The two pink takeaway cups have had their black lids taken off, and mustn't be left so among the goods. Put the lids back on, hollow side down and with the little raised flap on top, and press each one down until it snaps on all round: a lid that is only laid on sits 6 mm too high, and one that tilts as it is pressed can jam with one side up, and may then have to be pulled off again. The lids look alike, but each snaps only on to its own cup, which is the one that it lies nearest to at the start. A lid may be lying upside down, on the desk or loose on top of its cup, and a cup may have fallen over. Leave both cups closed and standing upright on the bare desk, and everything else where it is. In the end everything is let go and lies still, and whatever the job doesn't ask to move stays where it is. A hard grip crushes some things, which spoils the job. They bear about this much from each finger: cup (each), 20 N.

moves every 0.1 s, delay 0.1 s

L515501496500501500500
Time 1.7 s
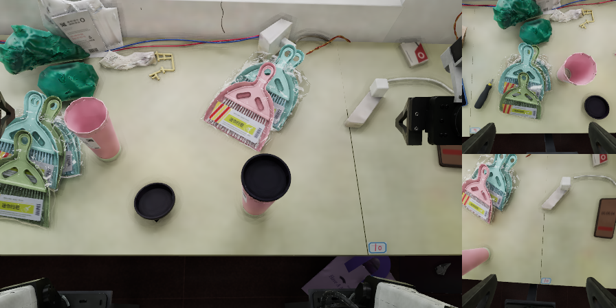C566 R585621323499588547600500503094 L409620321500587549600500500094

L530503493500502500500
L550505487500504500489
L561502482502503500489
L563499480504500501487
L561499480504497500492
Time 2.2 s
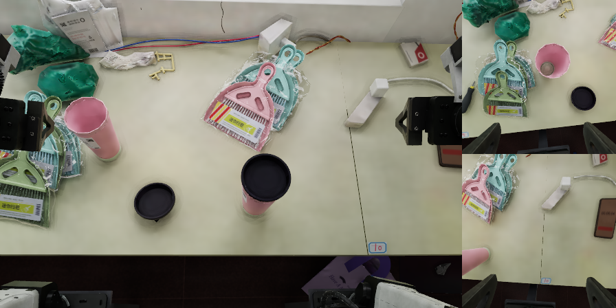C566 R585621323499588547600500503094 L431623317507589546599500485080

L558501483503495500489
L557502485503494500493
L557504487503493500489
L559505489502493501493
L560502490503494500489
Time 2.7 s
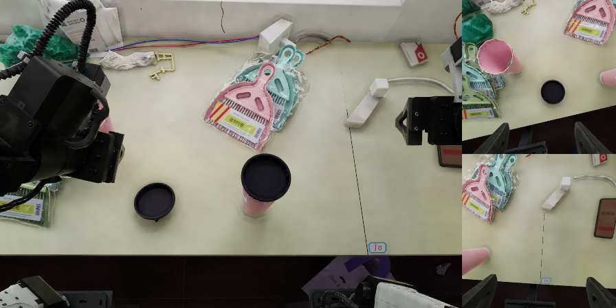C566 R585621323499588547600500503094 L460626309509589545597502477062

L561498490504495499493
L560497489504495499489
L560498489504496499493
L560500488503497500489
L559501487503498501493
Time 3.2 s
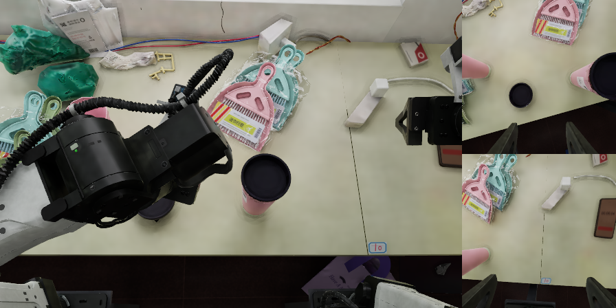C566 R585621323499588547600500503094 L490628304512588546596501473045

L553502489502498502490
L546505491501498502494
L526510500500497503500
L511514506499496503500
L500514510498496502500
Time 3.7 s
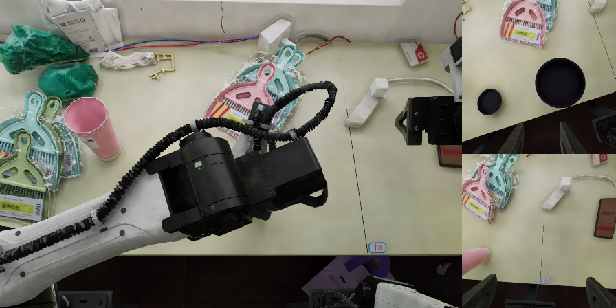C566 R585621323499588547600500503094 L511632301514588545596500471036

L498513510498496501500
L498512509498497501500
L498510506498497501500
L499506503
L499505501
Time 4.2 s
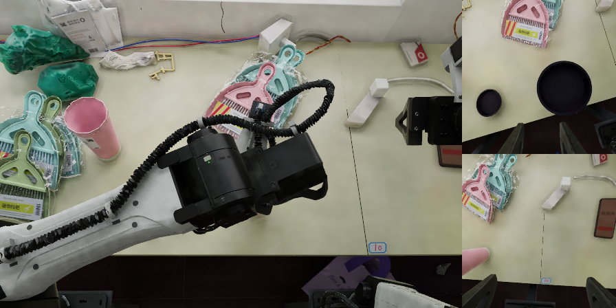C566 R585621323499588547600500503094 L511634303513589545596500473036

L498505501
L498505501
L498505502
L498505501
L498505501
L499503500
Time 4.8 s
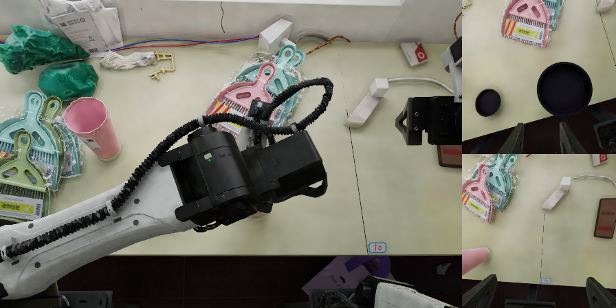C566 R585621323499588547600500503094 L511635304512589544597499474036

L499502499
hold
hold
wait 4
L499506503
L500512507
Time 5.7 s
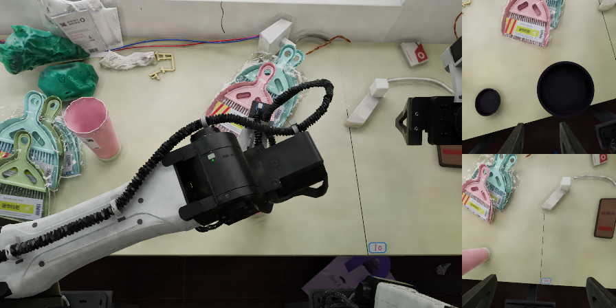C566 R585621323499588547600500503094 L510637304510590543597501475036

L501522513499501500500
L506523518500501497500
L509519518501502495500
L512514516502503493500
L514508513502503493500
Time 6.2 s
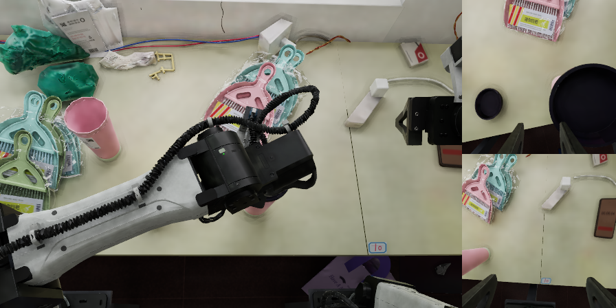C566 R585621323499588547600500503094 L508649308505591540597505477036

L514505512503503493500
L513502511503503494500
L510504509503503495500
L509501507502503496500
L508498505502503496500
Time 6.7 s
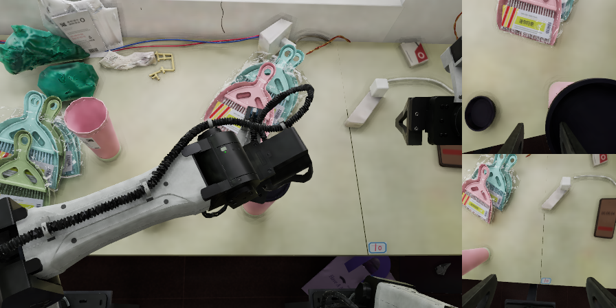C566 R585621323499588547600500503094 L510653311508591541597502476036

L506497503502502497500
L505497503502502497500
L505497503502502497500
L505497503502502497500
L504497502501502498500
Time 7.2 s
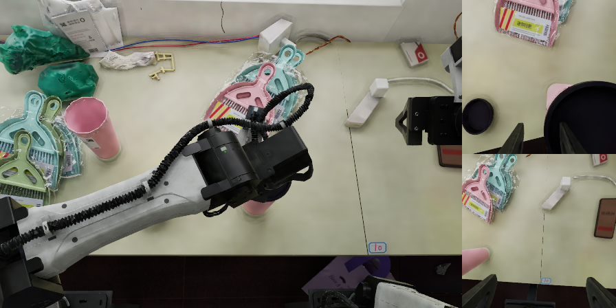C566 R585621323499588547600500503094 L511653312510590542597500476036

L502498501
L500498500
hold
L499498499
L499498499
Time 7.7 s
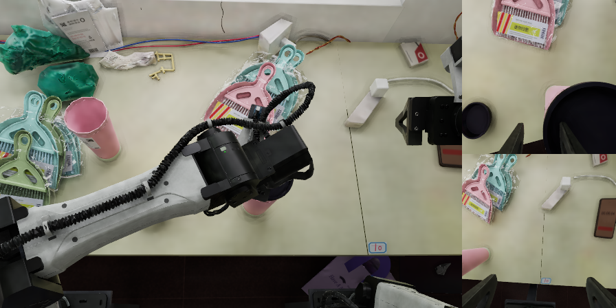C566 R585621323499588547600500503094 L512653312511590542597500474036

L499498499
L499498499
L499498499
L499498499
hold
L499498500
L499498500
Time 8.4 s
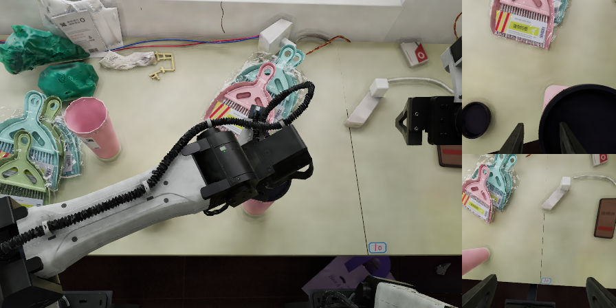C566 R585621323499588547600500503094 L512653312512590541597499474036

L499498500
L499498500501500500464
L499498500501500500464
L499498500501500500486
L499498500
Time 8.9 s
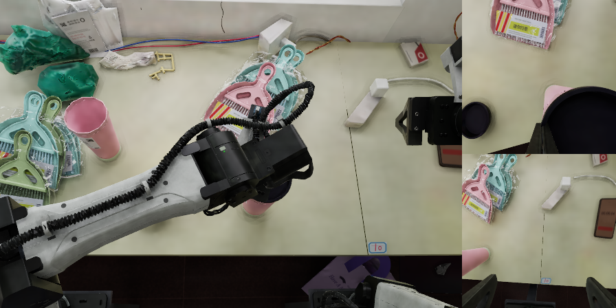C566 R585621323499588547600500503094 L512653312512590542597499474001

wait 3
R499500500
R488500496503502506500 L500496500
R477500492505505512500 L500494501
R459498486509508521500 L500483501
R446492484514511528500 L500472501
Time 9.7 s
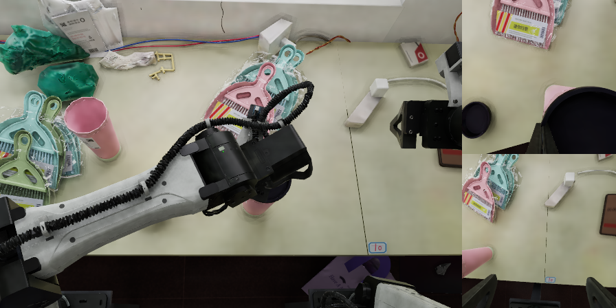C566 R578623319492587548599510499094 L512651312512590542597499474001

R439489483517513533500 L501462501498499498499
R439488485518515536500 L500462501496498497499
R440488488518517537500 L497474499486495495499
R441486491517518538500 L494489497477493493499
R443484494517520539500 L494501495470491490499
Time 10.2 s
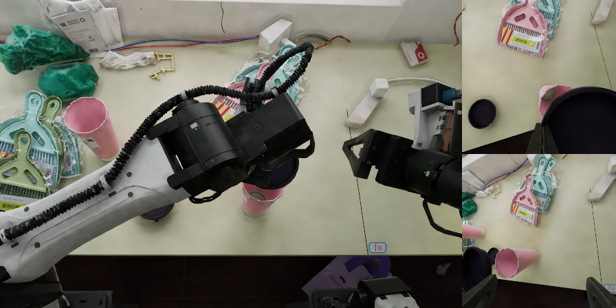C566 R554624308468572561590544495094 L510632313521590539597488477001

R449482497517523539500 L496506492465491487499
R452481499517526540500 L502506489464491484499
R456477501517530542500 L507504489463491481499
R458474503517532544500 L511504488463491480499
R462472504517534545500 L513503488463491479499
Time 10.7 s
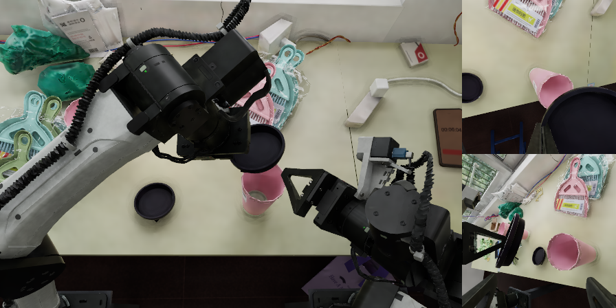C566 R528626297450548572566575496094 L505630313536593511593464499001

R463471504517534546500 L514502488463491478499
R461473502516532547500 L513501488462492478499
R465474502515529545500 L514493490464491475499
R470473502513525544500 L515485492466490473499
R486471513510520536500 L514480492467490472499
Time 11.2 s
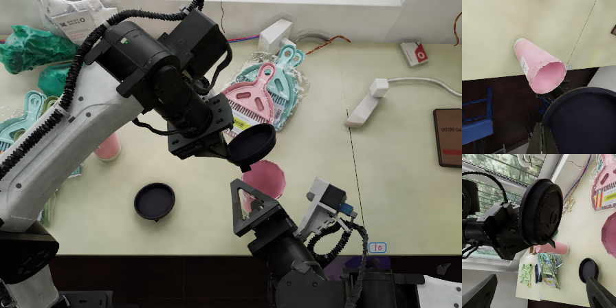C566 R507626294457515589531595498094 L504634311555581481582452531001

R499471521506515528500 L514476493468490471499
R508474524504510519500 L513473494468490470499
R509483524503507511500 L512473495468490470499
R504492515502503505500 L511472497472491472499
R500497507 L511472498475493474499
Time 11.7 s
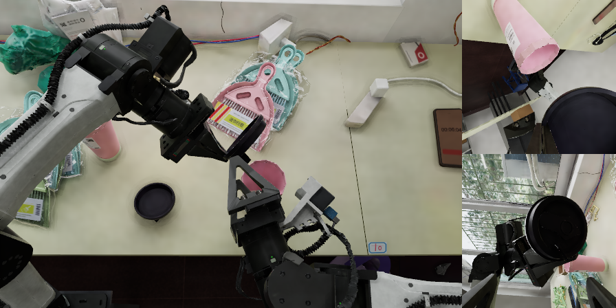C566 R507618301468502595506600500094 L504632309579552467559451564001

R498499502 L511473500483496479499
R498501501 L510476501490499484499
R498501501 L509479502495501488499
R498501501 L506483500496502491499
R499502501 L504486499496502492499
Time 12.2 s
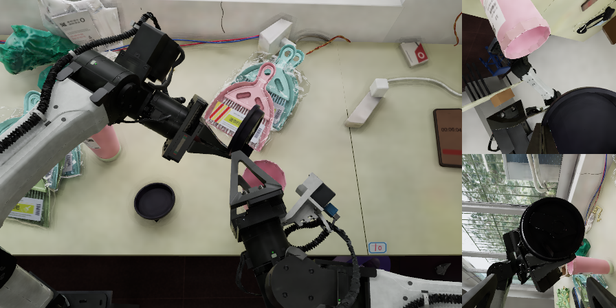C566 R507618302467501594505600501094 L506629309585541467551451570001

R499502501 L504487499497502493499
L503489500497502494499
L502492500498501496499
L501494500499501497499
L502497501
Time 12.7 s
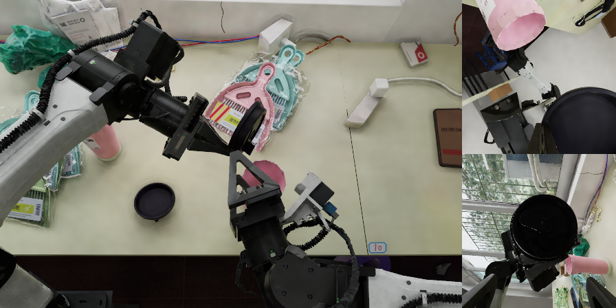C566 R507618302467501594506600501094 L507626309587535465549450571001

L501498501
hold
hold
hold
L500502501
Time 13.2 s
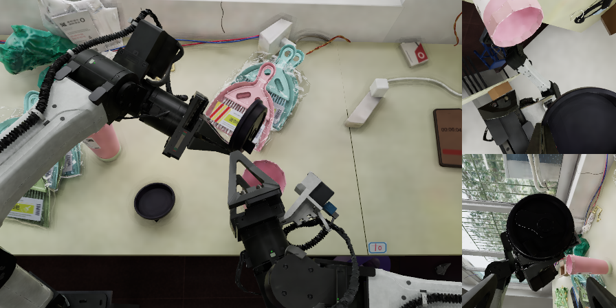C566 R507618302467501594506600501094 L507625309587534464549449571001

L500502501
L500503501
L500503501
L500503501
R502499505 L500503501
R504499510500499501500 L500503501
R506497516501498501500 L500503501
R507496519501496502500 L500503500
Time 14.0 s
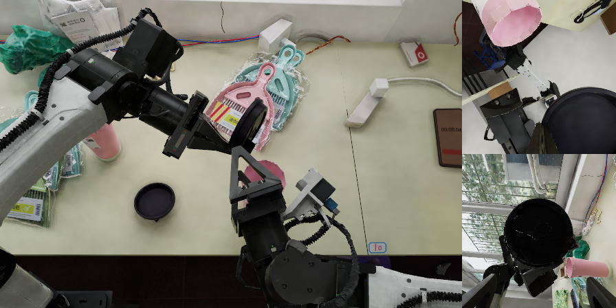C566 R508619305468502595507600501094 L507625309587534465549449571001

R507493519502495503500 L500503500
R506490517502494504500 L500503500
R504490514502494504500 L500503500
R504491514502495503500 L501502499
R503494513501496502500 L501501498
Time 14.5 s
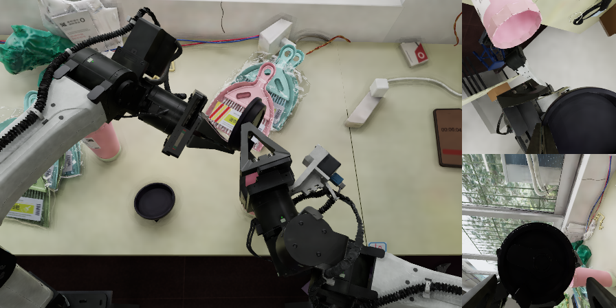C566 R511618315466500594505600502094 L507626310587535465548450571001

R503495513501496501500 L501500497
R503495511501497501500 L501499497
R501495509501497501500 L501499498
R498495503501497501500
R497495500500497501500
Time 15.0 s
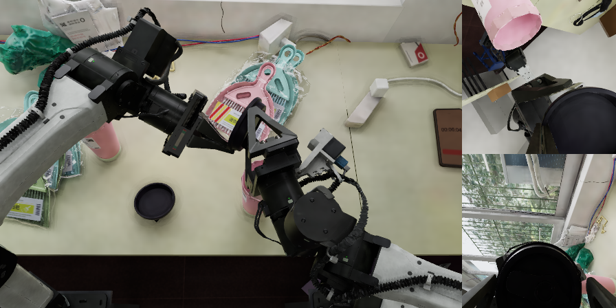C566 R513618320466500594505600502094 L507626310587535466549449571001

R497495499
R498495499
R498495499
R498495499
R499495499
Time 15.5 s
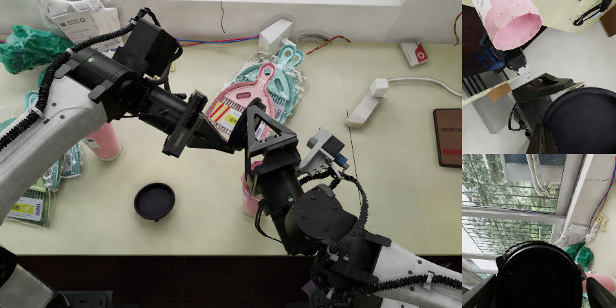C566 R513618319464500593505600502094 L507626310587535465549449571001

R499495499
R499496499
R500496499
R500496499
R500496500
R501497500
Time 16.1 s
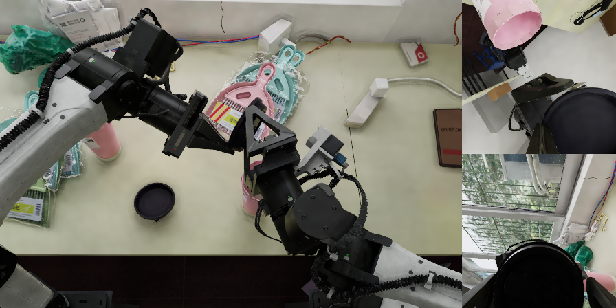C566 R512618319463501593505600501094 L507625309587534465549449571001

R501497500
R501497500
R501497500
R501497500
R501497500
R501497499
R501497500
R501498500
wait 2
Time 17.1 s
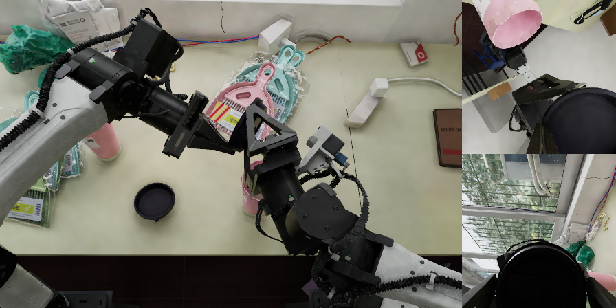C566 R512617319463500593504600501094 L507625309587534465549449571001

hold
R500500500501500501476
R500500500501500501476
R500499500501500501480
R500499500501500501480
R500499500501500501480
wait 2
L499501501500500500525
L499501501500500500525
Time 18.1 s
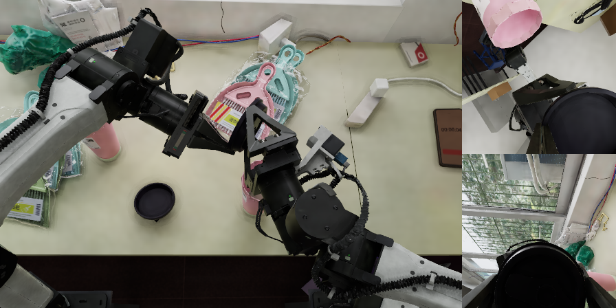C566 R512616319463499593503600502090 L507625309587534465549449571016

L499501501500500501518
R500506500
R500507500499500497490
R500508500498500497490
R500508499498500496490 L496501502
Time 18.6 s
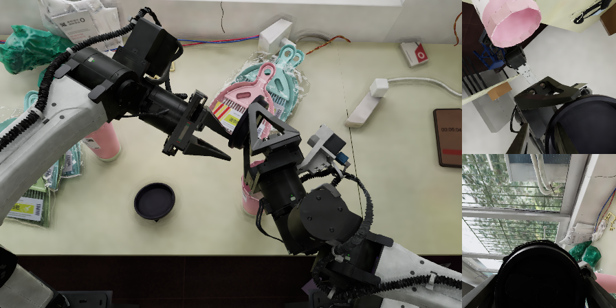C566 R512615319463497593501600504090 L507625309587534465549449571026

R501508499498500496490 L493499503
R508508494498500496490 L483495507
R514507489498499495490 L473491511
R518507485499496490490 L469491513
R517509485500492485490 L470492507
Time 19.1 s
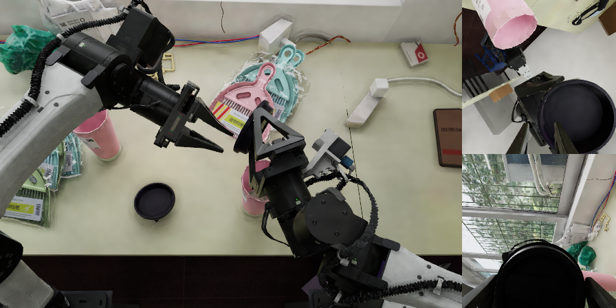C566 R517616316462498592504600504090 L500622315587536467548447569026

R511516486500487476490 L480496498496502500500
R507523487500483469490 L489498493495502499500
R503527486499481465490 L495498492495501498500
R501529484499479463490 L497497495496501498500
R500529482499477463490 L498497496496500498500
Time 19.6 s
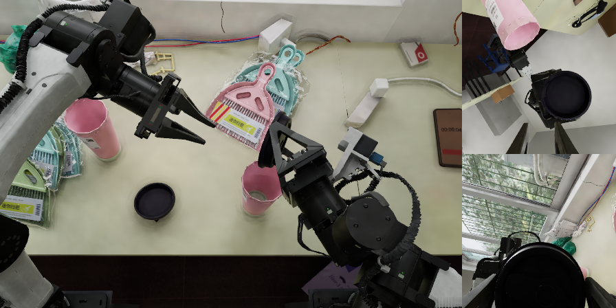C566 R523620313450509586531595508090 L497622315586537466550447569026

R502524482499477464490 L498497496496500498500
R502517480500476466490 L498498498497500498500
R502510479501475467490 L498499498
R503510479502475467490
R505511479502475467490
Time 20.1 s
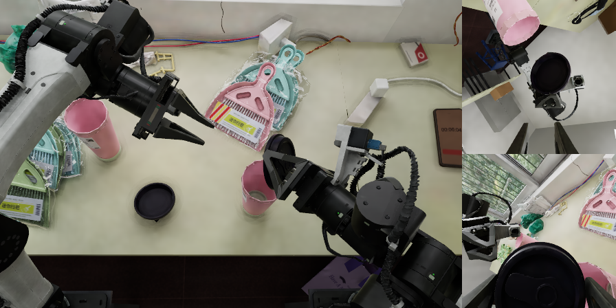C566 R526630308440534572565574520090 L496621314587534465549448570026

R505512479501476467490 L500502499
R506512479501476468490
R507514479501476468490
R510517480500477467490
R511517480501477467490
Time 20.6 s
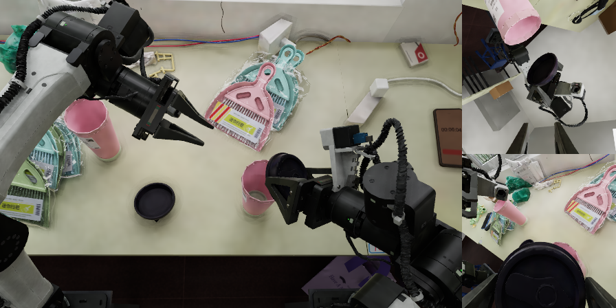C566 R529635302440556557580544541090 L496621314587534464549449570026

R512516480501478467490
R514516480501478468490
R516515481501479467490
R515513484502481470490
R515511487502484473490
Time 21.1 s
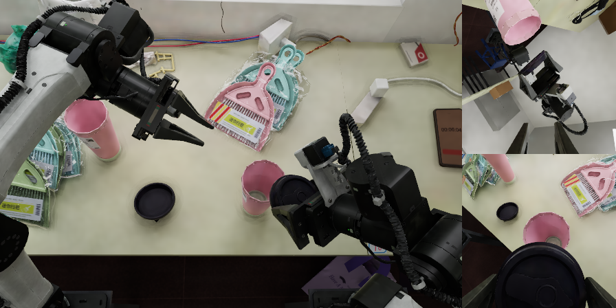C566 R533643295453578541575512565090 L496621314587534464549449570026

R513505492502490482490
R510499497502495489490
R506495500503498494490
R504493501502500496490
R503493502502500497490
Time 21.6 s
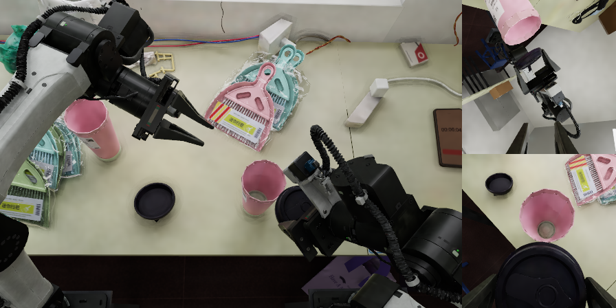C566 R535646293459582539571503570090 L496621314587534464549449570026

R502493502
R502494502
R501497501
hold
hold
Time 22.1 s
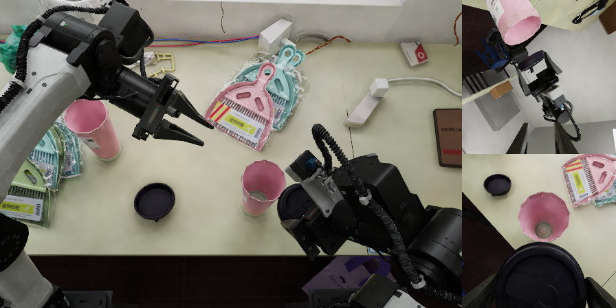C566 R536644293460582540571500570090 L496621314587534464549449570026

hold
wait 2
R492500508
R485500516
R474500528501501501490
R466498538503501502490
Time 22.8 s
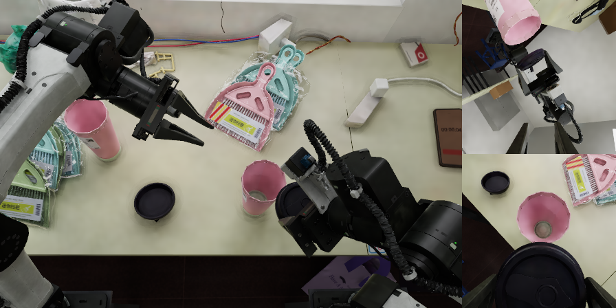C566 R532646297464585537571500570090 L496621314587534464549449570026

R465499539506501504490
R468502537508502506490
R476503528509502508490
R481506522509502508490
R488509514506501506490
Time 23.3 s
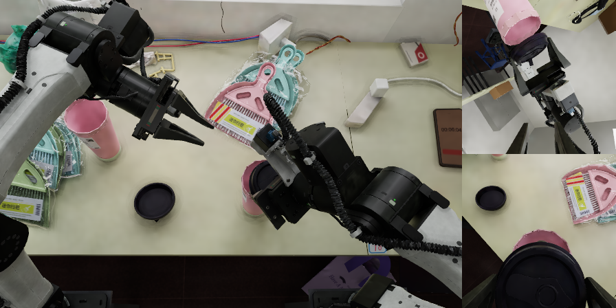C566 R523647307461582542571498570090 L496621314587534464549448570026

R493509509503501504490
R495505506502501503490
R496505505501501502490
R498506504
R498507503
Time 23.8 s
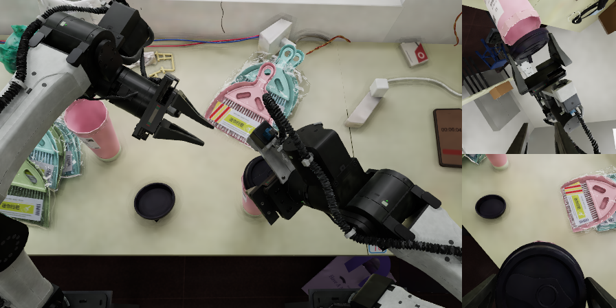C566 R522647308459580544572498570090 L496621314587534464549448570026

R499506502
R499505502
R499502502
R500501501
hold
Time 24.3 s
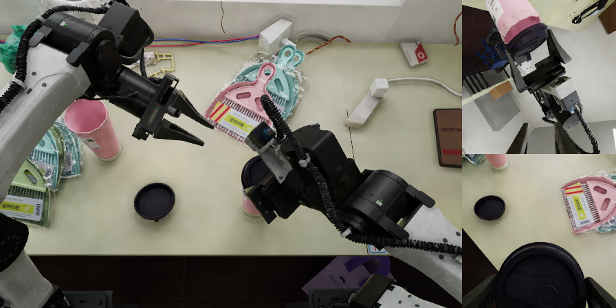C566 R521649309459580544572498570090 L496621314587534464549448570026

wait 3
R500503499
R499506500498500499490
R498511501496500497490
R497514502495500496490
R497515502496500497490
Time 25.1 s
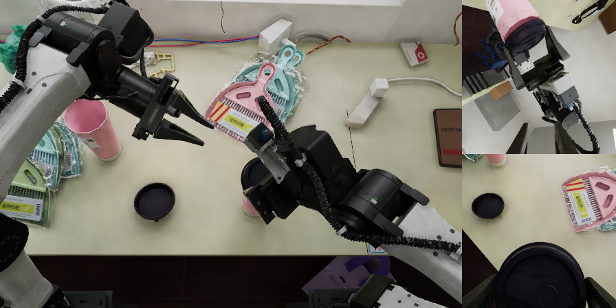C566 R521653309461582542572498569090 L496621314587534464549448570026

R498513501497500498490
R499511500499500500490
R499513500500500501490
R500515499500500501490
R502517497500499500490
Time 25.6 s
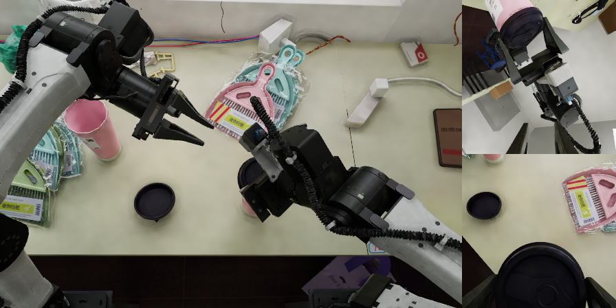C566 R519655311459580544572500569090 L496621314587534464549448570026

R504516496
R505516496498500497490
R506516496497500495490
R507517495496500495490
R508517493495500493490
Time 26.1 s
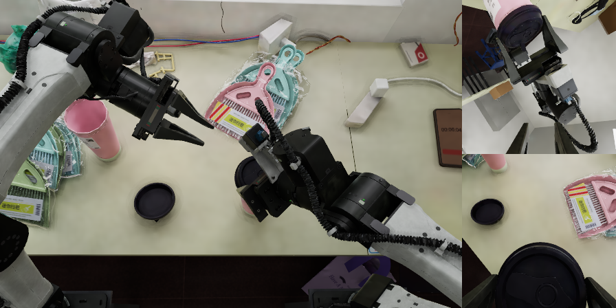C566 R518654311457578545572500569090 L496621314587534465549448570026

R509517492494499492490
R512517489491500489490
R515516486487500486490
R517516484485499485490
R520515482485500484490
R520515480487499486490
R519515480488499487490
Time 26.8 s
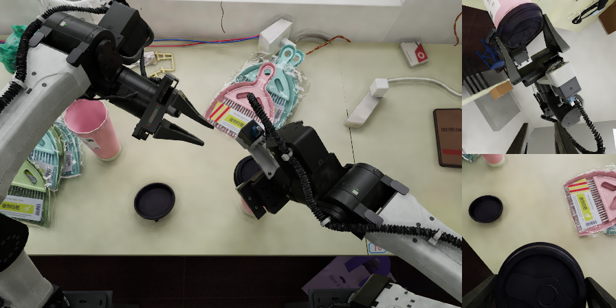C566 R519655311461583541573500569090 L496621314587534465549448570026

R517514482489499489490
R515514483490499490490
R514514484491499490490
R514514484491499491490
R514514485491499491490
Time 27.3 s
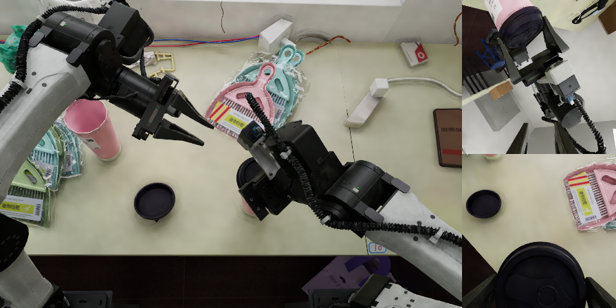C566 R520655311463584540573499569090 L496621314587534465549448570026

R514514486492499492490
R512513486492499493490
R511513487493499493490
R510513488493499494490
R509512489494499495490
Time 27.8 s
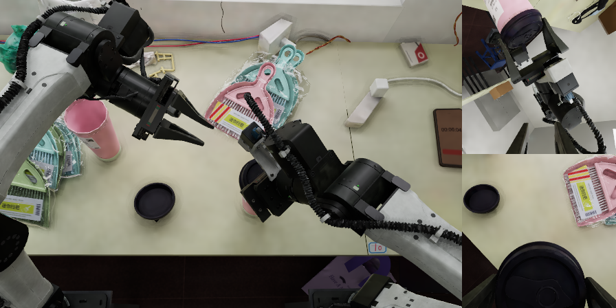C566 R521655309466586538573499569090 L496621314587534465549448570026

R508511491495499495490
R508512491495499495490
R508512491495499495490
R508511491495499495490
R508511491495499495490
R508511491495499495490
R508511491495499495490
R508511491495499495490
R508511491495499495490
R508511491495500496490
R506512493497499497490
R504512495499500499490
R502513497502500501490
R500514500505500504490
R498514503505500505490
R497514505505500505490
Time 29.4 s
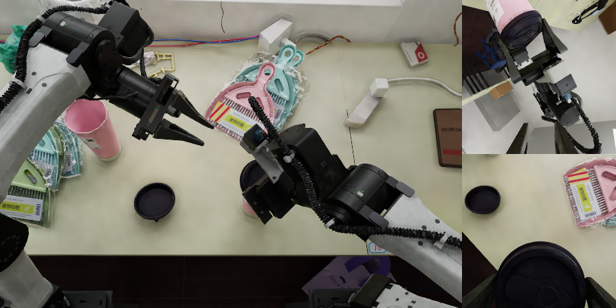C566 R521655309462583541572499569090 L496621314587534465549448570026

R497514504503500503490
R497512503
R498513502
R499513502
R499513502
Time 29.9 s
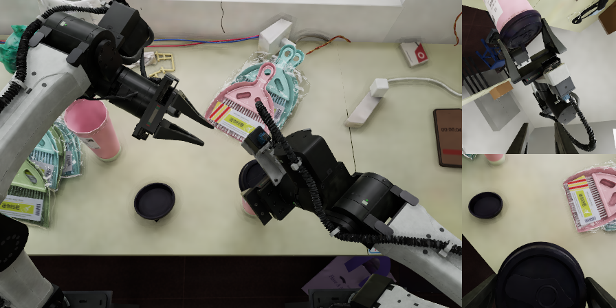C566 R520655309459580543572499569090 L496621314587534465549448570026

R500513502
R499514501
R499514501
R499513501
R500514502
R500514502
R500513502
R500514501
R501514499498500497490
R503513498496500496490
R505512496494500493490
R508512493491500491490
R510512490490500490490
R513513487489500489490
R514515486490500490490
R513515487492500492490
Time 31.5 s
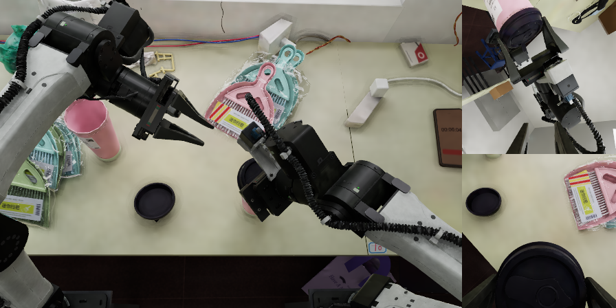C566 R520655310465585538572499569090 L496621314587534465549448570026

R511514488493500494490
R509514490494500495490
R509513490494500495490
R509513490495500495490
R509513490495500495490
R509513490494500495490
R509513491494500495490
R509513491494500495490
R508513490495500495490
R508513490495500495490
R509513490495500495490
R507514493496500497490
R506514495498500499490
R503514498501500502490
R499514500505500504490
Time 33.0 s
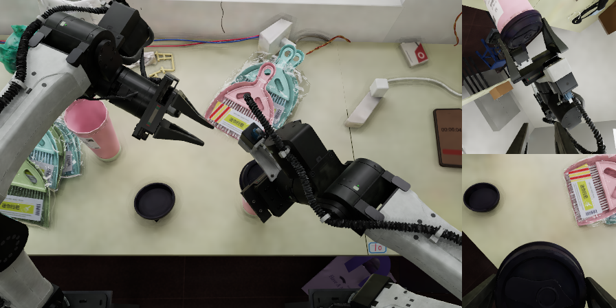C566 R521655309464585539572499569090 L496621314587534465549448570026

R497514503506500505490
R495514505506500505490
R496514506504500503490
R497512505502500502490
R499513504
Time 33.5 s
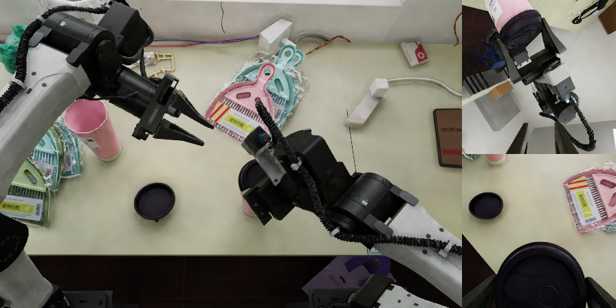C566 R520655309459580543572500569090 L496621314587534465549448570026

R500513502
R500514502
R500514501
R500514501
R500514501
R500514501
R500514501
R500514501
R500514501
R500514501
R502514499498500497490
R503514497496500495490
R506513495493500493490
R509512492490500490490
R512512490489500489490
R514512486488500488490
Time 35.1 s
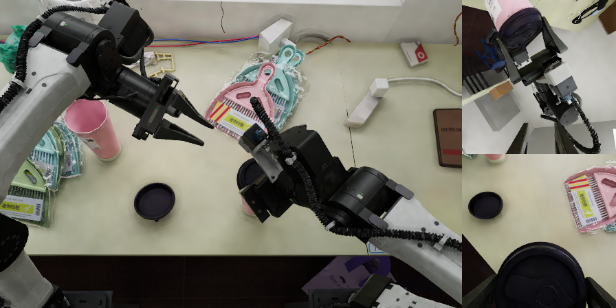C566 R519655310462583540572500569090 L496621314587534465549448570026

R515515485490500490490
R514515485491500491490
R513514487493500493490
R512514488493500494490
R511513489494500494490
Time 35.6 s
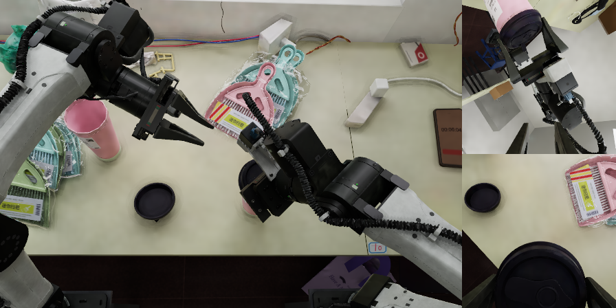C566 R520655309465586537572499569090 L496621314587534465549448570026

R510513489494500494490
R510513489494500494490
R510513490494500495490
R510513490494500495490
R510513489494500495490
R510513489494500494490
R510513489494500494490
R510513490494500495490
R510513490494500495490
R508513492497500497490
R506513494499500498490
R503514497502500502490
R500514501505500505490
R498514503506500506490
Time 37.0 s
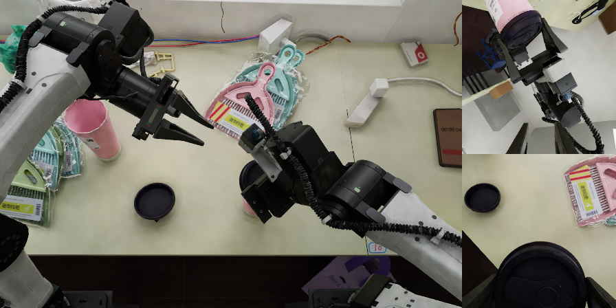C566 R521655309462583540572499569090 L496621314587534465549448570026

R494514507507500506490
R495513506505500504490
R496512506503500502490
R498512504
R499513503
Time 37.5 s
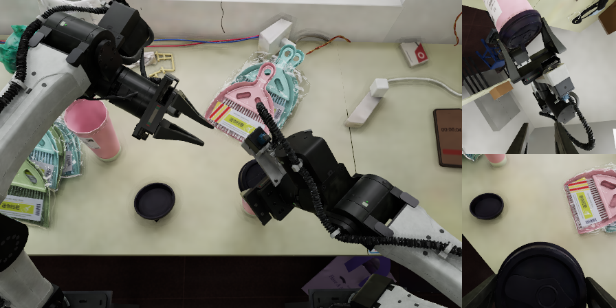C566 R520655309458580544572500570090 L496621314587534465549448570026

R500513502
R500513502
R500514503
R500514502
R500514502
R500514502
R500514503
R500513502
R500514502
R504517497492501492490
R509521492484501485490
R510526490483501484490
R515532485484501484490
R519535481486501487490
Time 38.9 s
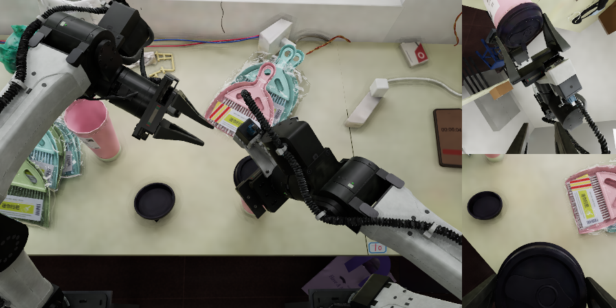C566 R518655312463584539572500570090 L496621314587534465549448570026

R520534481487501487490
R520532480488501488490
R520532480488501488490
R517521485493501493490
R513509489499501498490
R513511489498501497490
R512513489497501496490
R510513492497501496490
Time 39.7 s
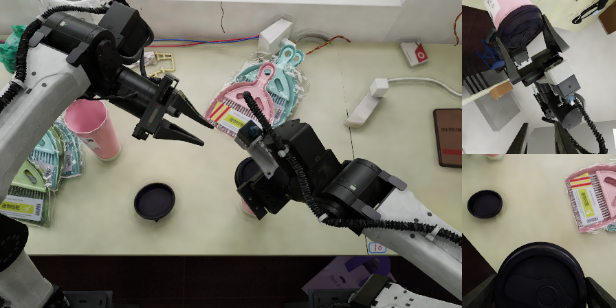C566 R519655311462584539572500570090 L496621314587534465549448570026

R510513492497501496490
R510513492497501496490
R510513492497501496490
R510513493497501496490
R509512493497501496490
R508512494497501496490
R508512494497501496490
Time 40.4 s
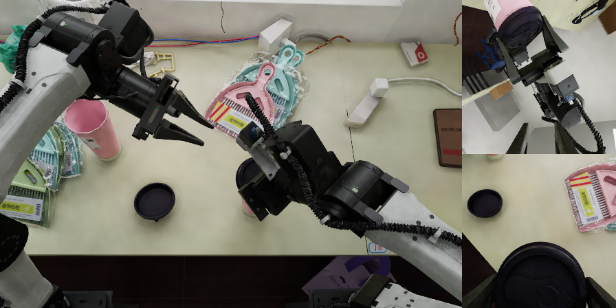C566 R519655310462584540572500570090 L496621314587534465549448570026

R508512494497501496490
R508512494497501496490
R508512494497501496490
R508512494497501496490
R508512494497501496490
R508512494497501496490
R508512494497501496490
R516521492497500489490
R524531489497499483490
R530539486494499478490
R535548483491499474490
R534543485491500476490
R534542485491500477490
R530540484490500479490
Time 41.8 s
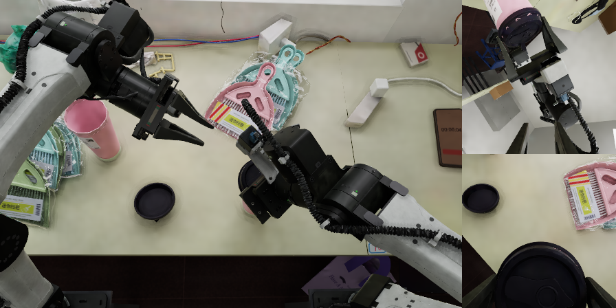C566 R520656309465585540571495571090 L496621314587534465549448570026

R528538485489501480490
R526538483487501481490
R525538481486502482490
R515521488493502493490
R505501496501502504490
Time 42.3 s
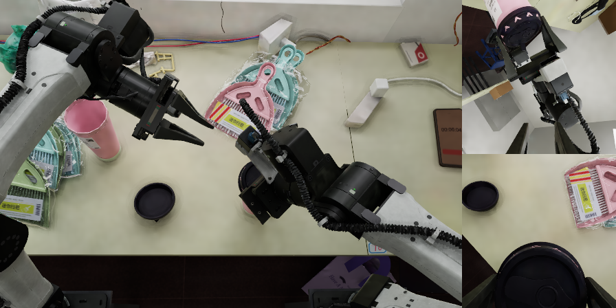C566 R520656309466585540571495570090 L496621314587534465549448570026

R505502496501502503490
R504505496
R502507497
R502507497
R502507497
R502507498
R502507498
R502507497
R502507497
R502507497
R502507497
R502507497
R502507497
R501505499499501501490 L493504507506500504500
R500503500499501503490 L487507514512499508500
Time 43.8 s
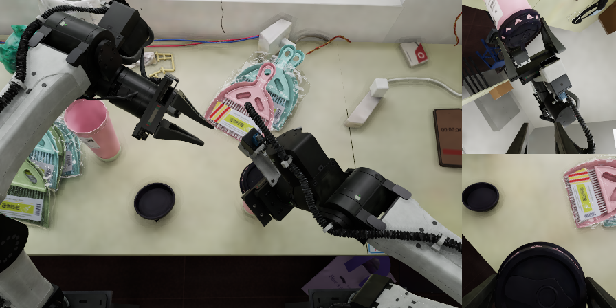C566 R521656309465584541571496570090 L496621314587536465550448569026

R498501502500501504514 L478511524521499513500
R497498504501501505505 L471516532527499517500
R498497504501501505500 L465522536530500520500
R492486508505501508500 L462528536531500523500
R489464510509501511500 L452527528530501525500
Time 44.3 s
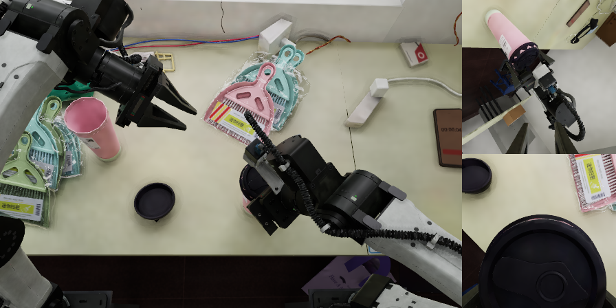C566 R526663305471589534572496570093 L486623323580557482557437553026

R492453507510501512500 L442522520531502526500
R494439502511501512500 L429511509532504527500
R492423501513501514500 L420504499532505528500
R474418506514505514475 L416502494531506529500
R458423509513507512475 L416506493530506531500
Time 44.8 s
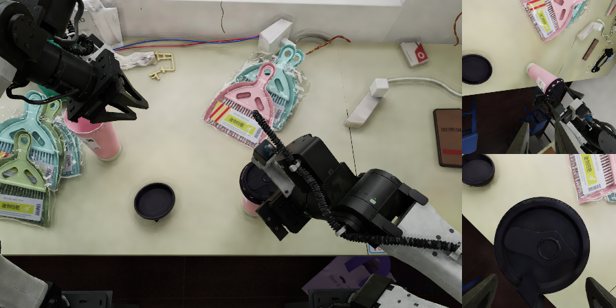C566 R528652301471590533572497570082 L462625326559580509575441530026

R441433515511512508460 L416507494528507532500
R434441521510518506469 L417505497527507533500
R429456524507526505479 L417498501525508535500
R428467523505532505495 L418493504523509536500
R432485522502536505500 L424491506520509535500
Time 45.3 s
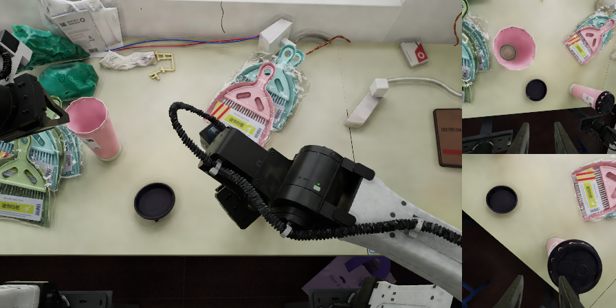C566 R503640301483592536579491560036 L431623320529590534593465513026

R435497519500538504500 L429491506518509533500
R449515515497537504500 L442492507514508529500
R459528511496534504500 L452493508512508525500
R470540507495531504500 L469495510509506518500
R468544506494529505500 L480498511506504512500
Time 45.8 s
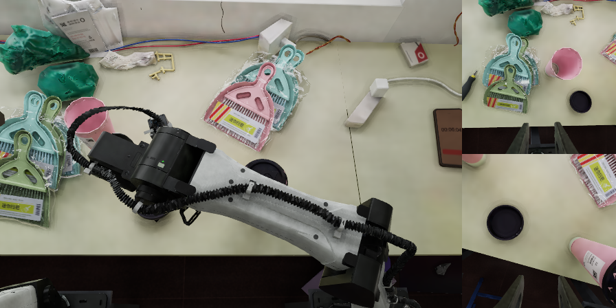C566 R486655304509595529595483527036 L412620319506589546600492503026

R464542505495525508500 L487499511504503508500
R462540506495523509500 L489499510503501507500
R466529506497519510500 L489499510503500506500
R467520507498516511500 L490499510503499505500
R473506507501511511500 L492500508502499504500
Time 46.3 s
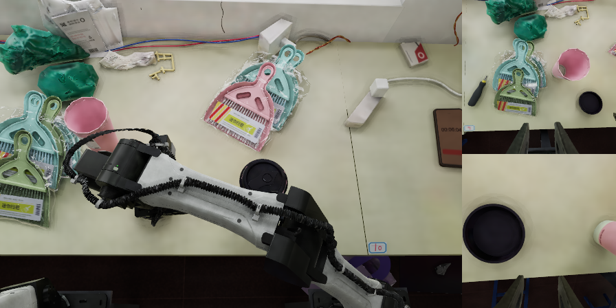C566 R479676302521597514597478504036 L410619320503587549600497499026

R477496508503507511500 L494501506
R481491509504505511500 L496501504
R481489510504504511500 L498502502
R480490510504503511500 L499502501
R481489511505503511500 L500502501
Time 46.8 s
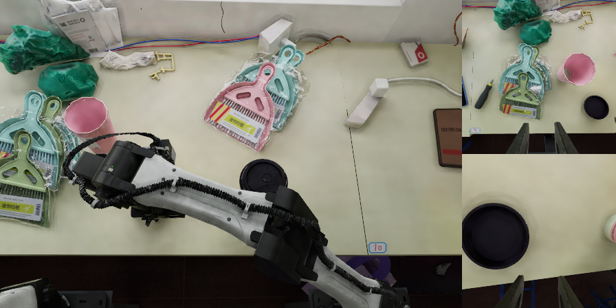C566 R478676302520597513598479501036 L409619321500587550600500500026

R483492510504502509500 L500502501
R487496508503502507500 L501502501
R489497507503501506500
R493500504502500504500
R496500502
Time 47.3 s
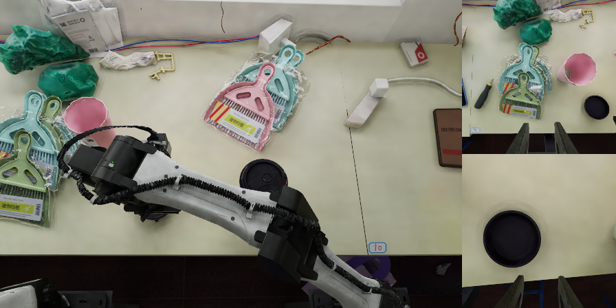C566 R474674304513598515599487498036 L409620321500587549600499500026

hold
hold
R503500499
R503500498
R502499499
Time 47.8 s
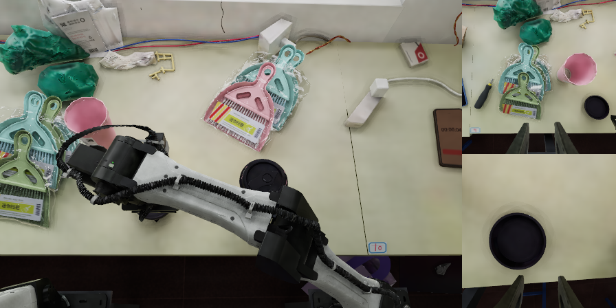C566 R474675304513598516599487498036 L409620321500587549600499500026

R501497499
R500496500
R500496500
R500497500
R500497500
R502503502
R503510505
R504520508500501501500
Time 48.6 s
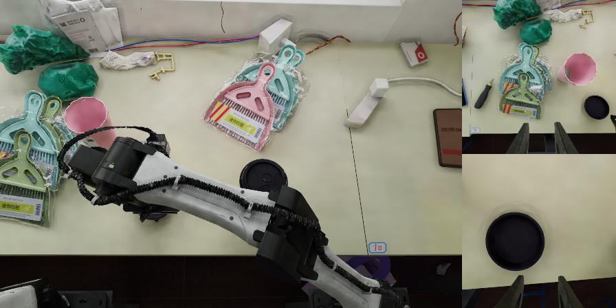C566 R475677304514598515599486498036 L409620321500587549600499500026

R502523512501501503500
R499522513501501504500
R496518512502500505500
R494513509502499506500
R495512507502499505500
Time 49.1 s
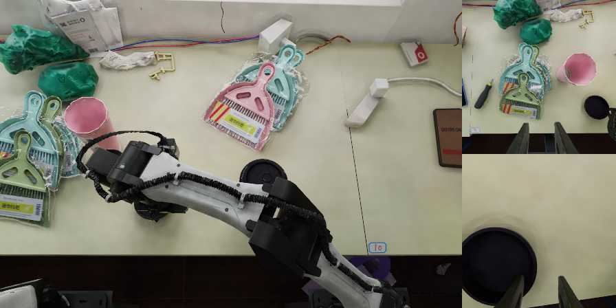C566 R478688307516598514599484496036 L409620321500587549600499500026

R495508506502499505500
R494505506502499505500
R495501505501499504500
R495497504501499503500
R496496503
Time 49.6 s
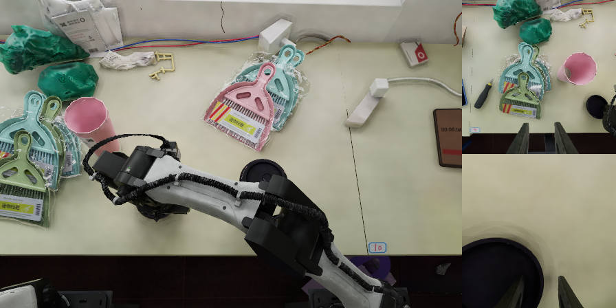C566 R478692308514598515599486497036 L409620321500587549600499500026

R496496502
R496496502
R496496502
R497496502
R497496502
R497496501
R498496501
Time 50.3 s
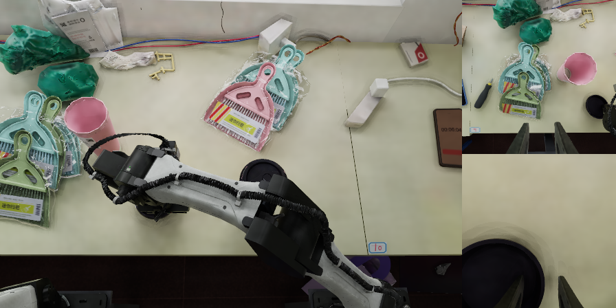C566 R477692308513598515599487498036 L409620321500587549600499500026

R498497500
R499497500
R499498501
hold
hold
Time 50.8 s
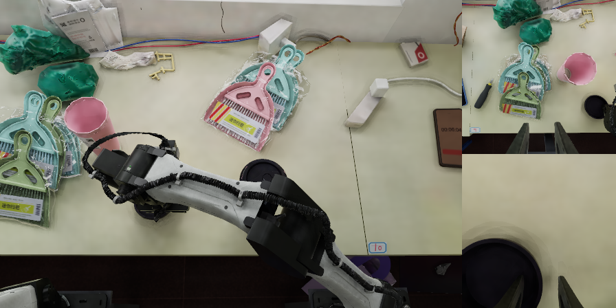C566 R477691309512598515599488498036 L409620321500587549600499500026

hold
R499500500500500500463 L509500497503498494512
R500500500500500500463 L517500493505496489512
R500501500500500500485 L531500488508492480527
L543497484512490473521
R501499500 L551493485515489468532
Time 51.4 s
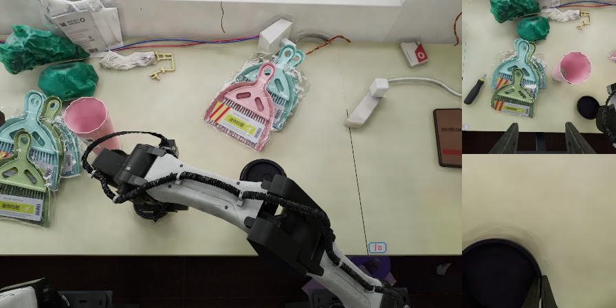C566 R476691309512598515599489498003 L416621316509584553598484509063

R501498500 L552491487516488466522
R501488500 L552492491516488465525
R501478500 L551492493515487464515
R500471501495503503498 L549491494516487463508
R503469500490506505498 L546488495516485463500
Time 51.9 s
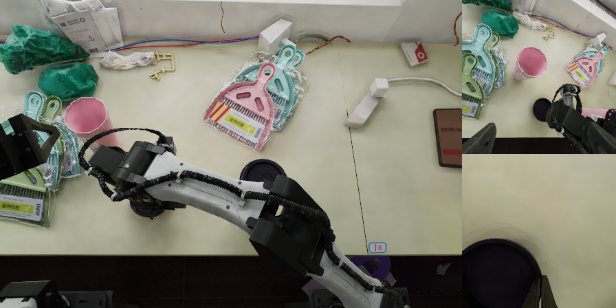C566 R473684310506599515600494497003 L436622308530568567584447515093

R504474500483510509498 L542486495516484463500
R504480500478513512498 L538484498516481463500
R502484497474514514498 L535484500516479463500
R498485495472515516498 L532483501516476462500
R494485493470515518498 L532481502515473461500
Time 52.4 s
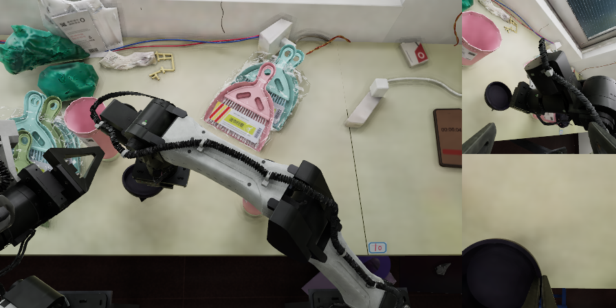C566 R473674316487599494597512480003 L457623300547544577558419511093

R492487492469515518498 L531479501515470459500
R493477489469514520498 L531477499515469457500
R494468488469513521498 L532479498514468457500
R497452486470511523498 L528482502512470460500
R498434486472511526498 L522482503510474463500
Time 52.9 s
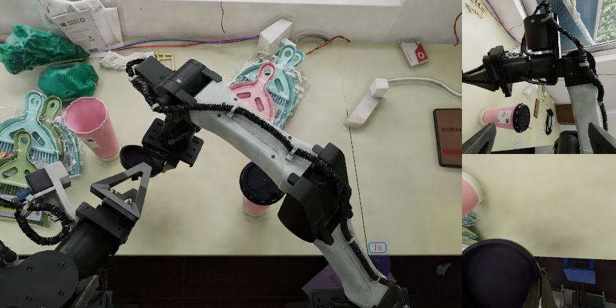C566 R472664318460586469587526458003 L478621296540514590524403505093

R499418486474511529498 L506482510507480469500
R500411485475511531498 L496483515505486476500
R504416478475509531498 L490486516503492484500
R507425472474508531498 L491494516502495492500
R509443468476505528498 L495502510501498498500
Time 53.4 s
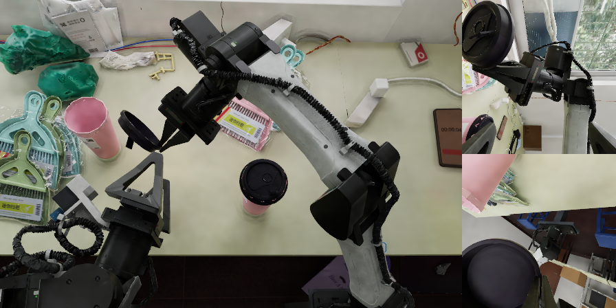C566 R477636315431561460570539440003 L479616300528501596500400501093

R507454470480503528498 L499505504
R500470481486501521498 L501506501
R495483492491500514498 L502506501
R491492500494499509498 L501506501
R493500500494499505498 L501506500
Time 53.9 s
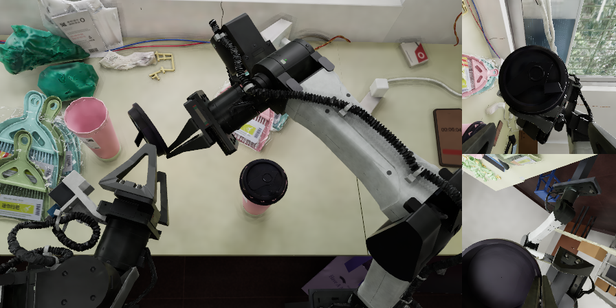C566 R480623307419540457558544431003 L478616302527501596499400501093

R495503499494498504498 L501505500
R496504498495498503498
R497503498496498502498
R497504500497499501498
R498504500
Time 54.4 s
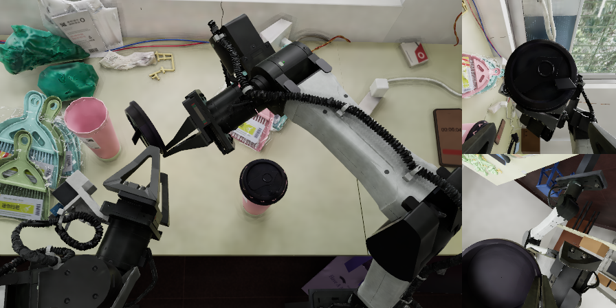C566 R479622307418535455557544431003 L479617302528501596501400501093

R498505501
R499505501
R499505501
R499505501
R499505501
R499504501
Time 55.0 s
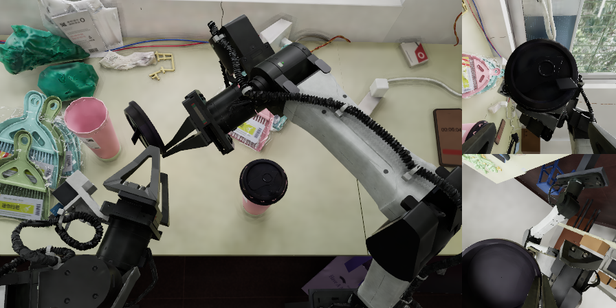C566 R479623307418535454557543430003 L479617302528501596501400501093

R499503501
hold
hold
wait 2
L497501504
L495501509
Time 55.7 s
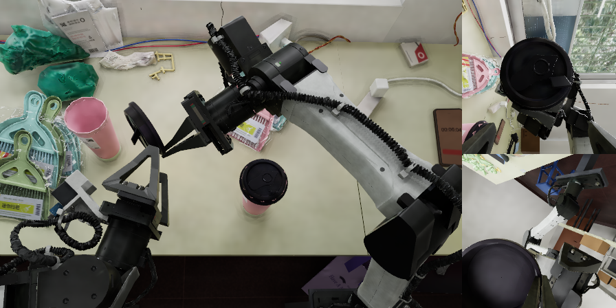C566 R478624307418535454557542430003 L478617302527501596500400501093

L493503515
L494503517499502502500
L496504517499504502500
L498504516499505502500
L501505514499506503500
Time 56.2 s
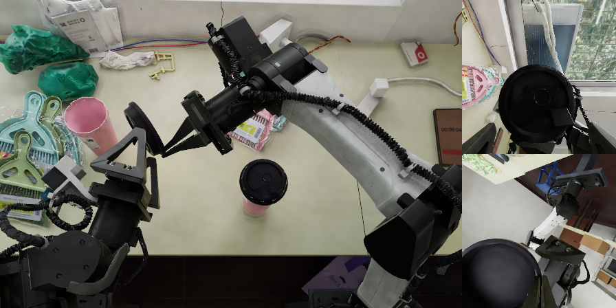C566 R478624307418535454557543430003 L472617310524501597499400501093

L502506513498505503500
L502504512499505502500
L502502512499504502500
R500499498 L501501512499503501500
R500498496 L500500511
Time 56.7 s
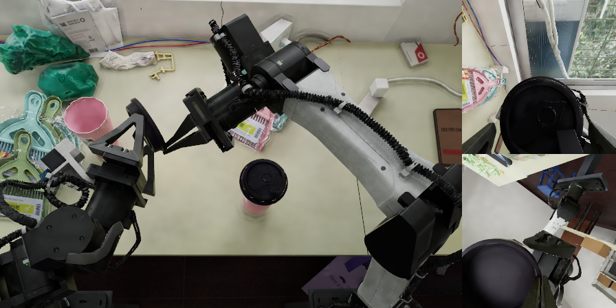C566 R479624309418536456556543430003 L471618315527502596501400502093

R499498496 L502500507
R500498497 L506500502500503501500
R500498498 L507500500500503501500
R500498499 L506499500
R500498499 L506499500
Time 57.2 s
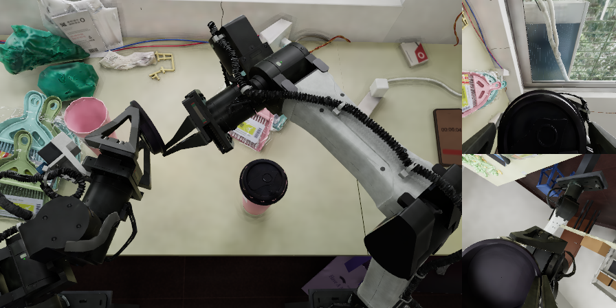C566 R479624308418536455557542430003 L470619317527503596502400502093

L505500501
L504499501
L503498501
L502497500
L501497500
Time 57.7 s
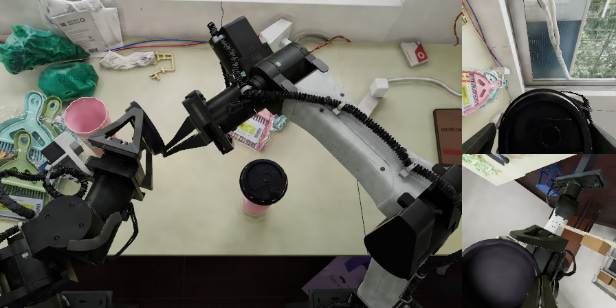C566 R479624308418536455557542429003 L471619317529503596503400503093

L501497500
L501497500
L501497500
L501497500
L500497500
L500497500
L499498500
L499498500
hold
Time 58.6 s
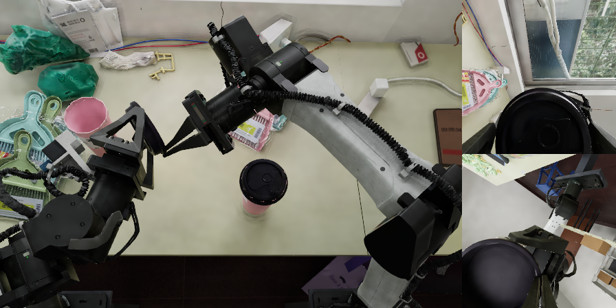C566 R479624308418536455557542429003 L471619317529503596503400502093

hold
L499499500500500499476
L499499500500500499476
L499499500500500499481
L499499500500500499481
L499499500500500499481
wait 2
R500500500500500500524
R500500500500500500524
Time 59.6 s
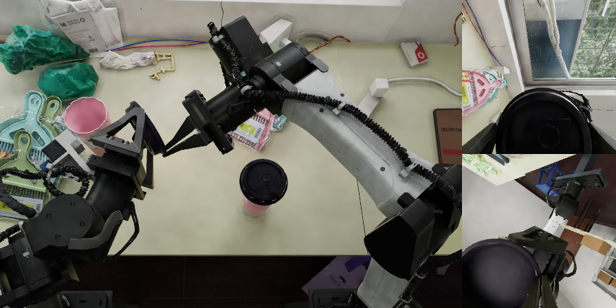C566 R479624308418535455557542429016 L471619317529503596503400503090

R500500500500500500517
hold
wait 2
R504499502 L498500498
R507497503 L496500497
R517493508 L489501493500500502490
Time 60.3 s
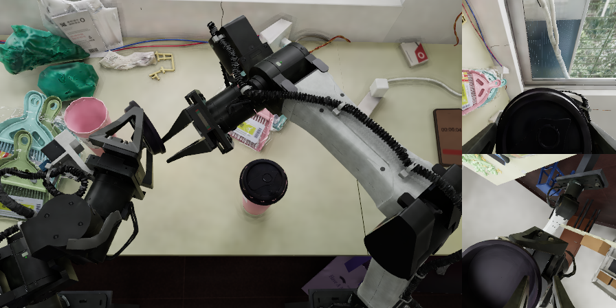C566 R479623308418535454557543430025 L470617317529502596501400502090

R526488513 L482505489499501505490
R530488517 L478513491496504514490
R530497516496500498500 L477523496494508524490
R519508507493499496500 L479534503491512534490
R511511502493499496500 L484537503489516539490
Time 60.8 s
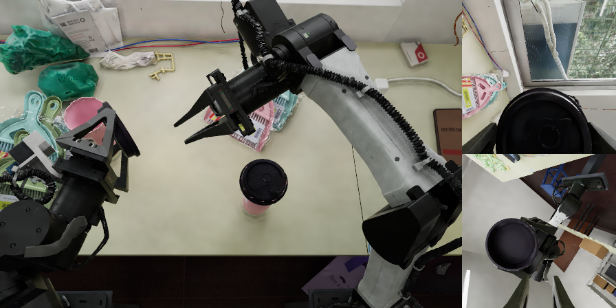C566 R487617313417535457555548432025 L458618316530509595515401505090

R505510499494499497500 L488535501488520541490
R503508501495499497500 L491535498488522541490
R502507503495500498500 L491536497488524541490
R502507503495500497500 L491535496488524540490
R502507504496500498500 L490537498487524541490
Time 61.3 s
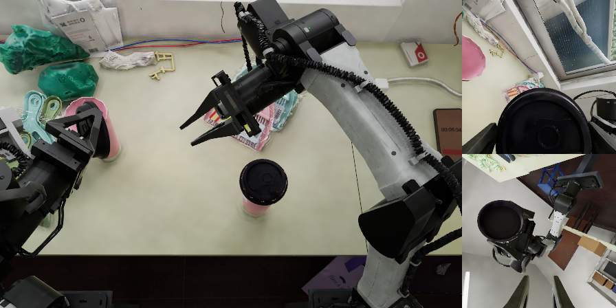C566 R488618312418535455557546432025 L449624318534533588553416511090

R502505503497501498500 L489536499487524540490
R502502502 L487535499487524540490
L484532499488524539490
L482531498489523538490
L480530499489522538490
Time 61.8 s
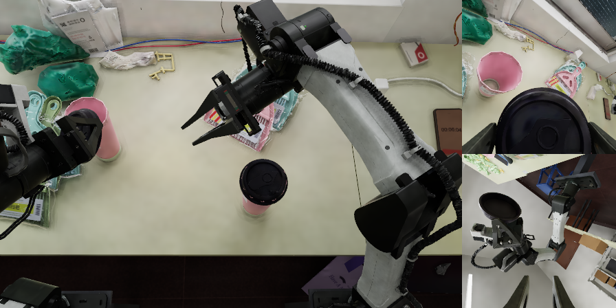C566 R488619313418535455557543430025 L440634320528564572588454507090

L478530499489522538490
L476527500489521539490
L475525501490518536490
L475524501491515533490
L480518500493510524490
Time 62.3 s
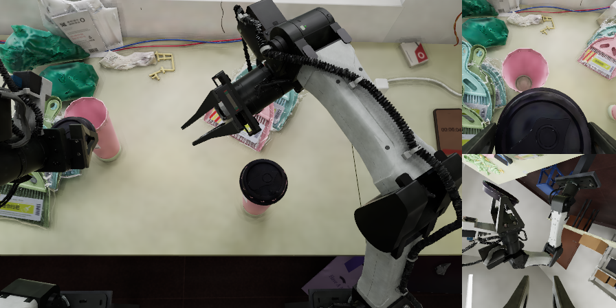C566 R488619313418535455557543430025 L434641321516579559599489489090

L486513499495505516490
L490508499497503510490
L493507500498501507490
L494507500498501506490
L494507500497500505490
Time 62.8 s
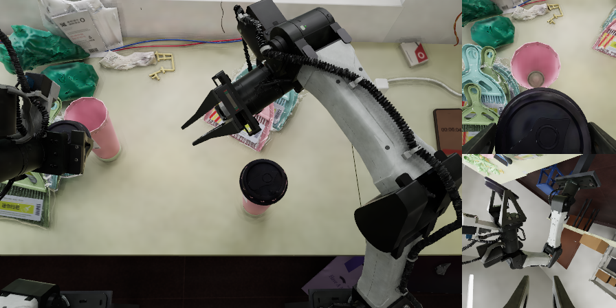C566 R488619313418535455557542430025 L432642321511581557599497485090

L495507500497500504490
L497506500498500503490
L498503500
hold
hold
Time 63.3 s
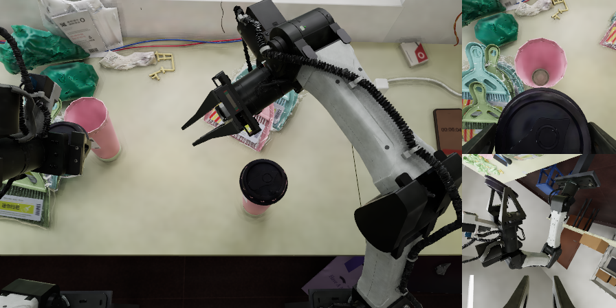C566 R488620313418535454557542430025 L431643321508583556599500485090

hold
hold
L503501510
L504501521
L507501537501500500490
L509496550504500501490
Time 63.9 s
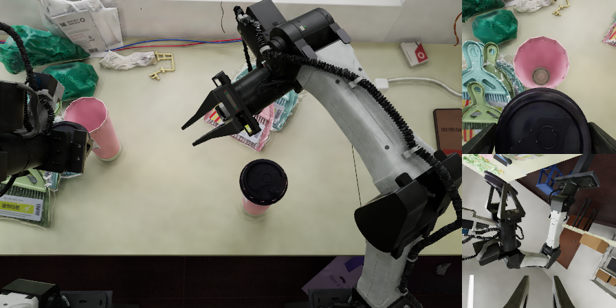C566 R488620313418535454557542430025 L432647326507586551599500485090

L509496551508500500490
L509498548510500500490
L507502536511500499490
L506503529511500499490
L505502520509500499490
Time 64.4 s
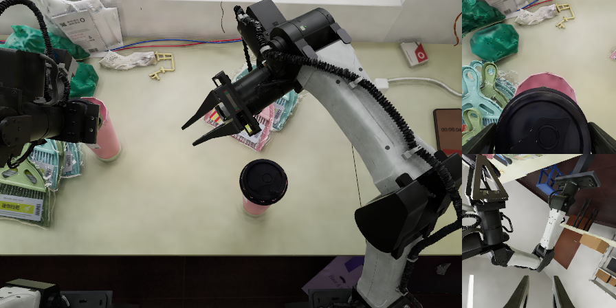C566 R489619313418535455557542430025 L433648339506582557599502486090

L504504512505501499490
L503504507503501499490
L503505506
L504505504
L504506503
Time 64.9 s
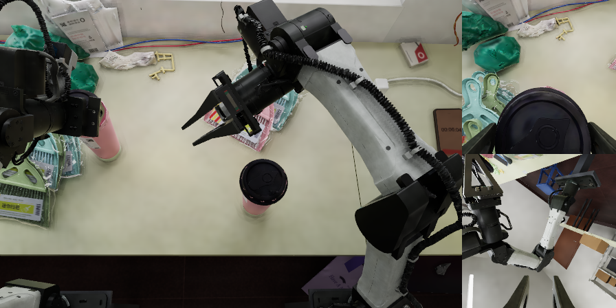C566 R489619313418535455557542430025 L433648341506580560599502486090

L504506502
L503503502
L502501502
L502500501
hold
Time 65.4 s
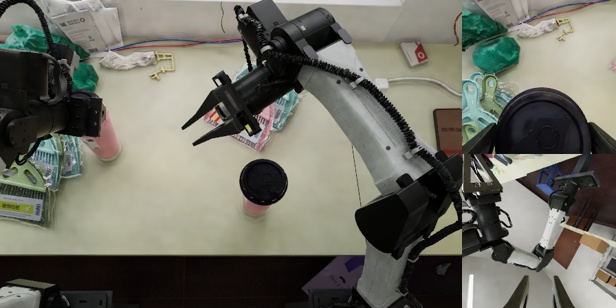C566 R489619313418535455557542430025 L433649342506579561599502486090

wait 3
L501504499498500500490
L501508500497500501490
L501513501495500501490
L501517501494500501490
L501516501495500501490
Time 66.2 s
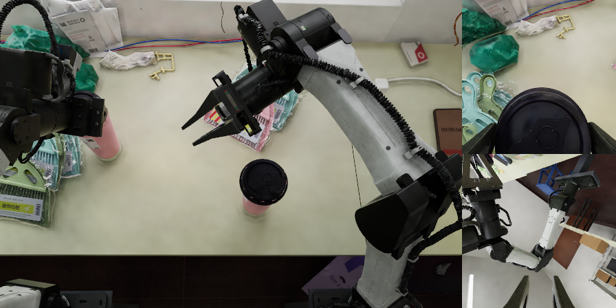C566 R489619313418535455557542430025 L433652343507582558599502486090

L500513501495500501490
L498512499495499501490
L498511498495499501490
L498504498
L498504496
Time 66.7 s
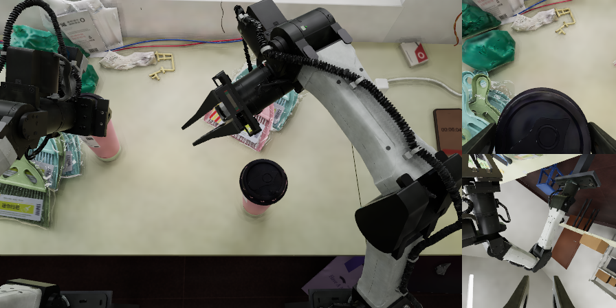C566 R489619313418535455557542430025 L434655344507583556599502485090

L498504496
L498504496
L498504496
L498504496
L498504497
L498504497
L498503497
L498503497
L498503497
L499503497
L499503498
L499502499
L499502499
L499502499
L499502498
L499502498
L499502498
L499502499
L499502499
L500502499
L500502498
L499515492496500501490
L497528486492500502490
L496541477487500503490
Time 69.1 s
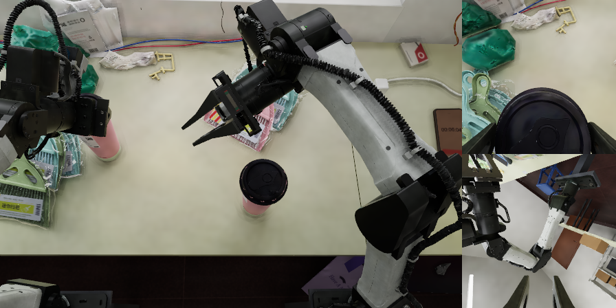C566 R489619313418535455557542430025 L434655344507583555599502486090

L494554468481500503490
L494552469481500503490
L495546472483500503490
L496542473484501503490
L496542474486501503490
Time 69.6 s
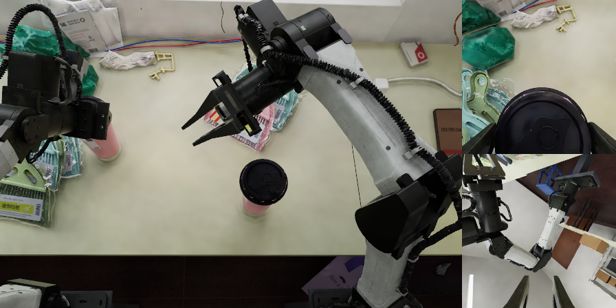C566 R489619313418535455557542430025 L434656343507583556599502486090

L495543472481501503490
L495545469476500504490
L498522483487500502490
L500501496499501501490
L499502494
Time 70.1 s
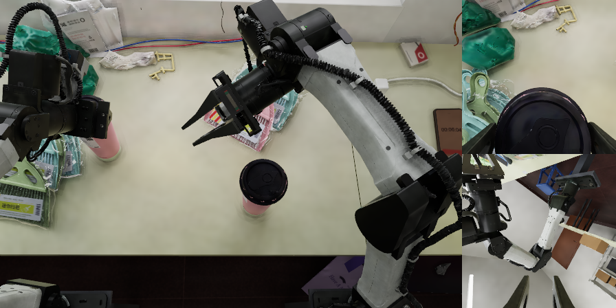C566 R489619313418535455557542430025 L434656344507583555599502486090

L498506494
L498506494
L498506494
L499506494
L499506494
L499506494
L499506494
L499506494
L498506494
L498506494
L499506494
L499506494
L499504495
L499503496500500500490
L499501497501500500514
L500499498502500500505
L500498498
L502489505506500499500
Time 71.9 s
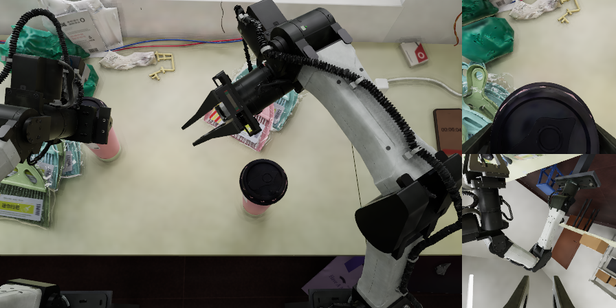C566 R489619313418535455557542430025 L433661339505587549599502486093

L502475508510501498500
L502468505511501498500
L501456496511501498500
L501443490512501497500
L501435490513501497500
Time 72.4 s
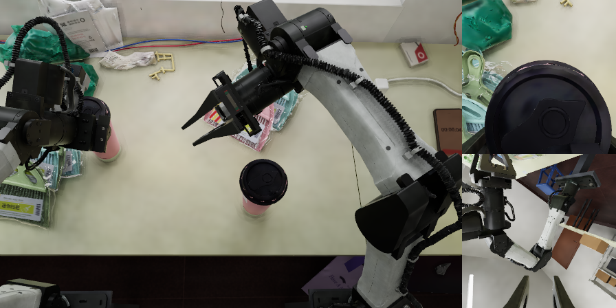C566 R489619313418535455557542430025 L432659334504589546599503486093

L502432494515501497500
L503445501514501497500
L504458505513501497500
L505466509513501497500
L506465512514501496500
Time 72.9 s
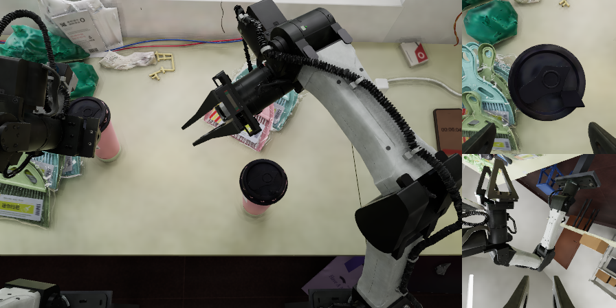C566 R489619313418535455557542430025 L431652329503589545599503486093

L506464514515501496500
L507464515515501496500
L506467514515501496500
L506474512512501497500
L505485509508501497500
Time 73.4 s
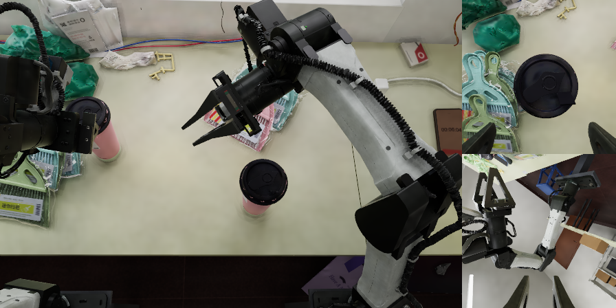C566 R489619313418535455557542430025 L432644332505584555599503486093

L504494507504501498500
L502499505
L501501502
L501502501
L501503500
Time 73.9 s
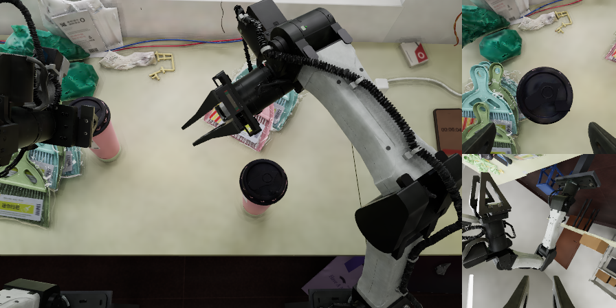C566 R489619313418535455557542430025 L432642333505582558599503486093

L501503499
L501503499
L500503499
L500503499
L500503499
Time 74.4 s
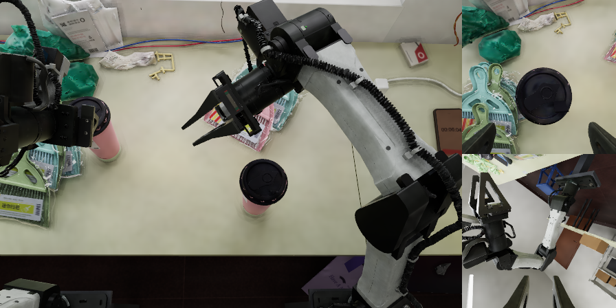C566 R489619313418535455557542430025 L432642333506581558599503486093

L499503499
L499503499
L499503499
L500503499
L500503499
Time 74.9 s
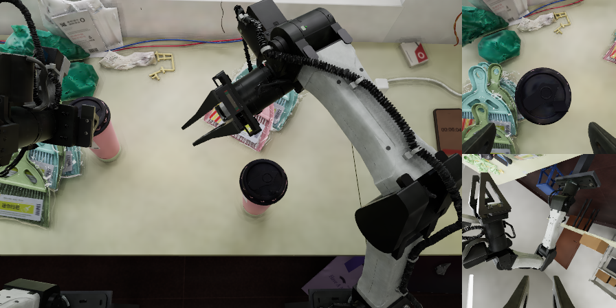C566 R489619313418535455557542430025 L432642333506581558599502486093

L500503499
L499503499
L499503499
L499503499
L500503499
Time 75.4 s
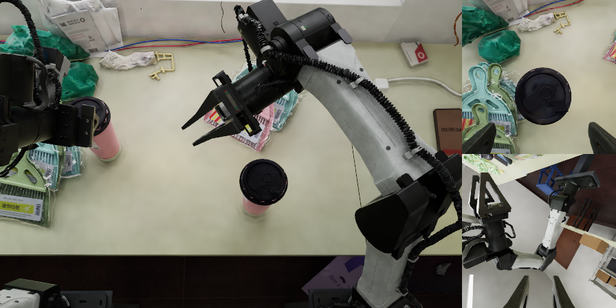C566 R489619313418535455557542430025 L432642333506581558599502486093

L500503499
L500503499
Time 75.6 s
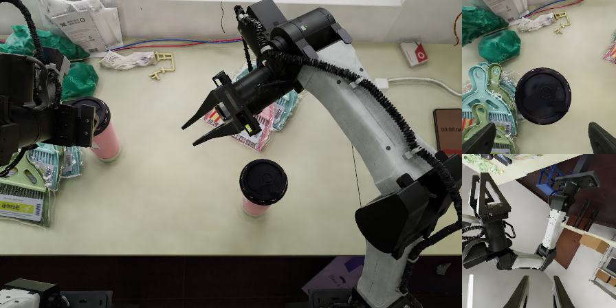C566 R489619313418535455557542430025 L432642333506581558599502486093

done
